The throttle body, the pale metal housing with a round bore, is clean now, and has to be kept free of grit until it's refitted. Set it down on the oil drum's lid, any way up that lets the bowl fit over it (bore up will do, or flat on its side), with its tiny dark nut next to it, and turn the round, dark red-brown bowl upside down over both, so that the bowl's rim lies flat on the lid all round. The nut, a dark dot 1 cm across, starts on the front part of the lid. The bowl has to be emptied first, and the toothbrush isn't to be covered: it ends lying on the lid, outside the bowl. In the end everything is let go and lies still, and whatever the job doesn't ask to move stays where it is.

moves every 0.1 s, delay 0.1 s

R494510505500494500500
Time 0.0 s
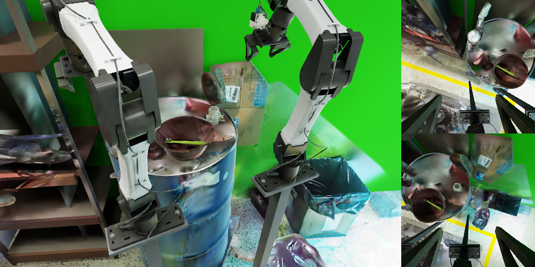C538 R546581464476589539591506542092 L426581406481589541591500541092

R488519509500488499500
R481528514500481499500
R476532515500476499500
R479523510500479499500
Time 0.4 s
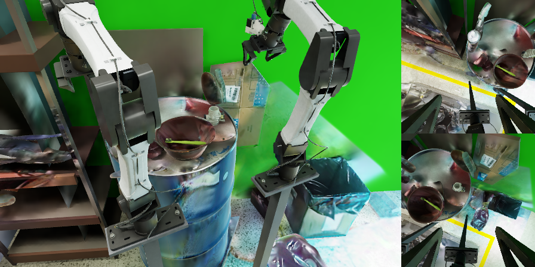C538 R544588468475590536587505549092 L426581406481589541591500541092

R478523509500478500500
R475524512501476500500
R478521509500480500500
R477525509499478500500
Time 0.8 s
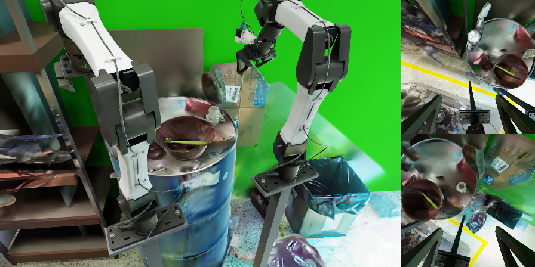C538 R538597472470591529576504565092 L426581406481589541591500541092

R476526511501477501500
R479521509501480501500
R478525508500478500500
R475525511501476501500
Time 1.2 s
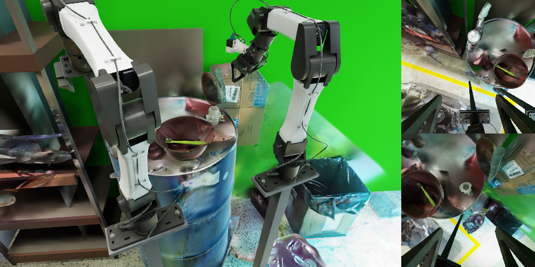C538 R533606475467592522563504577092 L426581406481589541591500541092

R478522508501480501500
R477525508500478501484
R475525511501476501484
R478521510501480502492
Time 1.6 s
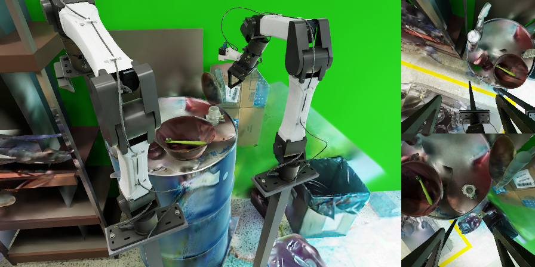C538 R528615478465592514548505588081 L426581406481589541591500541092

R476520512502479502500
R474518515504477502500
R476513514504480503500
R475515516503478503500
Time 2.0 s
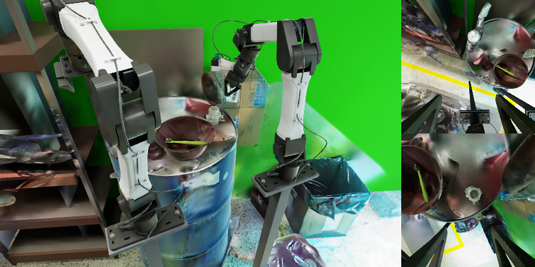C538 R523625480464593504531507595077 L426581406481589541591500541092

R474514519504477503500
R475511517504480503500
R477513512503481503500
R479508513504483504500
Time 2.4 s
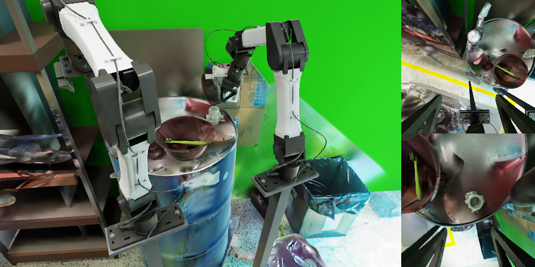C538 R518633484465594497513508599077 L426581406481589541591500541092

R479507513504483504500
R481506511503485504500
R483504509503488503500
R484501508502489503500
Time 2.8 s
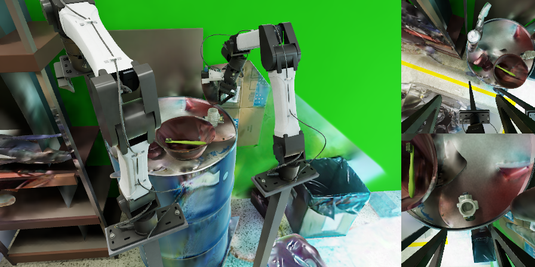C538 R515638487465594493500507600077 L426581406481589541591500541092

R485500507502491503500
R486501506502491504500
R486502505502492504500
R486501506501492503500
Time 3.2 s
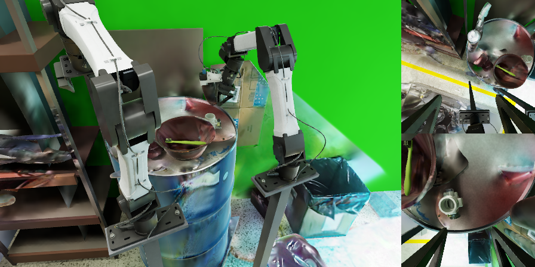C538 R513640488466594491493507600077 L426581406481589541591500541092

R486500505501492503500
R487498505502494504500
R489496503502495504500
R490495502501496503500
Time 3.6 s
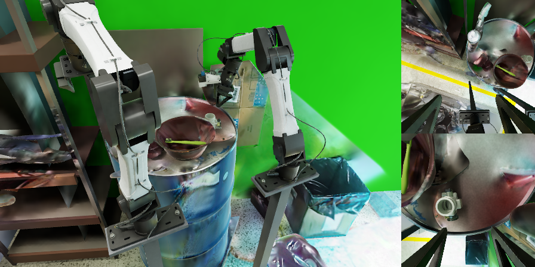C538 R512642489467594490489506599077 L426581406481589541591500541092

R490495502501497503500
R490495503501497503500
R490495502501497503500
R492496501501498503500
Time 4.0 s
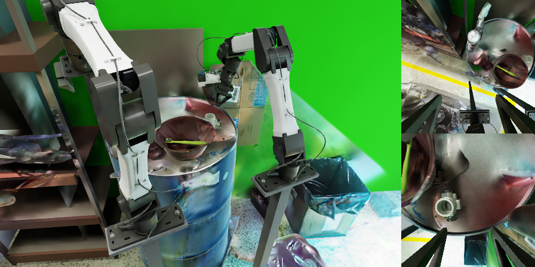C538 R511641489466594491488505599077 L426581406481589541591500541092

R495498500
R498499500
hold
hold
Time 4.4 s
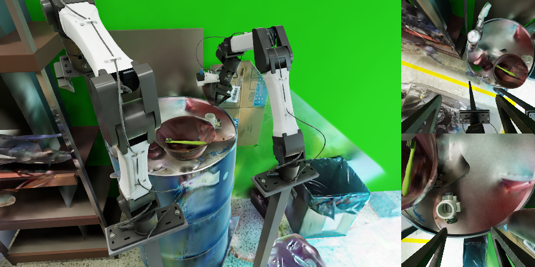C538 R510641489464593490486505599077 L426581406481589541591500541092

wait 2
R497500491
R493501482
R492501474
R493495472
R495489479502503501500
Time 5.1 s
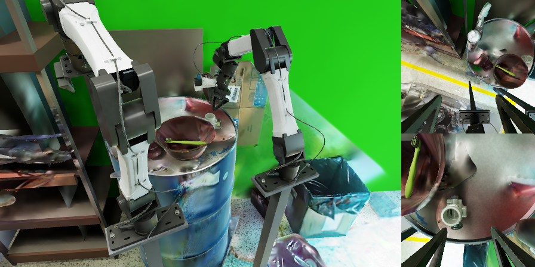C538 R507644483465593487483507598077 L426581406481589541591500541092

R497488483502503501500
R499491485501503500500
R500493489501503500500
R500494490501504500500
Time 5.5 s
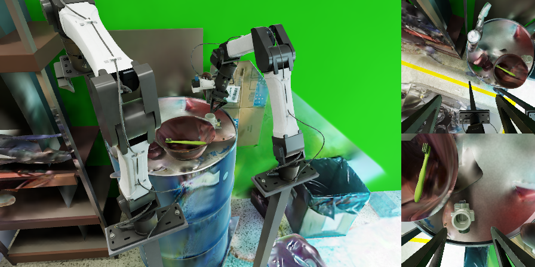C538 R505643478465593488483506598077 L426581406481589541591500541092

R501493490501504500500
R500493489501503500500
R500493490502503500500
R501493491502503500500
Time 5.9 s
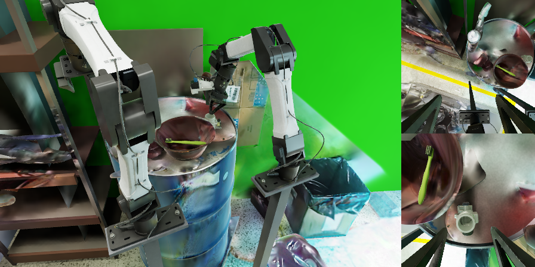C538 R504643476465593487483507598077 L426581406481589541591500541092

R502493493502503500500
R503493496502503500500
R504493498502503500500
R504494498502503500500
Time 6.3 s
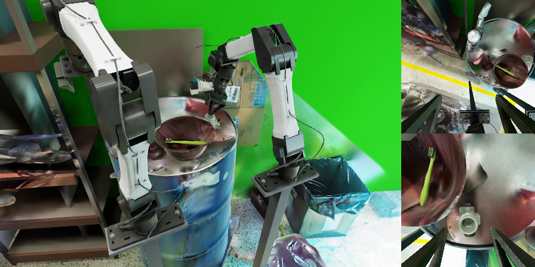C538 R503643475464593488483507598077 L426581406481589541591500541092

R504494498502503500500
R504494497502503500500
R503494499
R502497500
R502500500
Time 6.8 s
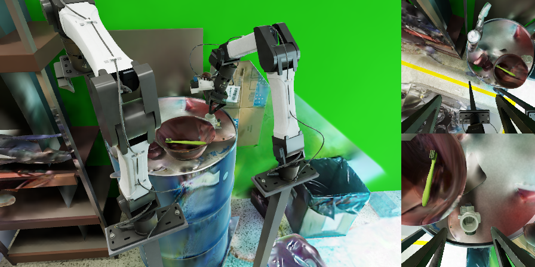C538 R504641474463592490485505599077 L426581406481589541591500541092

R502502500
hold
hold
hold
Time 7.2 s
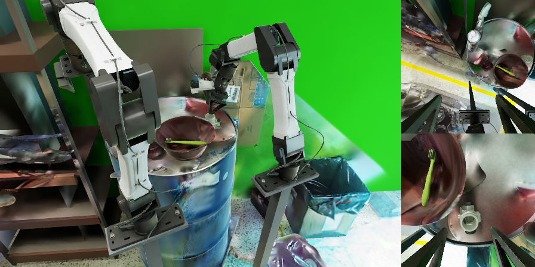C538 R504641474464593490486505599077 L426581406481589541591500541092

hold
R500512500
R501521500
R502526498
R502526498497499499500
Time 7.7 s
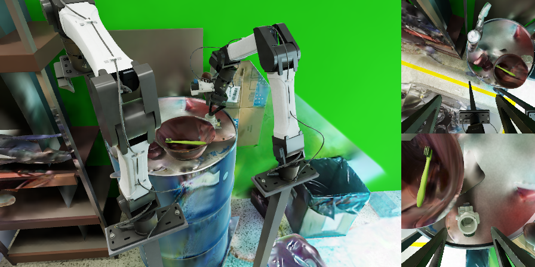C538 R504644475463593492486503599077 L426581406481589541591500541092

R502525498497499498500
R502526498496500498500
R503526497496500498500
R503525496496499498500
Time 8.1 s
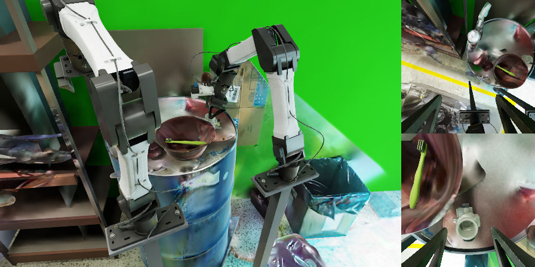C538 R504647475463592493486501599077 L426581406481589541591500541092

R503524496496499498500
R503521497496499498500
R503521497496500498500
R502521497496500498500
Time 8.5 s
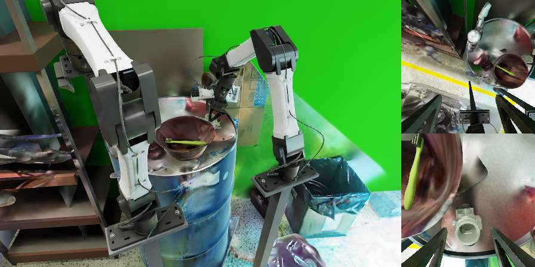C538 R504650475463593493486502599077 L426581406481589541591500541092

R503520497496500498500
R503518496496499498500
R503516497496499498500
R502515497496500498500
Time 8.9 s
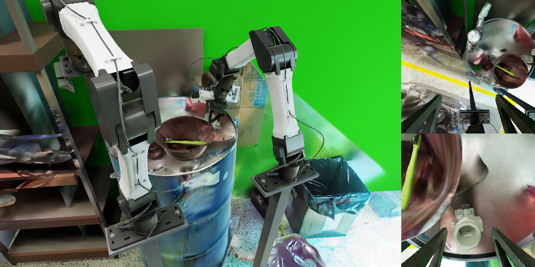C538 R504652475463593493486502599077 L426581406481589541591500541092

R502515497496500498500
R502514498497500498500
R502511498
R501505500
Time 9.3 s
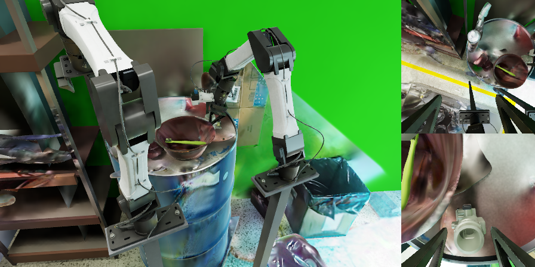C538 R504655474464593491486505599077 L426581406481589541591500541092

hold
hold
hold
hold
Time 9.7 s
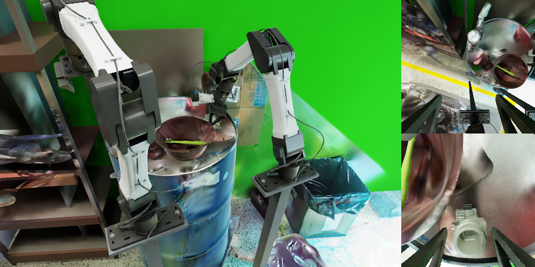C538 R504656474464593490486505599077 L426581406481589541591500541092

hold
R500500500500500500460
R500500500500500500460
R500500499499500500460
R500500500499500500460
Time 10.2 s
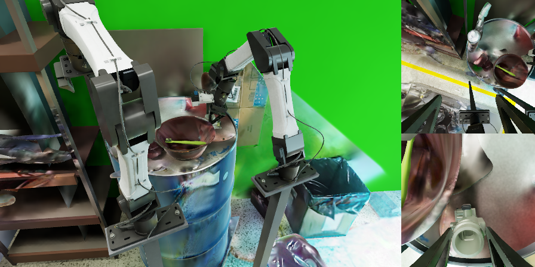C538 R504656474464593490486505599060 L426581406481589541591500541092

R500500500500500500460
R501488504
R503476509
R501468514
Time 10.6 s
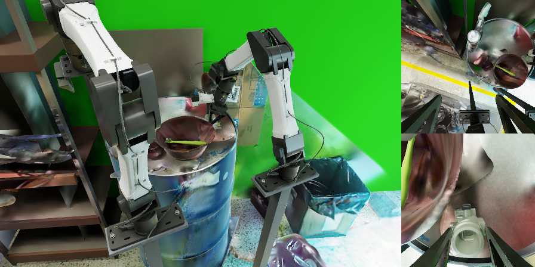C538 R505655473466593488486508599060 L426581406481589541591500541092

R497461523505499504490
R494465524507499506490
R494474518506499506490
R494481510504499505490
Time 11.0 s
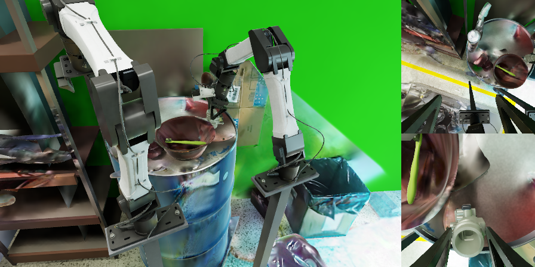C538 R506650476468594487487509599060 L426581406481589541591500541092

R494482509504499505490
R493482510504499505490
R493482509504499505490
R494483508504499505490
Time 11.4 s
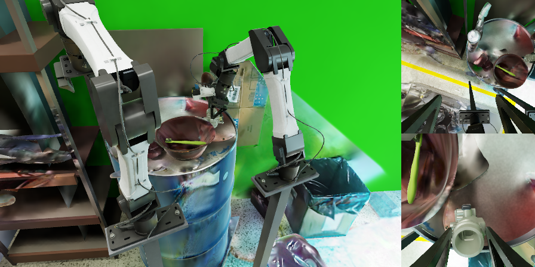C538 R506649476467594488487508599060 L426581406481589541591500541092

R495487505503499504490
R496489503502499503490
R497490502
R498492502
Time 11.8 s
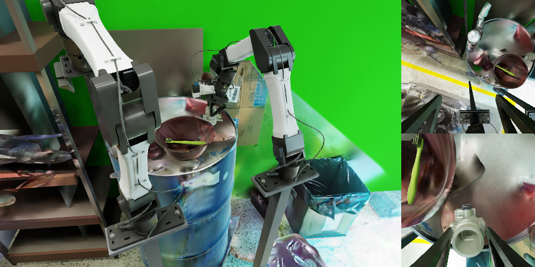C538 R505648478465593489485507599060 L426581406481589541591500541092

R499494501
R500494500
R500495500
R500496500
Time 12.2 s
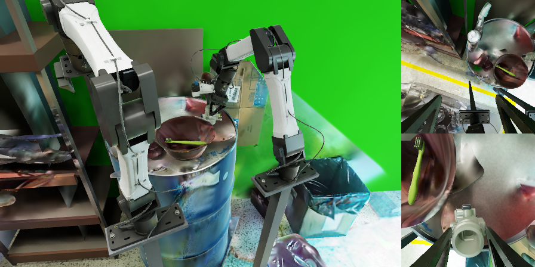C538 R505646478464593489485506599060 L426581406481589541591500541092

hold
hold
hold
R501502499
hold
hold
R501502499
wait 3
R490501505499505499490
R479500511499511499490
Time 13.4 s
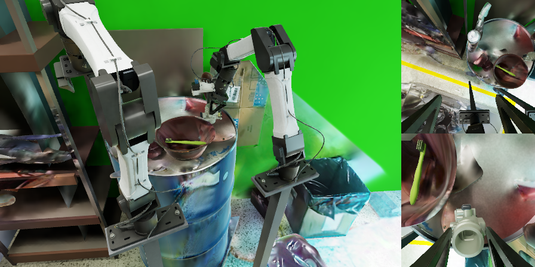C538 R505645478464593490485505599060 L426581406481589541591500541092

R467499519500517500490
R458502522499520499490
R463509517497519498490
R464514515496522497490
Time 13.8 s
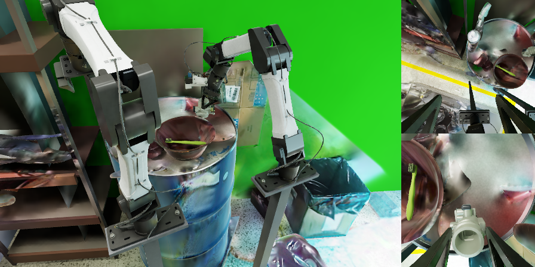C538 R496641483461592497498503600060 L426581406481589541591500541092

R462513517497525497490
R470512515499520497490
R469511512499522498490
R467512512499524497490
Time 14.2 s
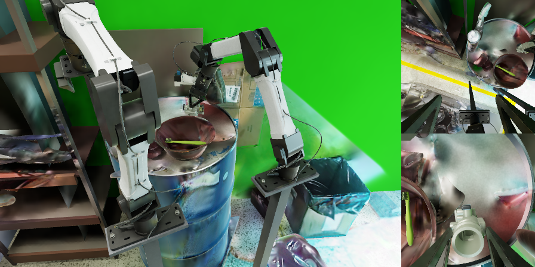C538 R486642487461592502516505599060 L426581406481589541591500541092

R461513513500528497490
R459514510500529498490
R461514508500531498490
R463514509500532498490
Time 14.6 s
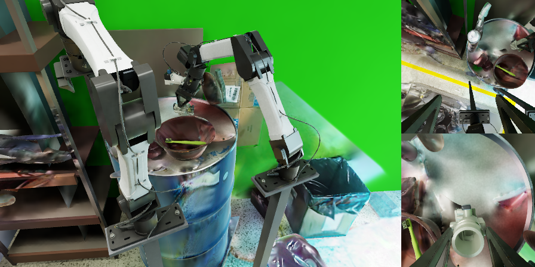C538 R475643489463593509538506592060 L426581406481589541591500541092

R468519510501531497490
R474523510501529497490
R483524508501524496490
R492525508502519496490
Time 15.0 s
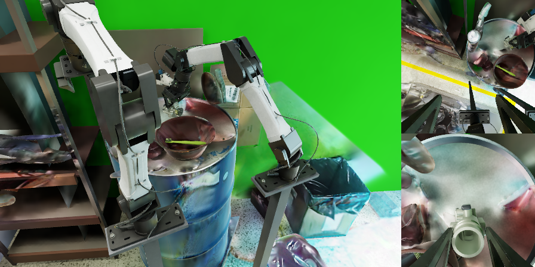C538 R464645490466593516559507580060 L426581406481589541591500541092

R497523508503514497490
R498522508503511497490
R499524505503508497490
R501526502501506495490
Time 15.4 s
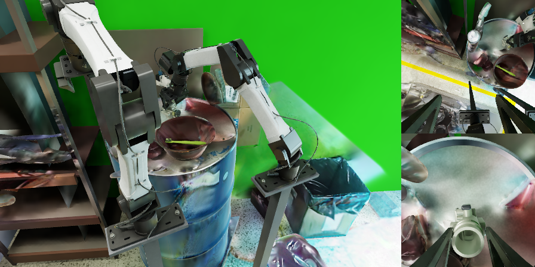C538 R463647492467592521568508573060 L426581406481589541591500541092

R502529500501505495490
R502530499501504494490
R502532499501503494490
R502531499501503494490
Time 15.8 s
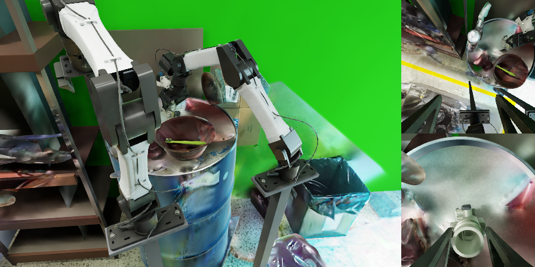C538 R463649493467592521570508571060 L426581406481589541591500541092

R502529499501503494490
R502527498501503494490
R502525499501502495490
R501524499501502495490
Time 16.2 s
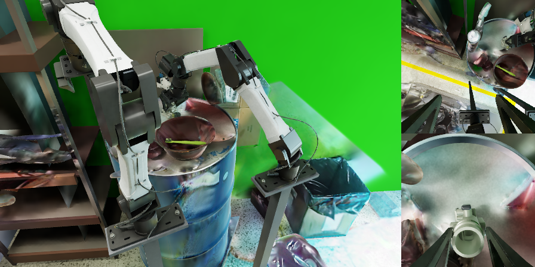C538 R463650493468592521570508571060 L426581406481589541591500541092

R502524498501502494490
R501523499501502495490
R502520498501502495490
R502513499500502496490
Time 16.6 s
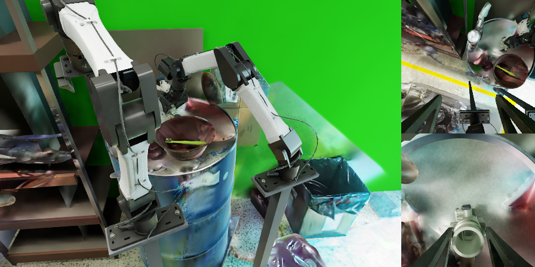C538 R463654493470593522570506571060 L426581406481589541591500541092

R502504501
R501502502
R501502502
R501502502
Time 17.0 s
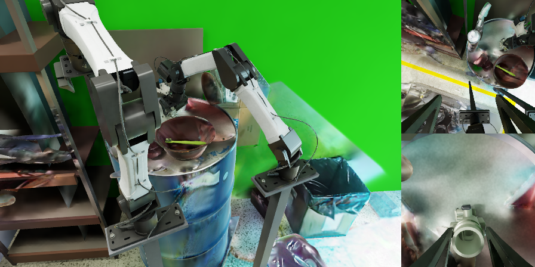C538 R463656492472593522571505570060 L426581406481589541591500541092

R501502502
R501502502
R501502501
R502502500
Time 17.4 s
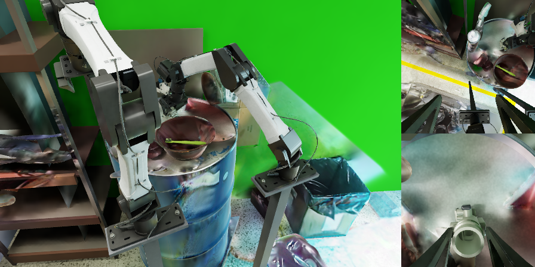C538 R463656493472593523572504570060 L426581406481589541591500541092

R502502500
R502502499
R502502499
R502502499
R501502500
R501502499
R501502499
R501502499
R501502499
R501502499500500500525
R501502499500500500525
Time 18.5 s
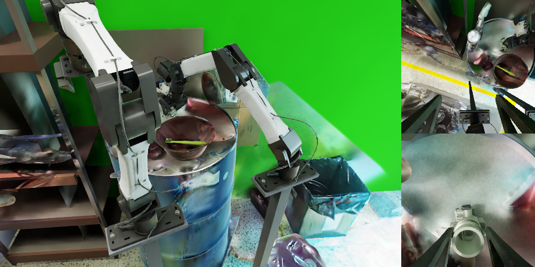C538 R463656493472593523572504570062 L426581406481589541591500541092

R501502499500500500521
R500501498
R500502498
R500502498
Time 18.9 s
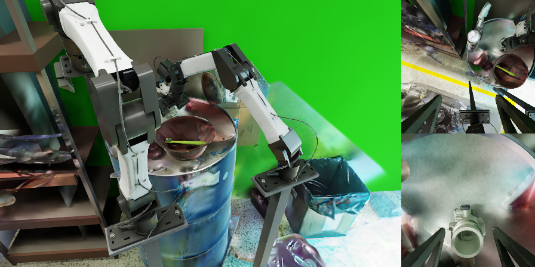C538 R463656493473593524572503569084 L426581406481589541591500541092

R500494499
R499486499
R498475500
R497463501
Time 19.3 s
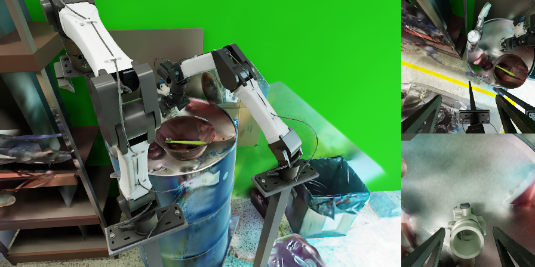C538 R464657492475594522572503569084 L426581406481589541591500541092

R500459501501505504500
R505461500501511506500
R515464494499518506500
R522464490498523506500
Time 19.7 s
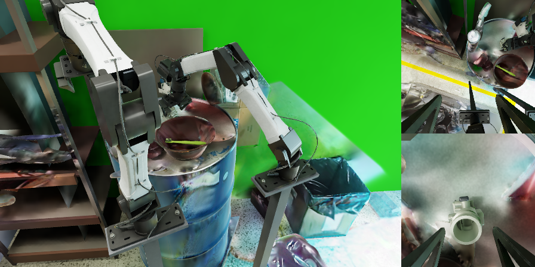C538 R467655490478595520575504566084 L426581406481589541591500541092

R525465490497526505500
R527468490497527505500
R529470491497528505500
R530471491497529504500
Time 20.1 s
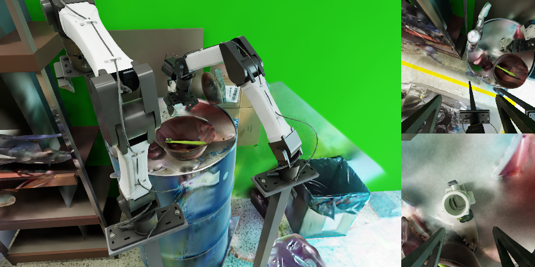C538 R475651485481596519588508547084 L426581406481589541591500541092

R530471491497529504500
R529471491497529504500
R530472491497529504460
R530473491497529505460
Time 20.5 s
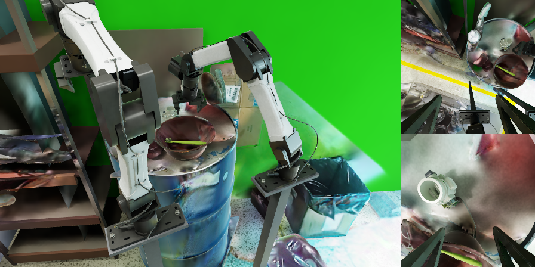C538 R485648481486598516597510522074 L426581406481589541591500541092

R530474490498528504470
R529474490497528504487
R529475489497528504494
R529476489497528504500
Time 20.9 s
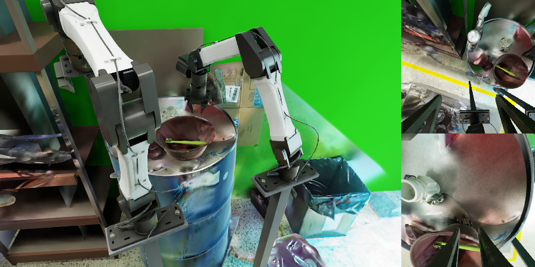C538 R495645476490599514599510495033 L426581406481589541591500541092

R529477488497528504500
R528477488497528505500
R527478487496528505500
R527479485496528505500
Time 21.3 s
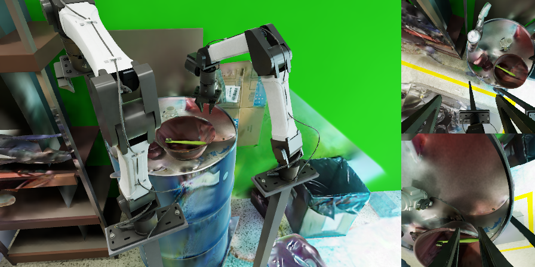C538 R506642472494599511594509468033 L426581406481589541591500541092

R525482485496528505500
R525484485495528505500
R524491486495527505500
R522497487495527504500
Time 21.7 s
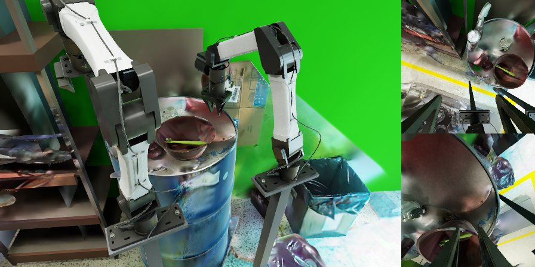C538 R516641468495600506583507444033 L426581406481589541591500541092

R517511488495526504500
R512521491496524504500
R506517495498519504500
R503517497498515503500
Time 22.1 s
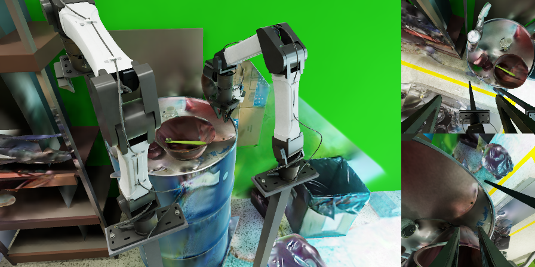C538 R522648463496600501567504426033 L426581406481589541591500541092

R500519499498512503500
R500522499497510502500
R501520497497509502500
R500515498498507502500
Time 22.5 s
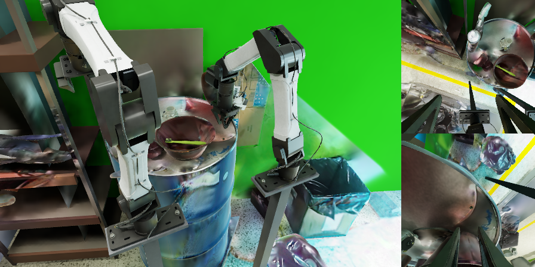C538 R523655463494600501559504419033 L426581406481589541591500541092

R500509499498506502500
R500508500498505501500
R500507500499505501500
R500508500499505501500
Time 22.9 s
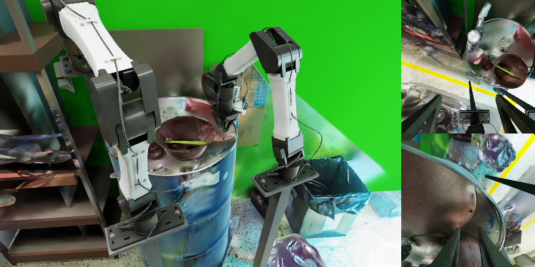C538 R523659463494600500555503417033 L426581406481589541591500541092

R500508499499504501500
R500508499499504501500
R501506499499504501500
R500503500499503502500
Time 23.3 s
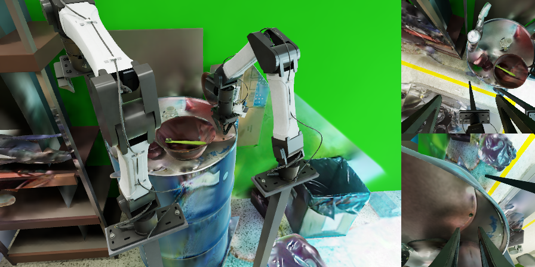C538 R523662462494600500553503415033 L426581406481589541591500541092

R500500500499503502500
hold
hold
hold
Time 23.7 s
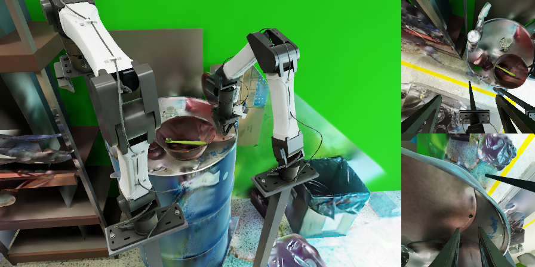C538 R523662462494600499552503415033 L426581406481589541591500541092

hold
hold
hold
hold
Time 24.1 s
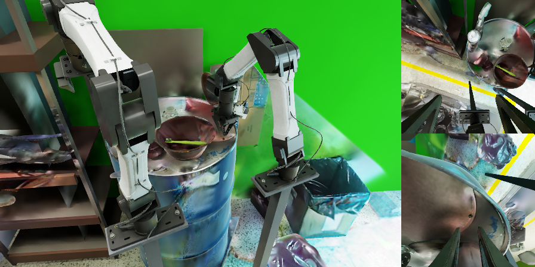C538 R523663462493600499551502414033 L426581406481589541591500541092

R504504501
R508509500
R508508500
R504508499
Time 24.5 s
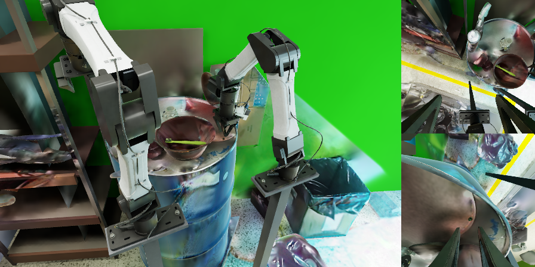C538 R525664462492600499549503413033 L426581406481589541591500541092

R500509500
R500508499
R501509498499497499500
R500508499
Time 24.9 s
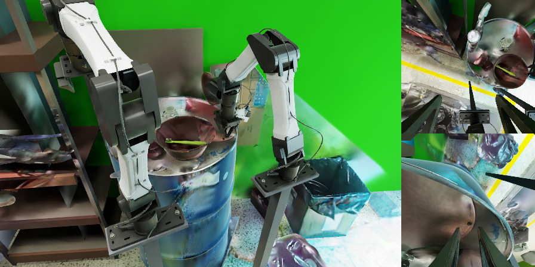C538 R525666462492600500549503413033 L426581406481589541591500541092

R500508499
R500508498
R499507497
R497507497
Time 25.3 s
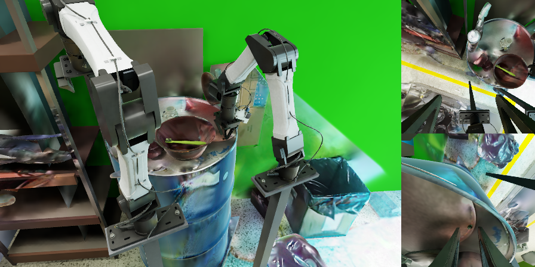C538 R525668463492600500549503413033 L426581406481589541591500541092

R496506496
R496506496
R496505496
R497504496
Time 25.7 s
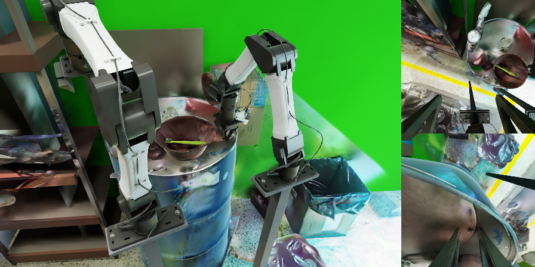C538 R525669463492600500549503413033 L426581406481589541591500541092

R497503496
R497502496
R496502497
R496502497
R497502498
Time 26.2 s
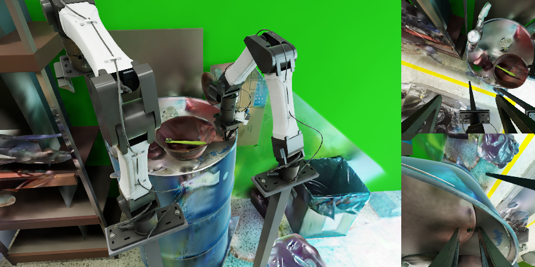C538 R525670462492600499549503413033 L426581406481589541591500541092

R498501499
hold
hold
R499501499500499500468
R499501500500499500468
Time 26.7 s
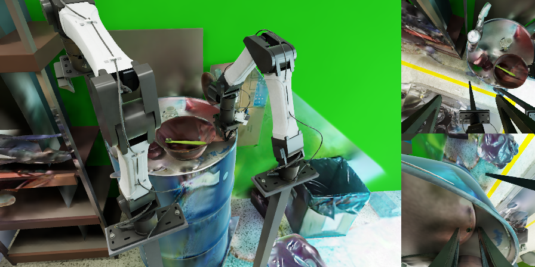C538 R525670462493600499550503413022 L426581406481589541591500541092

R500501498499500499491
R501501499499500499494
R500500499499500499494
R500500499499500500494
R500492500
R500485499
R499473500
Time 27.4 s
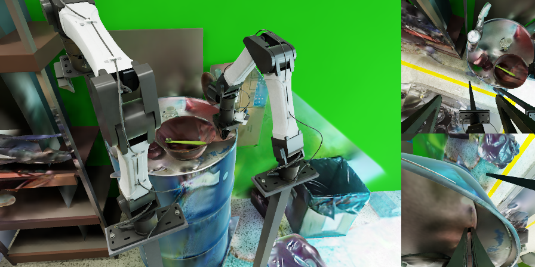C538 R525670461493600498550502413007 L426581406481589541591500541092

R496461506
R492463513506500503494
R490470517508500505494
R493480513506500503494
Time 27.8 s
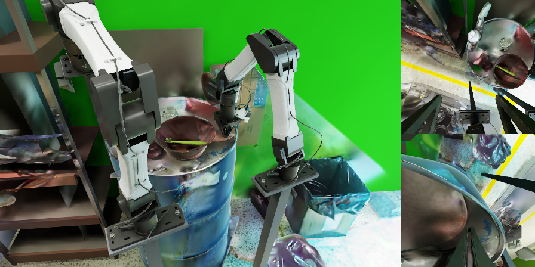C538 R526665459495600495550498414007 L426581406481589541591500541092

R496484510504500502494
R495484510504500503494
R495484511505500503494
R496486510505500503494
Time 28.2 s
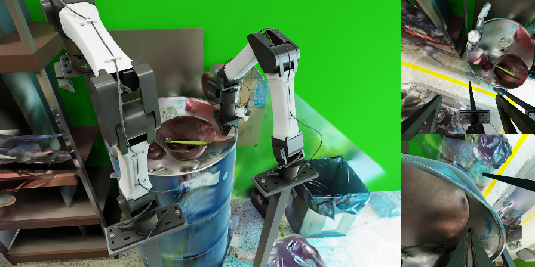C538 R525663460495600496550499414007 L426581406481589541591500541092

R498491507503500502494
R500496503
hold
hold
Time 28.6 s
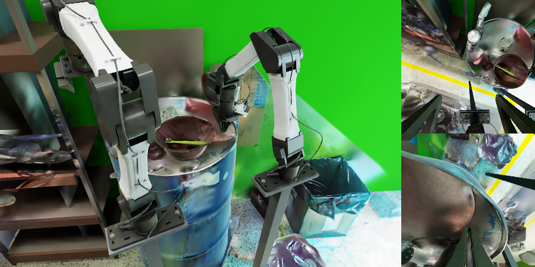C538 R524660462492600499550503414007 L426581406481589541591500541092

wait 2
R499500502501494500494
R497499504503489501494
R496498506504482502494
R496498507505478502494
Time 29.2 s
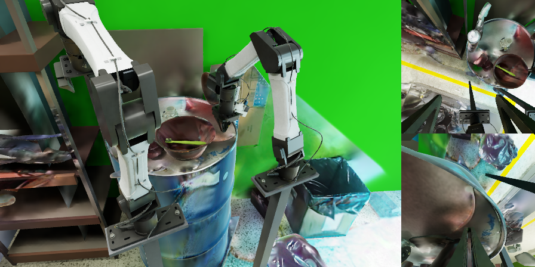C538 R524660462492600499556504417007 L426581406481589541591500541092

R494497509507476502494
R493497510508474503494
R494497510507474503494
R495498508507473502494
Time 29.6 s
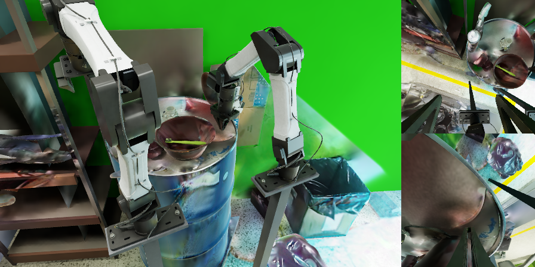C538 R521659465489599503573510432007 L426581406481589541591500541092

R494500508507473502494
R493499509507473503494
R492499508506472502494
R490499508506472503494
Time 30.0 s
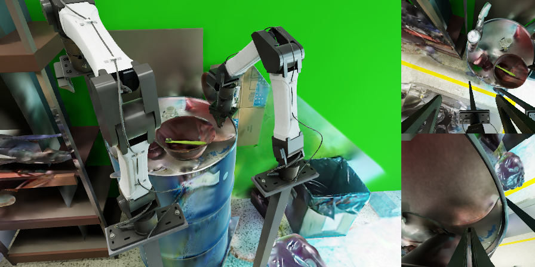C538 R519658468486599506588516455007 L426581406481589541591500541092

R488499511506472503494
R486499513507472504494
R484501514506473504494
R484503512505473503494
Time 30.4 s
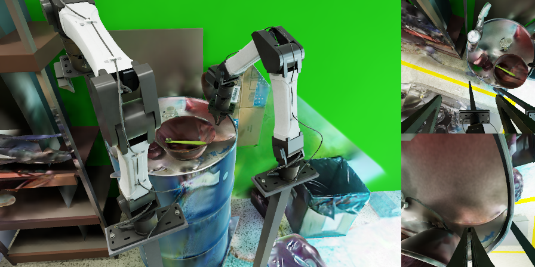C538 R515656471481598509596520481007 L426581406481589541591500541092

R483506513505473503494
R482509513504473502494
R481511514504473502494
R479511515504472502494
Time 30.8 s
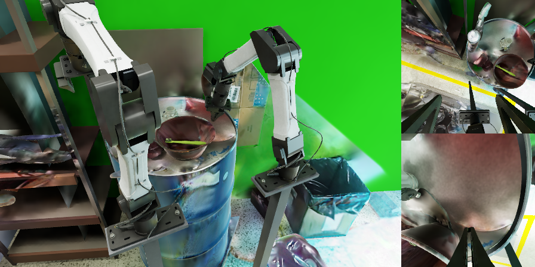C538 R509654476476597510597524508007 L426581406481589541591500541092

R477511515504472502494
R476511515504472503494
R476511515504472503494
R475512515503472502494
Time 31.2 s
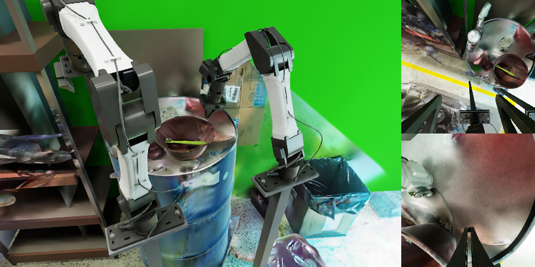C538 R502654482471595509591524535007 L426581406481589541591500541092

R472513517503472502494
R469514519503472502494
R466516520502476502494
R464517521501480501494
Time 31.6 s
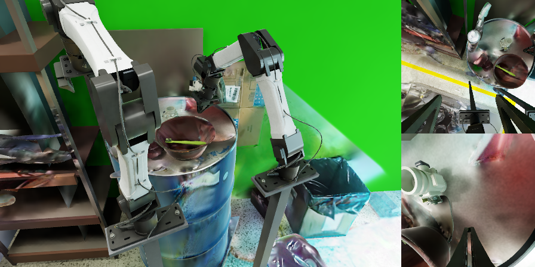C538 R493653490467594507578523558007 L426581406481589541591500541092

R464518520500483501494
R466523518499487501494
R470527514498490501494
R475529509497493501494
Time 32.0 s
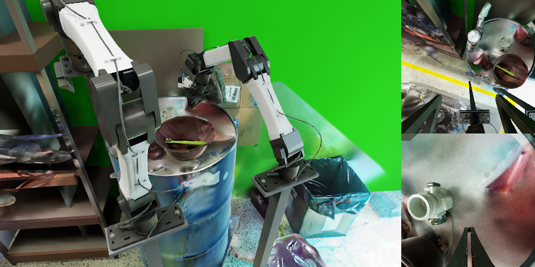C538 R483655499465594506568521570007 L426581406481589541591500541092

R480528504497494500494
R486528498497496500494
R490529495496497500494
R492530494496498500494
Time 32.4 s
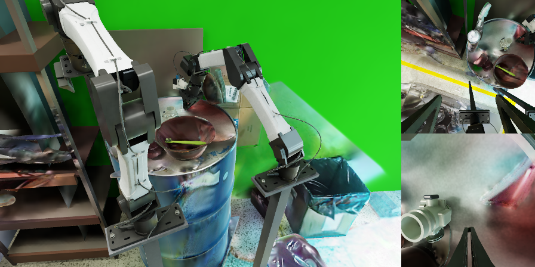C538 R478658503465593504565521573007 L426581406481589541591500541092

R492530494497498500494
R492525494497498501494
R494525493497498500494
R495528492496498500494
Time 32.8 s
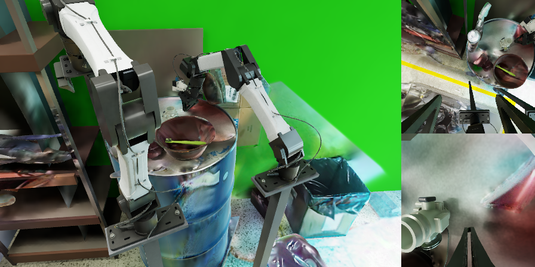C538 R478661503464593505565521573007 L426581406481589541591500541092

R495531491496499500494
R496532490495499499494
R498531488494499499494
R499530487494499498494
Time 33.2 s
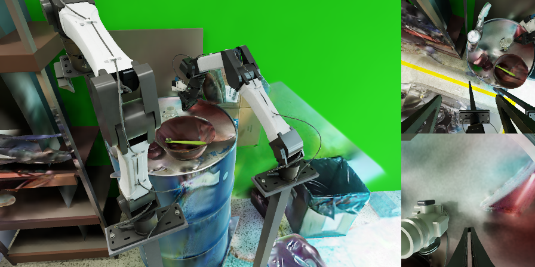C538 R477661504463593506564521574007 L426581406481589541591500541092

R498528488494499499494
R498527488495499499494
R498527488495499499494
R499527487494499499494
R500525487494499498494
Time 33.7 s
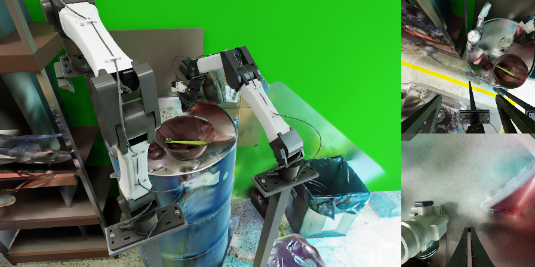C538 R476663504463593505564521574007 L426581406481589541591500541092

R500517491496499499494
R500506496
R500502498
R500502498
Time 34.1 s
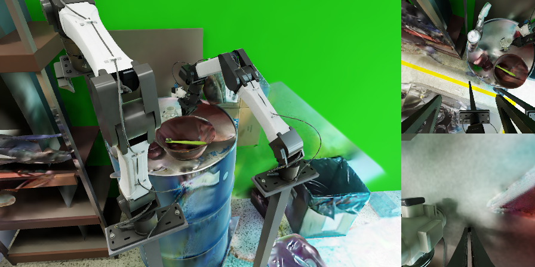C538 R476668502465593502564523573007 L426581406481589541591500541092

R500502498
R500502498
R501502498499500500514
R501502498499500500512
R501502498499500499509
R504503501
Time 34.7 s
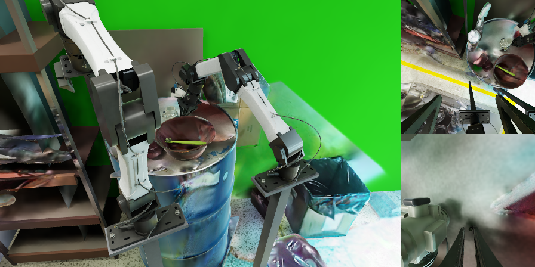C538 R475668501462593500563525574018 L426581406481589541591500541092

R504503501
R504503501
R504495501
R503488501
R502476502502500499500
R500465505503499500500
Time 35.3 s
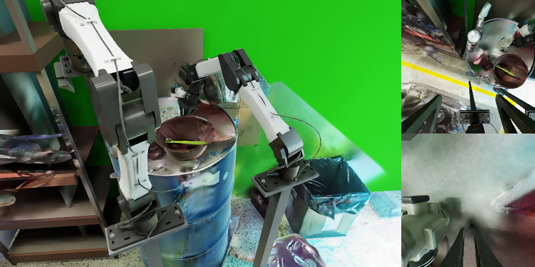C538 R476668500464593499563526573018 L426581406481589541591500541092

R498444507505498501500
R494424511509496504500
R488428517512496507500
R488418512513494507500
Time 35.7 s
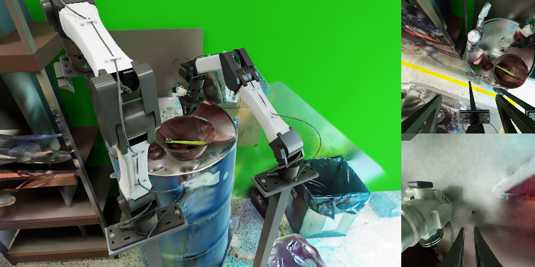C538 R479663497470595493564525573018 L426581406481589541591500541092

R490430510512495507500
R490421505513493507500
R492427492513491506500
R494431480513489506500
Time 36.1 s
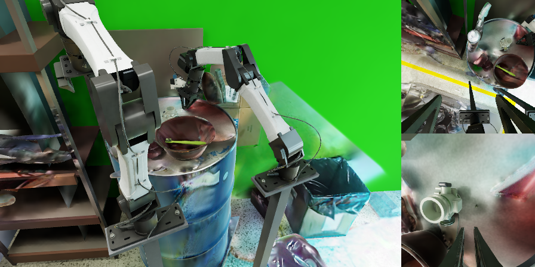C538 R478652496470595494560524576018 L426581406481589541591500541092

R496440473512488505500
R498455468510487503500
R500468466509487502500
R501474465508488501500
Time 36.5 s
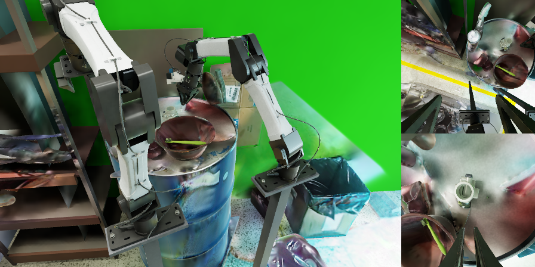C538 R478642485470595496551520584018 L426581406481589541591500541092

R501473464509488502514
R500470465509488503514
R501470466509488503507
R500471466509488503500
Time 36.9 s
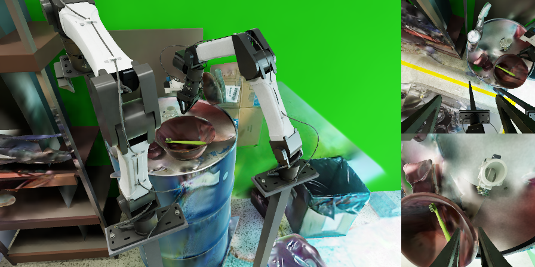C538 R479642469474596493540517590032 L426581406481589541591500541092

R500474465509488503500
R500475465509488503500
R500477469508489503500
R499479475508490503500
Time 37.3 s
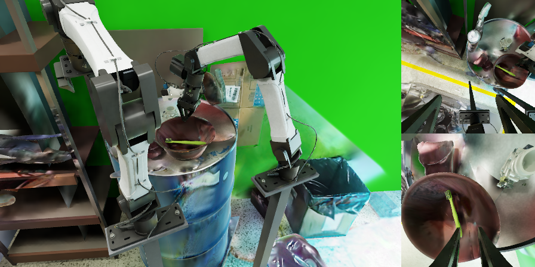C538 R481641455478597493528513595032 L426581406481589541591500541092

R498481481507491504500
R498482485507492504500
R498481489507494505500
R496480495506496505500
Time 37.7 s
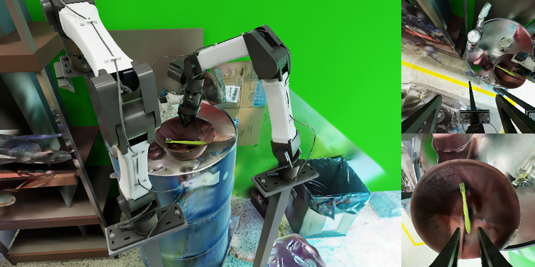C538 R481641446481598493519511597032 L426581406481589541591500541092

R496483500506496505500
R496486502506496505500
R496488502505495505500
R495488501505495505500
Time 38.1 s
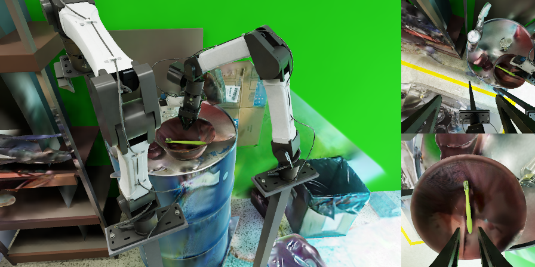C538 R482642444482598494516509598032 L426581406481589541591500541092

R494489502505494505500
R495490501505494505500
R495488502505496505500
R496487502504497505500
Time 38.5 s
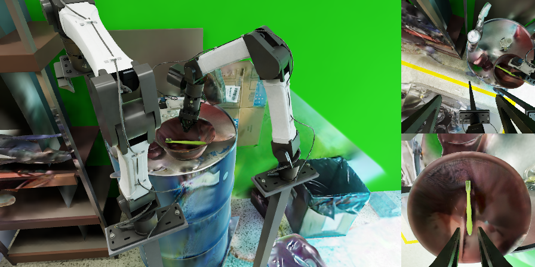C538 R482644443482598494512508599032 L426581406481589541591500541092

R495485503504498505500
R494484504504499505500
R494483504504499505500
R494483504504499505500
R494483504504499505500
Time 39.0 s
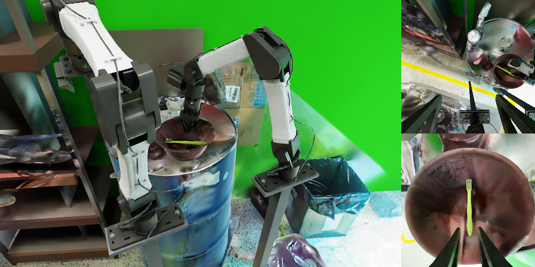C538 R482644443482598494511508599032 L426581406481589541591500541092

R495486503503499505500
R497492502502499503500
R498497501
hold
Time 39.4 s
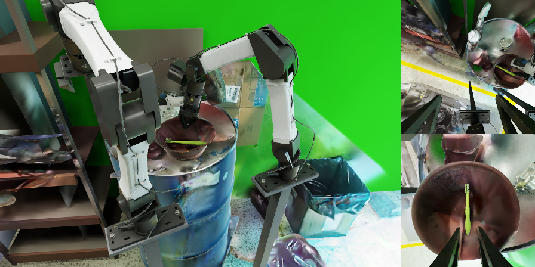C538 R481641444478598498509505599032 L426581406481589541591500541092

hold
R498515500
R496528499
R499539495498501498500
R505535492496501495500
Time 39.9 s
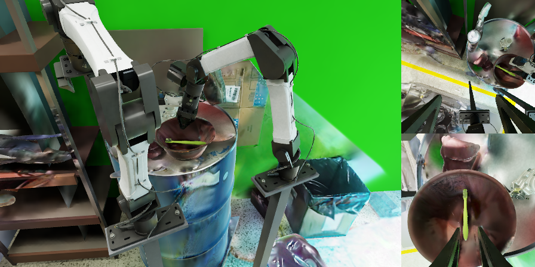C538 R478642445473596501508502600032 L426581406481589541591500541092

R507536493496502494500
R506533495497502495500
R506534495496502495500
R508533494496502494500
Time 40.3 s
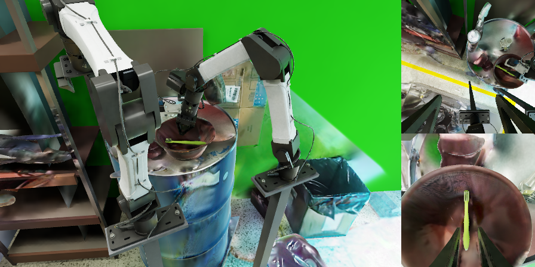C538 R477649444473596500507502600032 L426581406481589541591500541092

R508530495496502495500
R507527495496502496500
R507525495496503496500
R508525495496503495500
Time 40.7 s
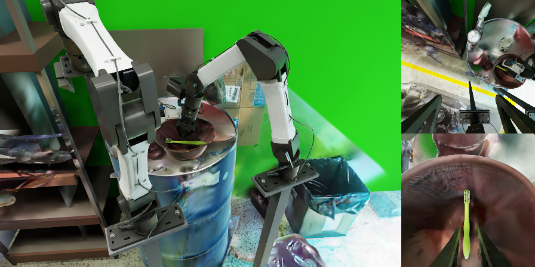C538 R477653444474597500507502600032 L426581406481589541591500541092

R508525495496503495500
R508525495496502495500
R508522494496502495500
R508519495497502496500
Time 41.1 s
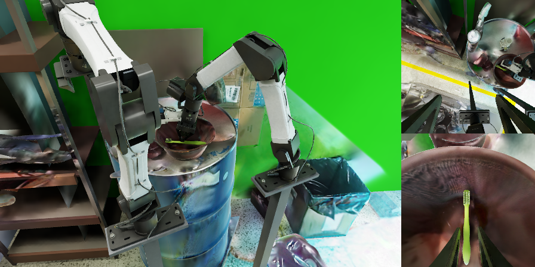C538 R477656444474597500508502600032 L426581406481589541591500541092

R508517495497502496500
R508516495497502496500
R508515495497502496500
R508515495497502496500
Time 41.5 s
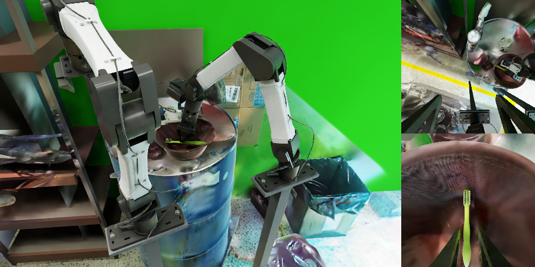C538 R477657444474597500508502600032 L426581406481589541591500541092

R506513496497502496500
R504508497498502498500
R502503499
hold
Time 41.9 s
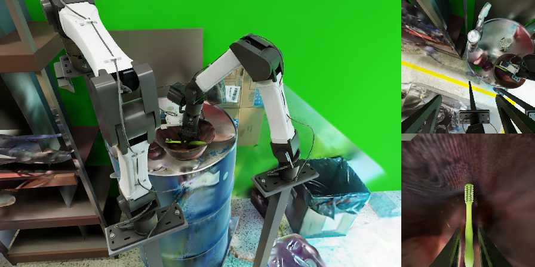C538 R479660443478597497509505599032 L426581406481589541591500541092

hold
hold
R499500500500500500469
R499500500500500500469
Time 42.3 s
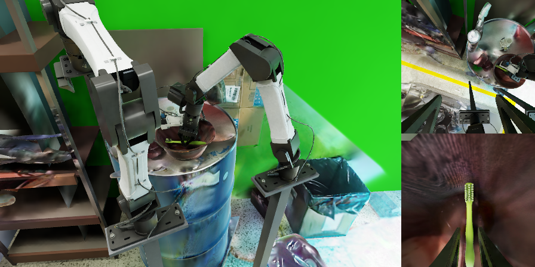C538 R479661443478597497510505599022 L426581406481589541591500541092

R499500500500500500489
R499500500500500500489
R499500500500500500489
R497490502
R496481503
R491464506
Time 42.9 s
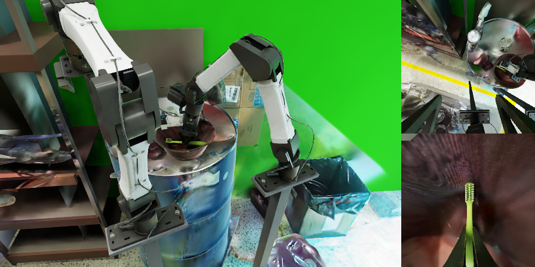C538 R480660442479598496510506599012 L426581406481589541591500541092

R484449510502500503490
R479441513503500505490
R479438513504500506490
R482446511504500506490
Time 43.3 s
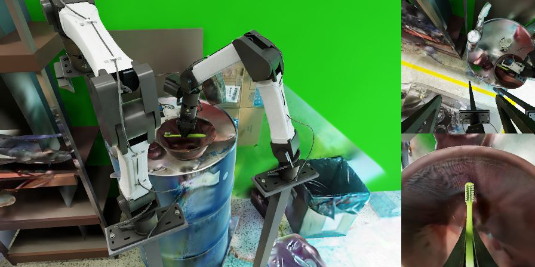C538 R478651443483598494510508599012 L426581406481589541591500541092

R485454509504500507490
R490466506504500506490
R493474504503500505490
R494477504503500505490
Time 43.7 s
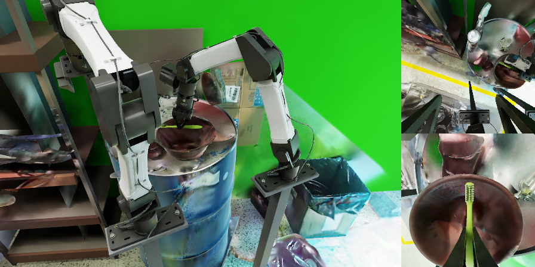C538 R475643445482598495510507599012 L426581406481589541591500541092

R494477504503500505490
R494477504503500505490
R494477504503500505490
R495480504503500504490
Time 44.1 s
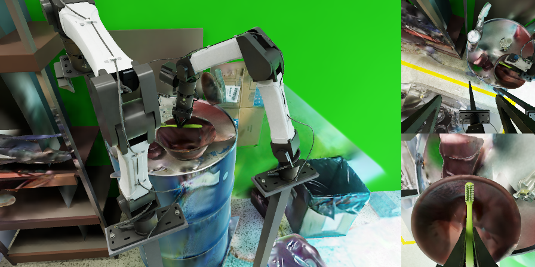C538 R475642445481598495510507599012 L426581406481589541591500541092

R497487502502500503490
R499496501
hold
R501502500
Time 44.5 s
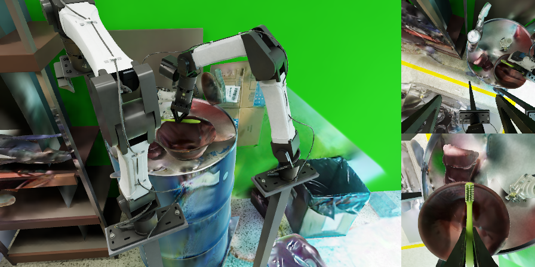C538 R474637446477597498510505599012 L426581406481589541591500541092

R501502500
R501502500
R501502500
R501502500
R501502500
R501502500
R501502500
R501502500
R501502500
hold
R501502499
R501502499
hold
R501502499
R509502507500506499490
R518503514500512499490
R527503521500519500490
R532499528501523501490
R533496530501525501490
R532497529501526501490
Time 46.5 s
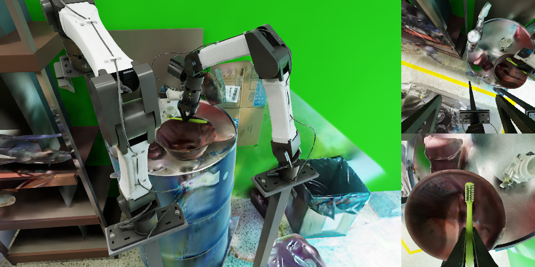C538 R482639452479598501527505596012 L426581406481589541591500541092

R532499529501526501490
R533500529501527501490
R534499529501527501490
R534499528501527501490
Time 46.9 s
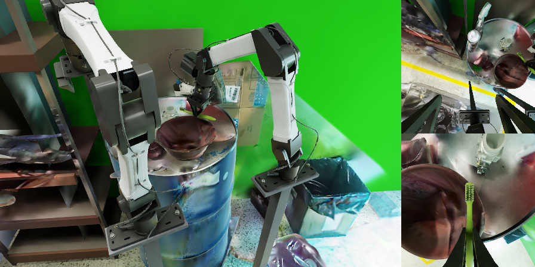C538 R492639462479598507551505586012 L426581406481589541591500541092

R533499528502526501490
R533499528502526501490
R534500528501526501490
R534500528501527501490
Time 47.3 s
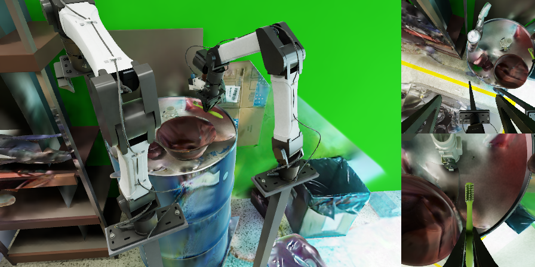C538 R503640472482598512571504570012 L426581406481589541591500541092

R533507527501527501490
R531515526501527500490
R525529518500523500490
R519542511499520499490
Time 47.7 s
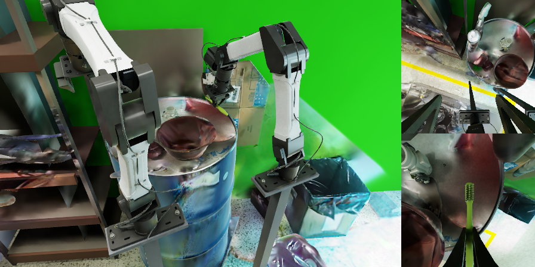C538 R513640482483596520587505549012 L426581406481589541591500541092

R516549504496517498490
R513549499495514497490
R511543499497512498490
R509538499497510498490
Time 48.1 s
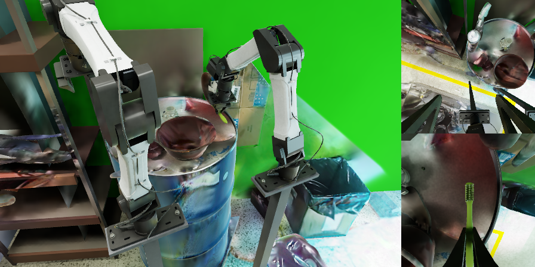C538 R516652484486596523593505536012 L426581406481589541591500541092

R508534498497508498490
R507530498497507498490
R507526497498505497490
R507523497498504497490
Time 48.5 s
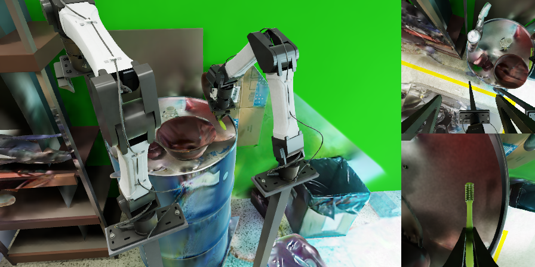C538 R516660485487596523595505530012 L426581406481589541591500541092

R506521497498504498490
R506520497498503498490
R506520496497502498490
R506520496497502497490
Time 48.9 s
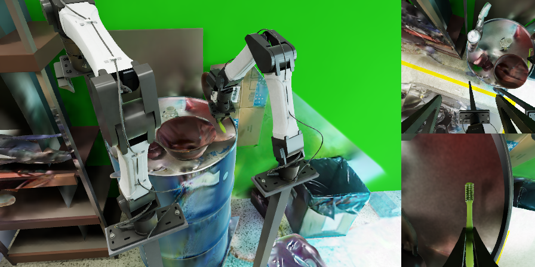C538 R517663485488596524596505528012 L426581406481589541591500541092

R505519496498502498490
R505516497498502498490
R506513496498502498490
R505512497498501498490
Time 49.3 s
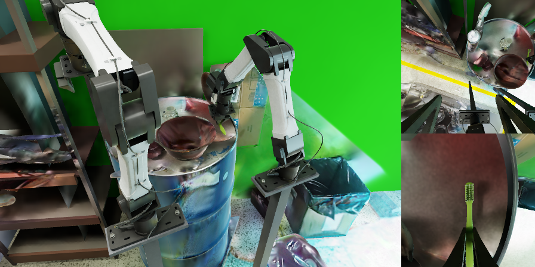C538 R517666485488597523596505528012 L426581406481589541591500541092

R505511497498501498490
R505511497498501498490
R505509497498501498490
R503506498
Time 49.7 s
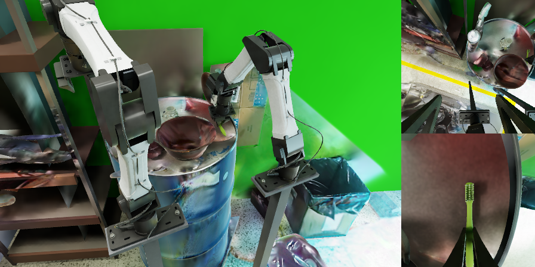C538 R517668484489597522596504527012 L426581406481589541591500541092

R502502500
hold
hold
hold
R501500500500500500527
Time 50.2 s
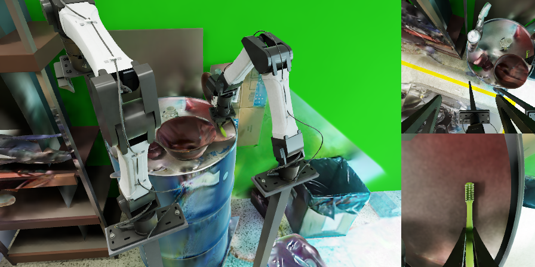C538 R518668484490597522596504527012 L426581406481589541591500541092

R501500500500500500527
R500500500500500500519
hold
hold
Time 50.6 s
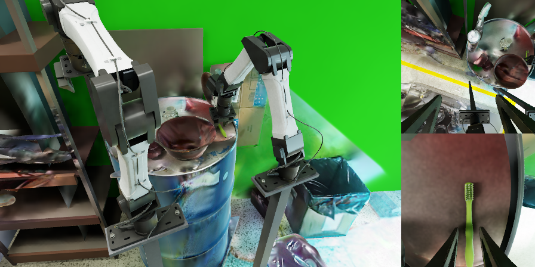C538 R518669484490597522596504527038 L426581406481589541591500541092

hold
R500487501
R500475501
R498463500497497504500
R493452505496493508500
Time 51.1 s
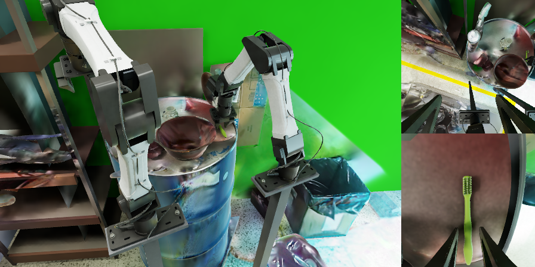C538 R520669481493598517596502526038 L426581406481589541591500541092

R483446508496489515500
R477447504494485519500
R474454495492482520500
R472459491491481521500
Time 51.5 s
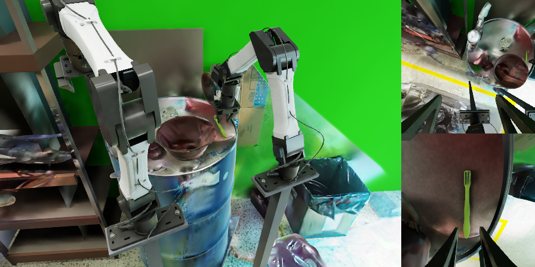C538 R520659479486599504595512530038 L426581406481589541591500541092

R471461489491481522500
R471461489490481523500
R472463488490481523500
R473467487489481523500
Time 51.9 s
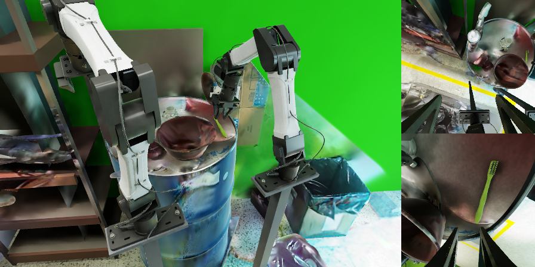C538 R516651474472595486586532540038 L426581406481589541591500541092

R473472485488481522500
R474473485488481522500
R476475489491484521500
R479477493494487519500
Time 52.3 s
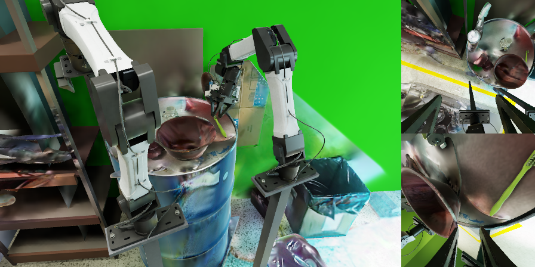C538 R511645467462586465573551545038 L426581406481589541591500541092

R483481498498491515500
R486485501500494512500
R489487503501496509500
R491489502501497508500
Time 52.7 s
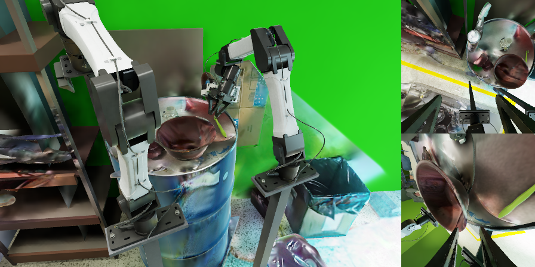C538 R508642465457580459565559548038 L426581406481589541591500541092

R492490503501498507500
R492490503500498506500
R493491502500499505500
R496495501500499503500
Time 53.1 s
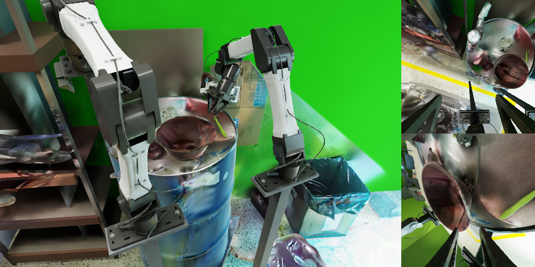C538 R507640466455579458562562549038 L426581406481589541591500541092

R498498500
hold
hold
hold
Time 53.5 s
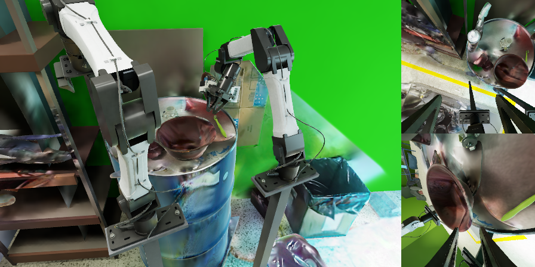C538 R506639466453578458560563549038 L426581406481589541591500541092

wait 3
R496512495
R492522491
R491528485
R491527479496501498500
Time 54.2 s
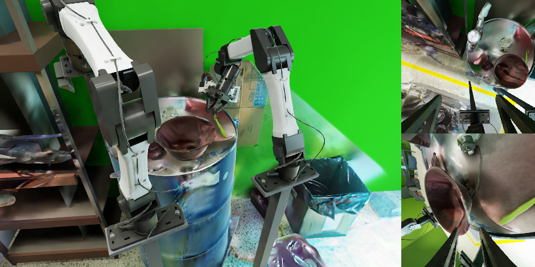C538 R505642467452578460559562551038 L426581406481589541591500541092

R491523480496501498500
R492519483496501498500
R494516485496501498500
R494515485496501498500
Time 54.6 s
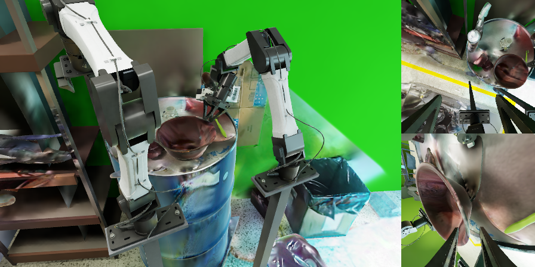C538 R502648464453578460559562551038 L426581406481589541591500541092

R495514486496501498500
R496513486497501499500
R496513487497501499500
R496513486496501498500
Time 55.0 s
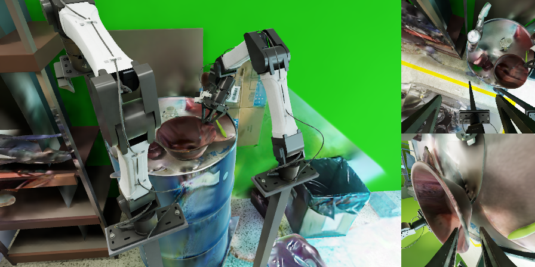C538 R501651463452578460559562551038 L426581406481589541591500541092

R496511487497501498500
R498510487497501498500
R499508488497501498500
R500506490497501499500
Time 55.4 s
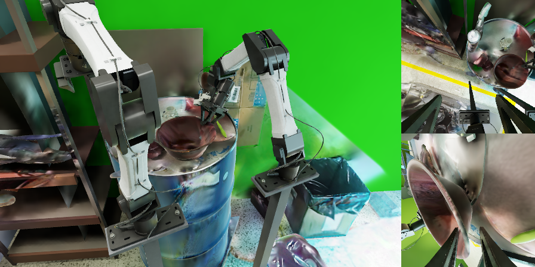C538 R500652462453578460560562551038 L426581406481589541591500541092

R499505491497501499500
R499505490497501499500
R499504492
R500502495
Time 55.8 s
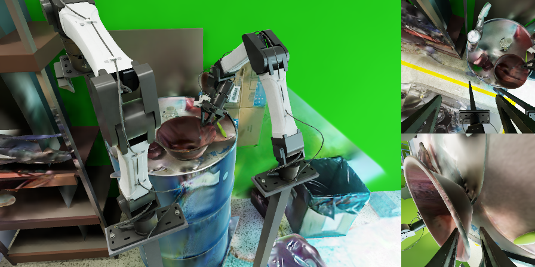C538 R500654460453578459560563549038 L426581406481589541591500541092

hold
hold
hold
hold
R500499501501499500462
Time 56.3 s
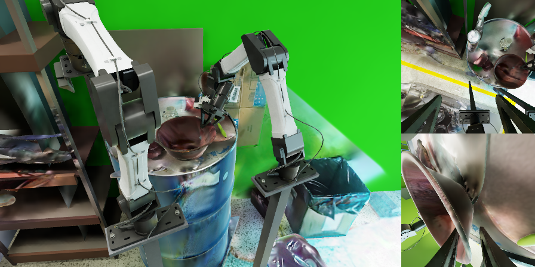C538 R500654459453578458561563548038 L426581406481589541591500541092

R500499501501499500462
R500499501501499500487
R500500501501499500494
R500500501501499500494
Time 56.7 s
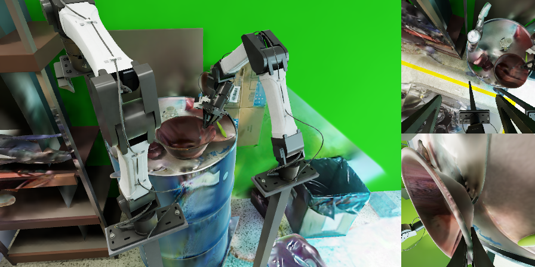C538 R500654459453577458561563548007 L426581406481589541591500541092

R500500501501499500494
R500489501
R500479501
R500472502
R497467506504500502494
R493469509505500504494
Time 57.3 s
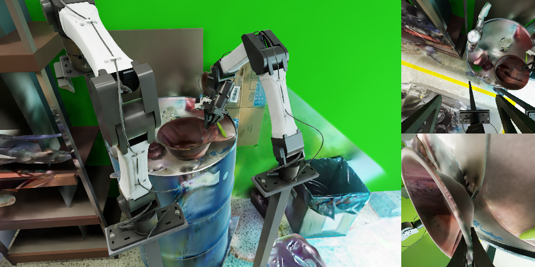C538 R501653457456578455563562546007 L426581406481589541591500541092

R492473510505500505494
R492479508504500505494
R493481506504500505494
R494482506504500505494
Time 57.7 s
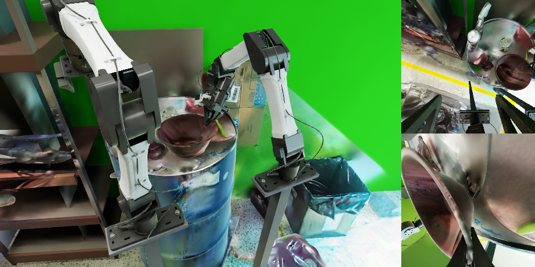C538 R501650458456578456563562547007 L426581406481589541591500541092

R494482506504500504494
R494483505503500504494
R495488504502500504494
R497494500
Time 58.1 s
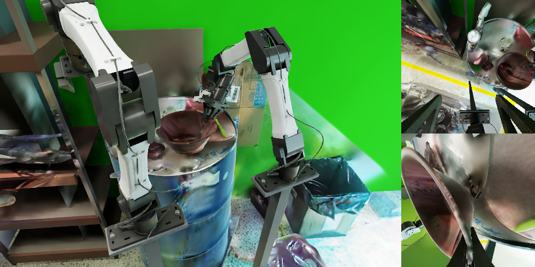C538 R500646460455579459562561549007 L426581406481589541591500541092

R498498499
hold
hold
hold
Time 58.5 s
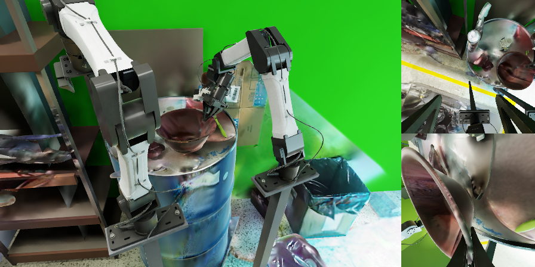C538 R500645460453578458560563549007 L426581406481589541591500541092

hold
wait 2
R497492504507498499494
R493483508514495498494
R490473512521493498494
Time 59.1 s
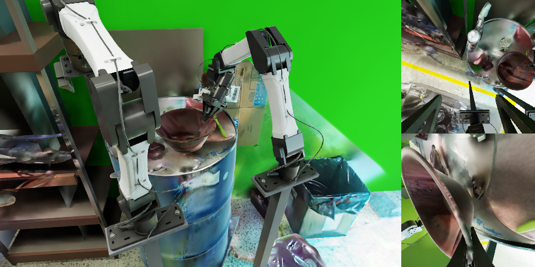C538 R499644460453578459560562551007 L426581406481589541591500541092

R488467516525492497494
R489467519527492496494
R490469521527492495494
R491470522528492494494
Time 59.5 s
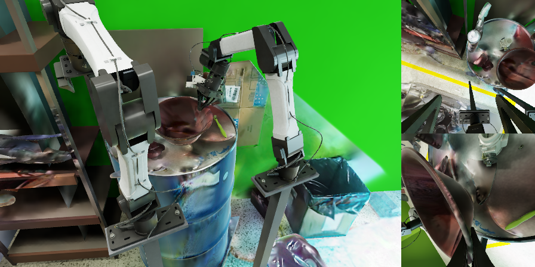C538 R494632462456586474554549569007 L426581406481589541591500541092

R491469524528492494494
R490467526529493495494
R490465527529493495494
R490465527530493495494
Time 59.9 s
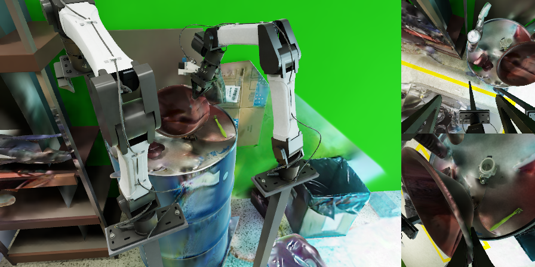C538 R489621467460591492547528584007 L426581406481589541591500541092

R489463528530493495494
R489463528530494495494
R489463529531494495494
R490463529531495495494
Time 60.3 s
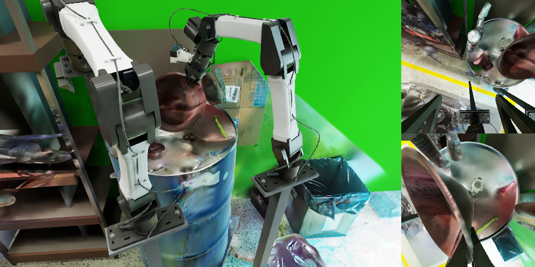C538 R484610471461591512538504592007 L426581406481589541591500541092

R491463529531495495494
R491463529531495495494
R491464529531495495494
R491465528531495496494
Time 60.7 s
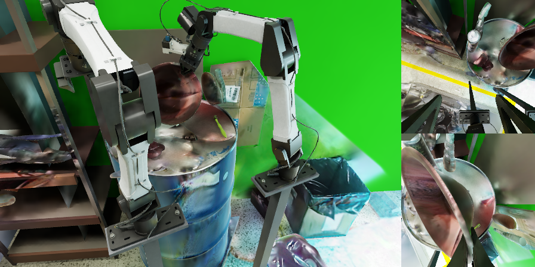C538 R479601477460586531528479594007 L426581406481589541591500541092

R492466527532496496494
R493469525531496495494
R496476521530497494494
R498488520528498492494
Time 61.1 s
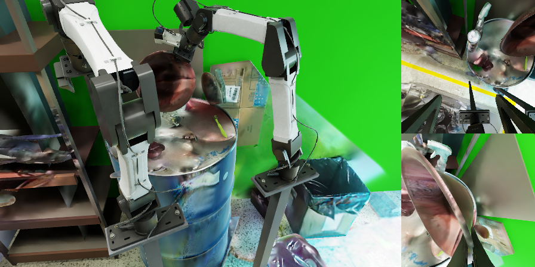C538 R472590483453572551519452586007 L426581406481589541591500541092

R499495519527498491494
R500500518527498492494
R500500517527498492494
R501504515527498492494
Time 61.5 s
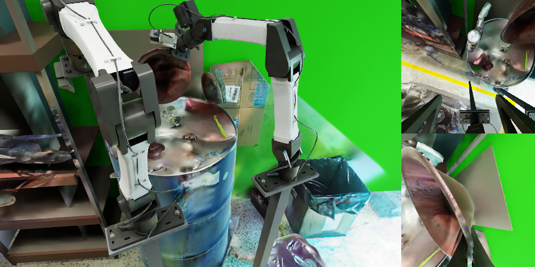C538 R467587487449556565511429570007 L426581406481589541591500541092

R501506513526499493494
R502513511526499492494
R502518510525499492494
R502524508525499493494
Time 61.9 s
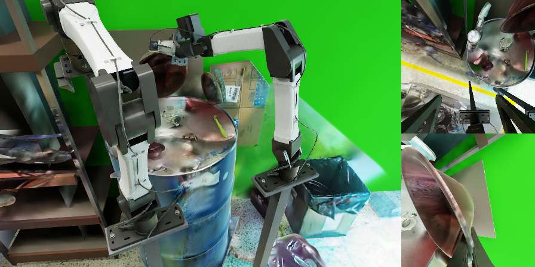C538 R464589490443537573505412548007 L426581406481589541591500541092

R502531508524499493494
R501545507523498492494
R500560508521498490494
R501574507515499488494
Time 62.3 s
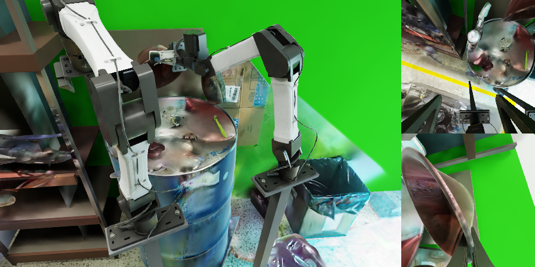C538 R462590491437510577505402517007 L426581406481589541591500541092

R503574506510500489494
R507555507506502492494
R510543508502504495494
R511535508500506497494
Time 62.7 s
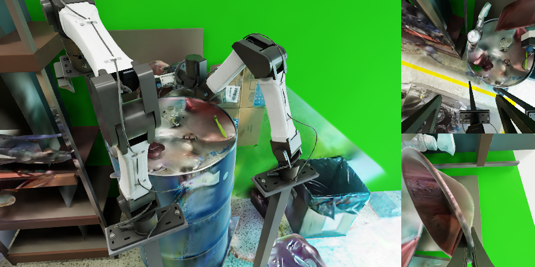C538 R460608490433505574497400504007 L426581406481589541591500541092

R511535508499506498494
R512537508498507498494
R512536508497507498494
R512532508497507499494
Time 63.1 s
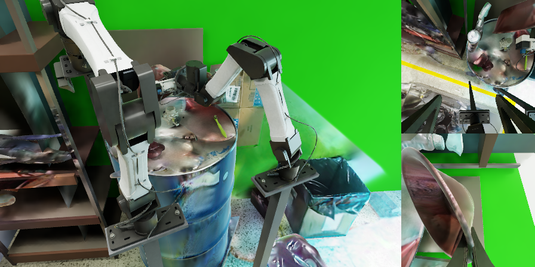C538 R460613490432504574496400502007 L426581406481589541591500541092

R512529508498507499494
R513528507498507499494
R513529507497507499494
R513529507497507499494
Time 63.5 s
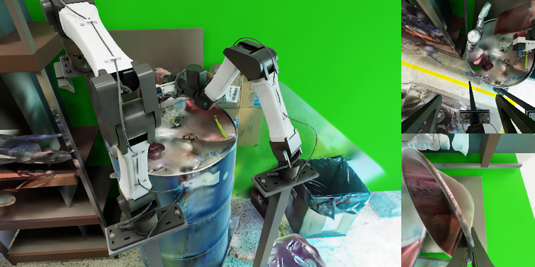C538 R459616490432504574496400502007 L426581406481589541591500541092

R513526507497507499494
R513524507497507499494
R513521507497507499494
R513520507498507500494
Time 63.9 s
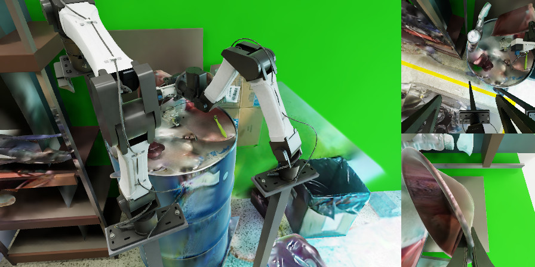C538 R459618490432505574495400502007 L426581406481589541591500541092

R513519507498507500494
R513520507497507499494
R512519507496506498494
R510509507498505500494
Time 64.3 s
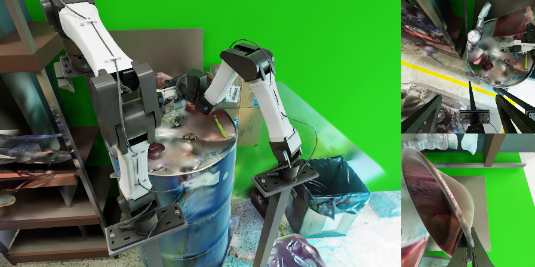C538 R460622490433506574494400503007 L426581406481589541591500541092

R507502505499504501494
R503500502
hold
hold
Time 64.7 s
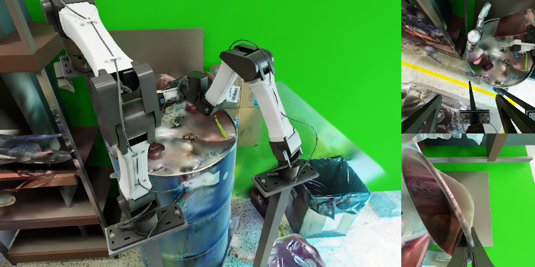C538 R463623492437507577494400504007 L426581406481589541591500541092

hold
R499500499
hold
hold
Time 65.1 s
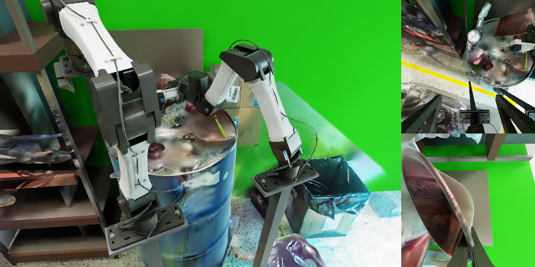C538 R463623492437507577495400505007 L426581406481589541591500541092

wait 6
R499506499
R499512499
R501514498500500499514
R503512496
R506510492499500498505
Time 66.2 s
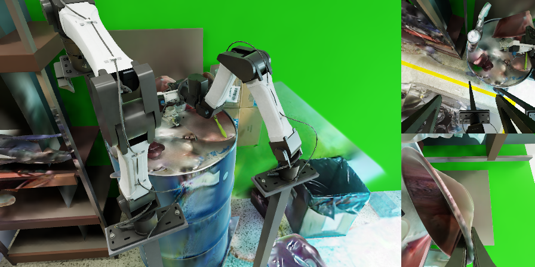C538 R463625492437505577496400503014 L426581406481589541591500541092

R509516489497500497495
R513520485496500496505
R514520483496500496507
R515521481495500496513
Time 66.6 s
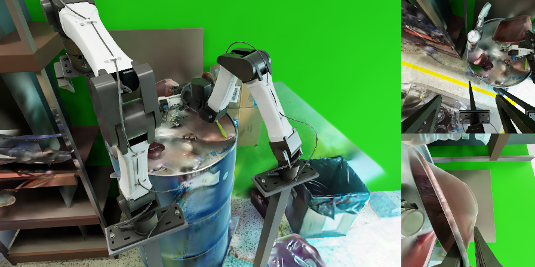C538 R467630489437508577494400506020 L426581406481589541591500541092

R514520480495500496510
R513521481495500496515
R511522481495500496511
R510526483494500496515
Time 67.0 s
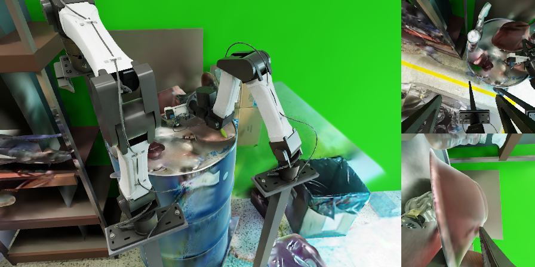C538 R472639483437516576489401511039 L426581406481589541591500541092

R509531484493500495510
R510536485492500493514
R510538485492501493510
R507528488494501494505
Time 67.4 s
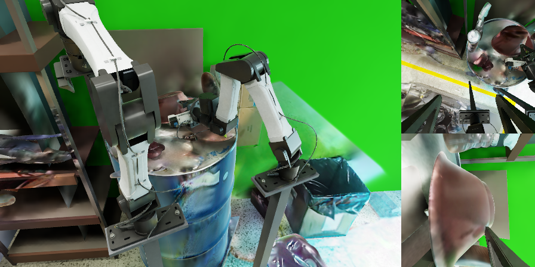C538 R476646478438522575485403517058 L426581406481589541591500541092

R506527489493500494506
R507531487492500493506
R506529488492500493500
R505527488491499492505
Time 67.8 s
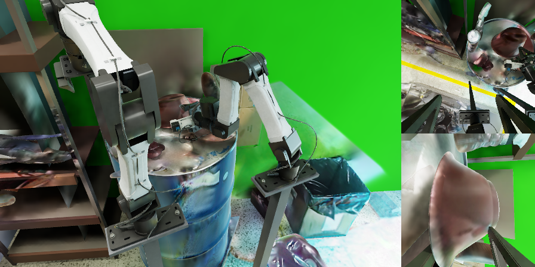C538 R478650477439526575483404520067 L426581406481589541591500541092

R506528487489499490505
R506525487490499491500
R505517488489499491500
R506517487487499489500
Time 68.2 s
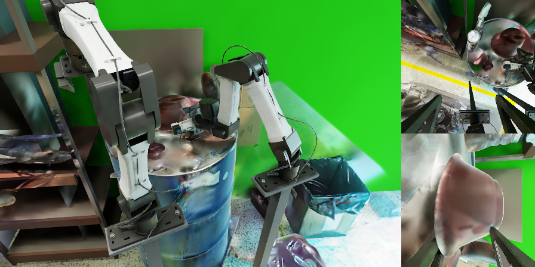C538 R479655475441534573477406526073 L426581406481589541591500541092

R506516487485499487504
R505516487484499487500
R499499492489499492500
R496490495491499495500
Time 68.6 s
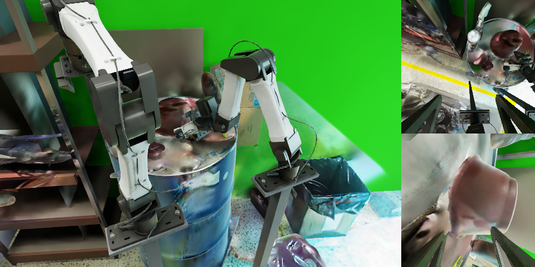C538 R483662472450556566463417542076 L426581406481589541591500541092

R494490496493498496500
R493489497494498498500
R492488498497498500500
R491487500
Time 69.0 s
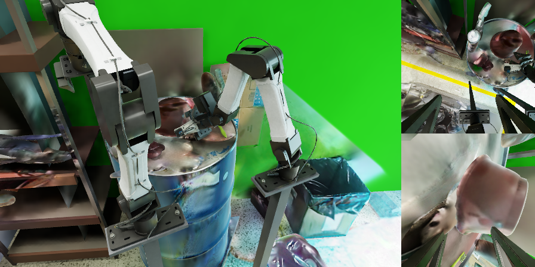C538 R484663470454565560457424549076 L426581406481589541591500541092

R491487500
R491487501
R492487501
R492489501
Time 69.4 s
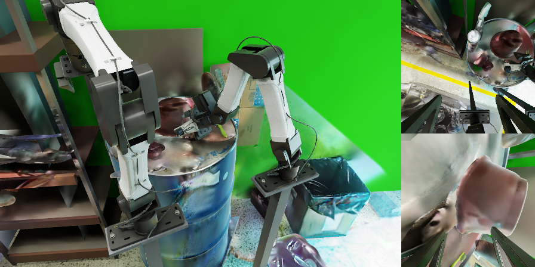C538 R484662470454566560457425550076 L426581406481589541591500541092

R495494499
R497498498
hold
hold
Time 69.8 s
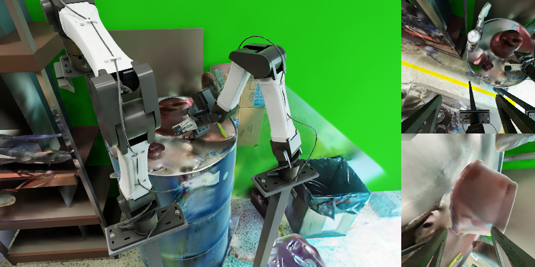C538 R482660470453565559457424549076 L426581406481589541591500541092

hold
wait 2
R506492494500500500514
R512485487500500500514
R518469481500500500507
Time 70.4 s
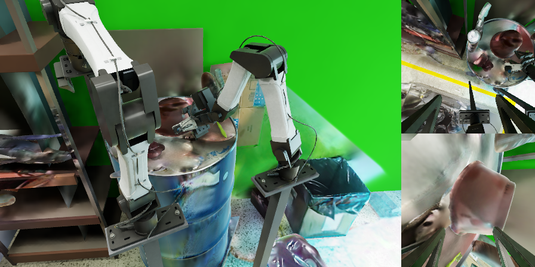C538 R482657470452564560458423549087 L426581406481589541591500541092

R524464475
R520456480
R515450486
R511452492
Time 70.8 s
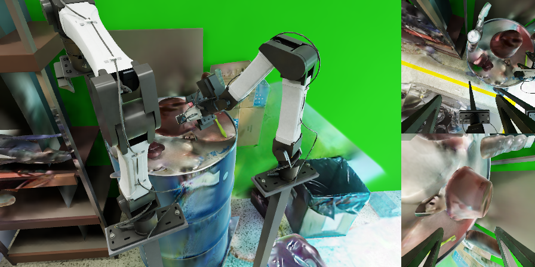C538 R488641463452565558457424549090 L426581406481589541591500541092

R505447498
R501455501503502502500
R501468501502502501500
R501487502
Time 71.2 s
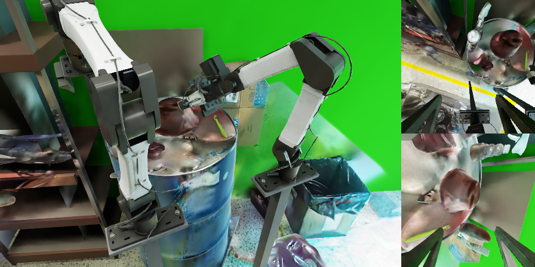C538 R489624460451565558457424549090 L426581406481589541591500541092

R502498504
R501501504
R502503504
R502503504
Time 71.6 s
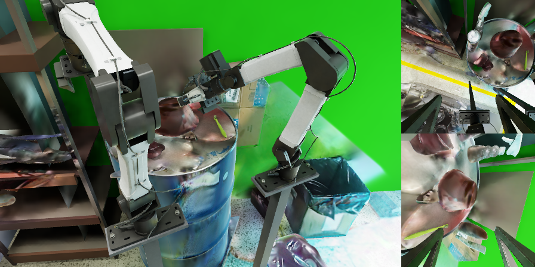C538 R489622460451565558458424549090 L426581406481589541591500541092

R502503504
R502502503
R501503503
R501503502
R500504501
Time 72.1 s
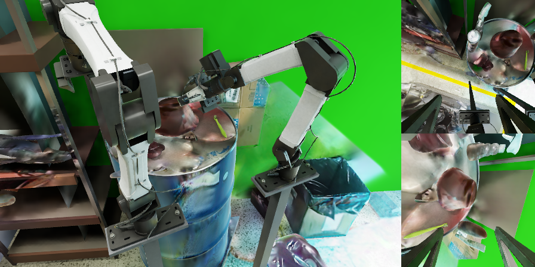C538 R490622460452564559458424549090 L426581406481589541591500541092

R500504500
R500503500
hold
hold
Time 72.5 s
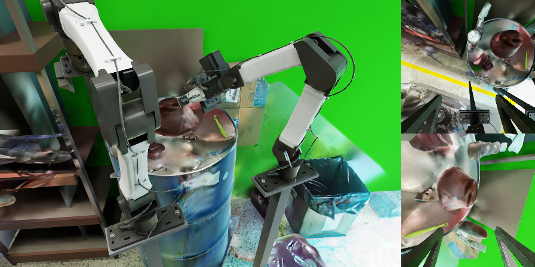C538 R490622461452565559458424549090 L426581406481589541591500541092

hold
hold
hold
hold
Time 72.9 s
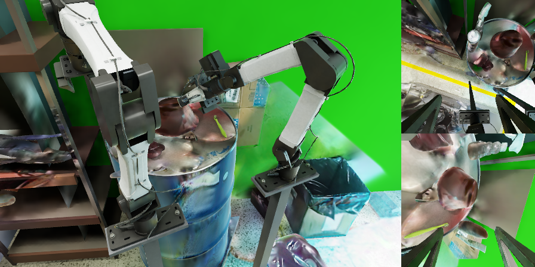C538 R490622461453565559458424549090 L426581406481589541591500541092

hold
hold
hold
hold
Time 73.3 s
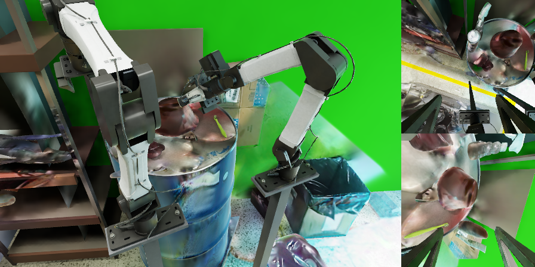C538 R490622461453565559458424549090 L426581406481589541591500541092

hold
hold
hold
hold
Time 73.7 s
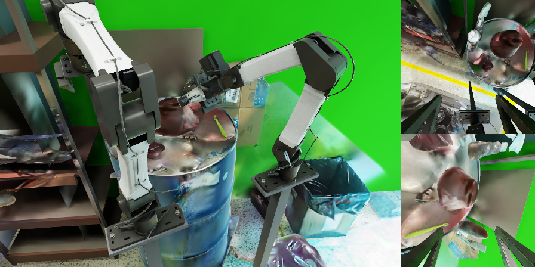C538 R490622461453565559458424549090 L426581406481589541591500541092

done
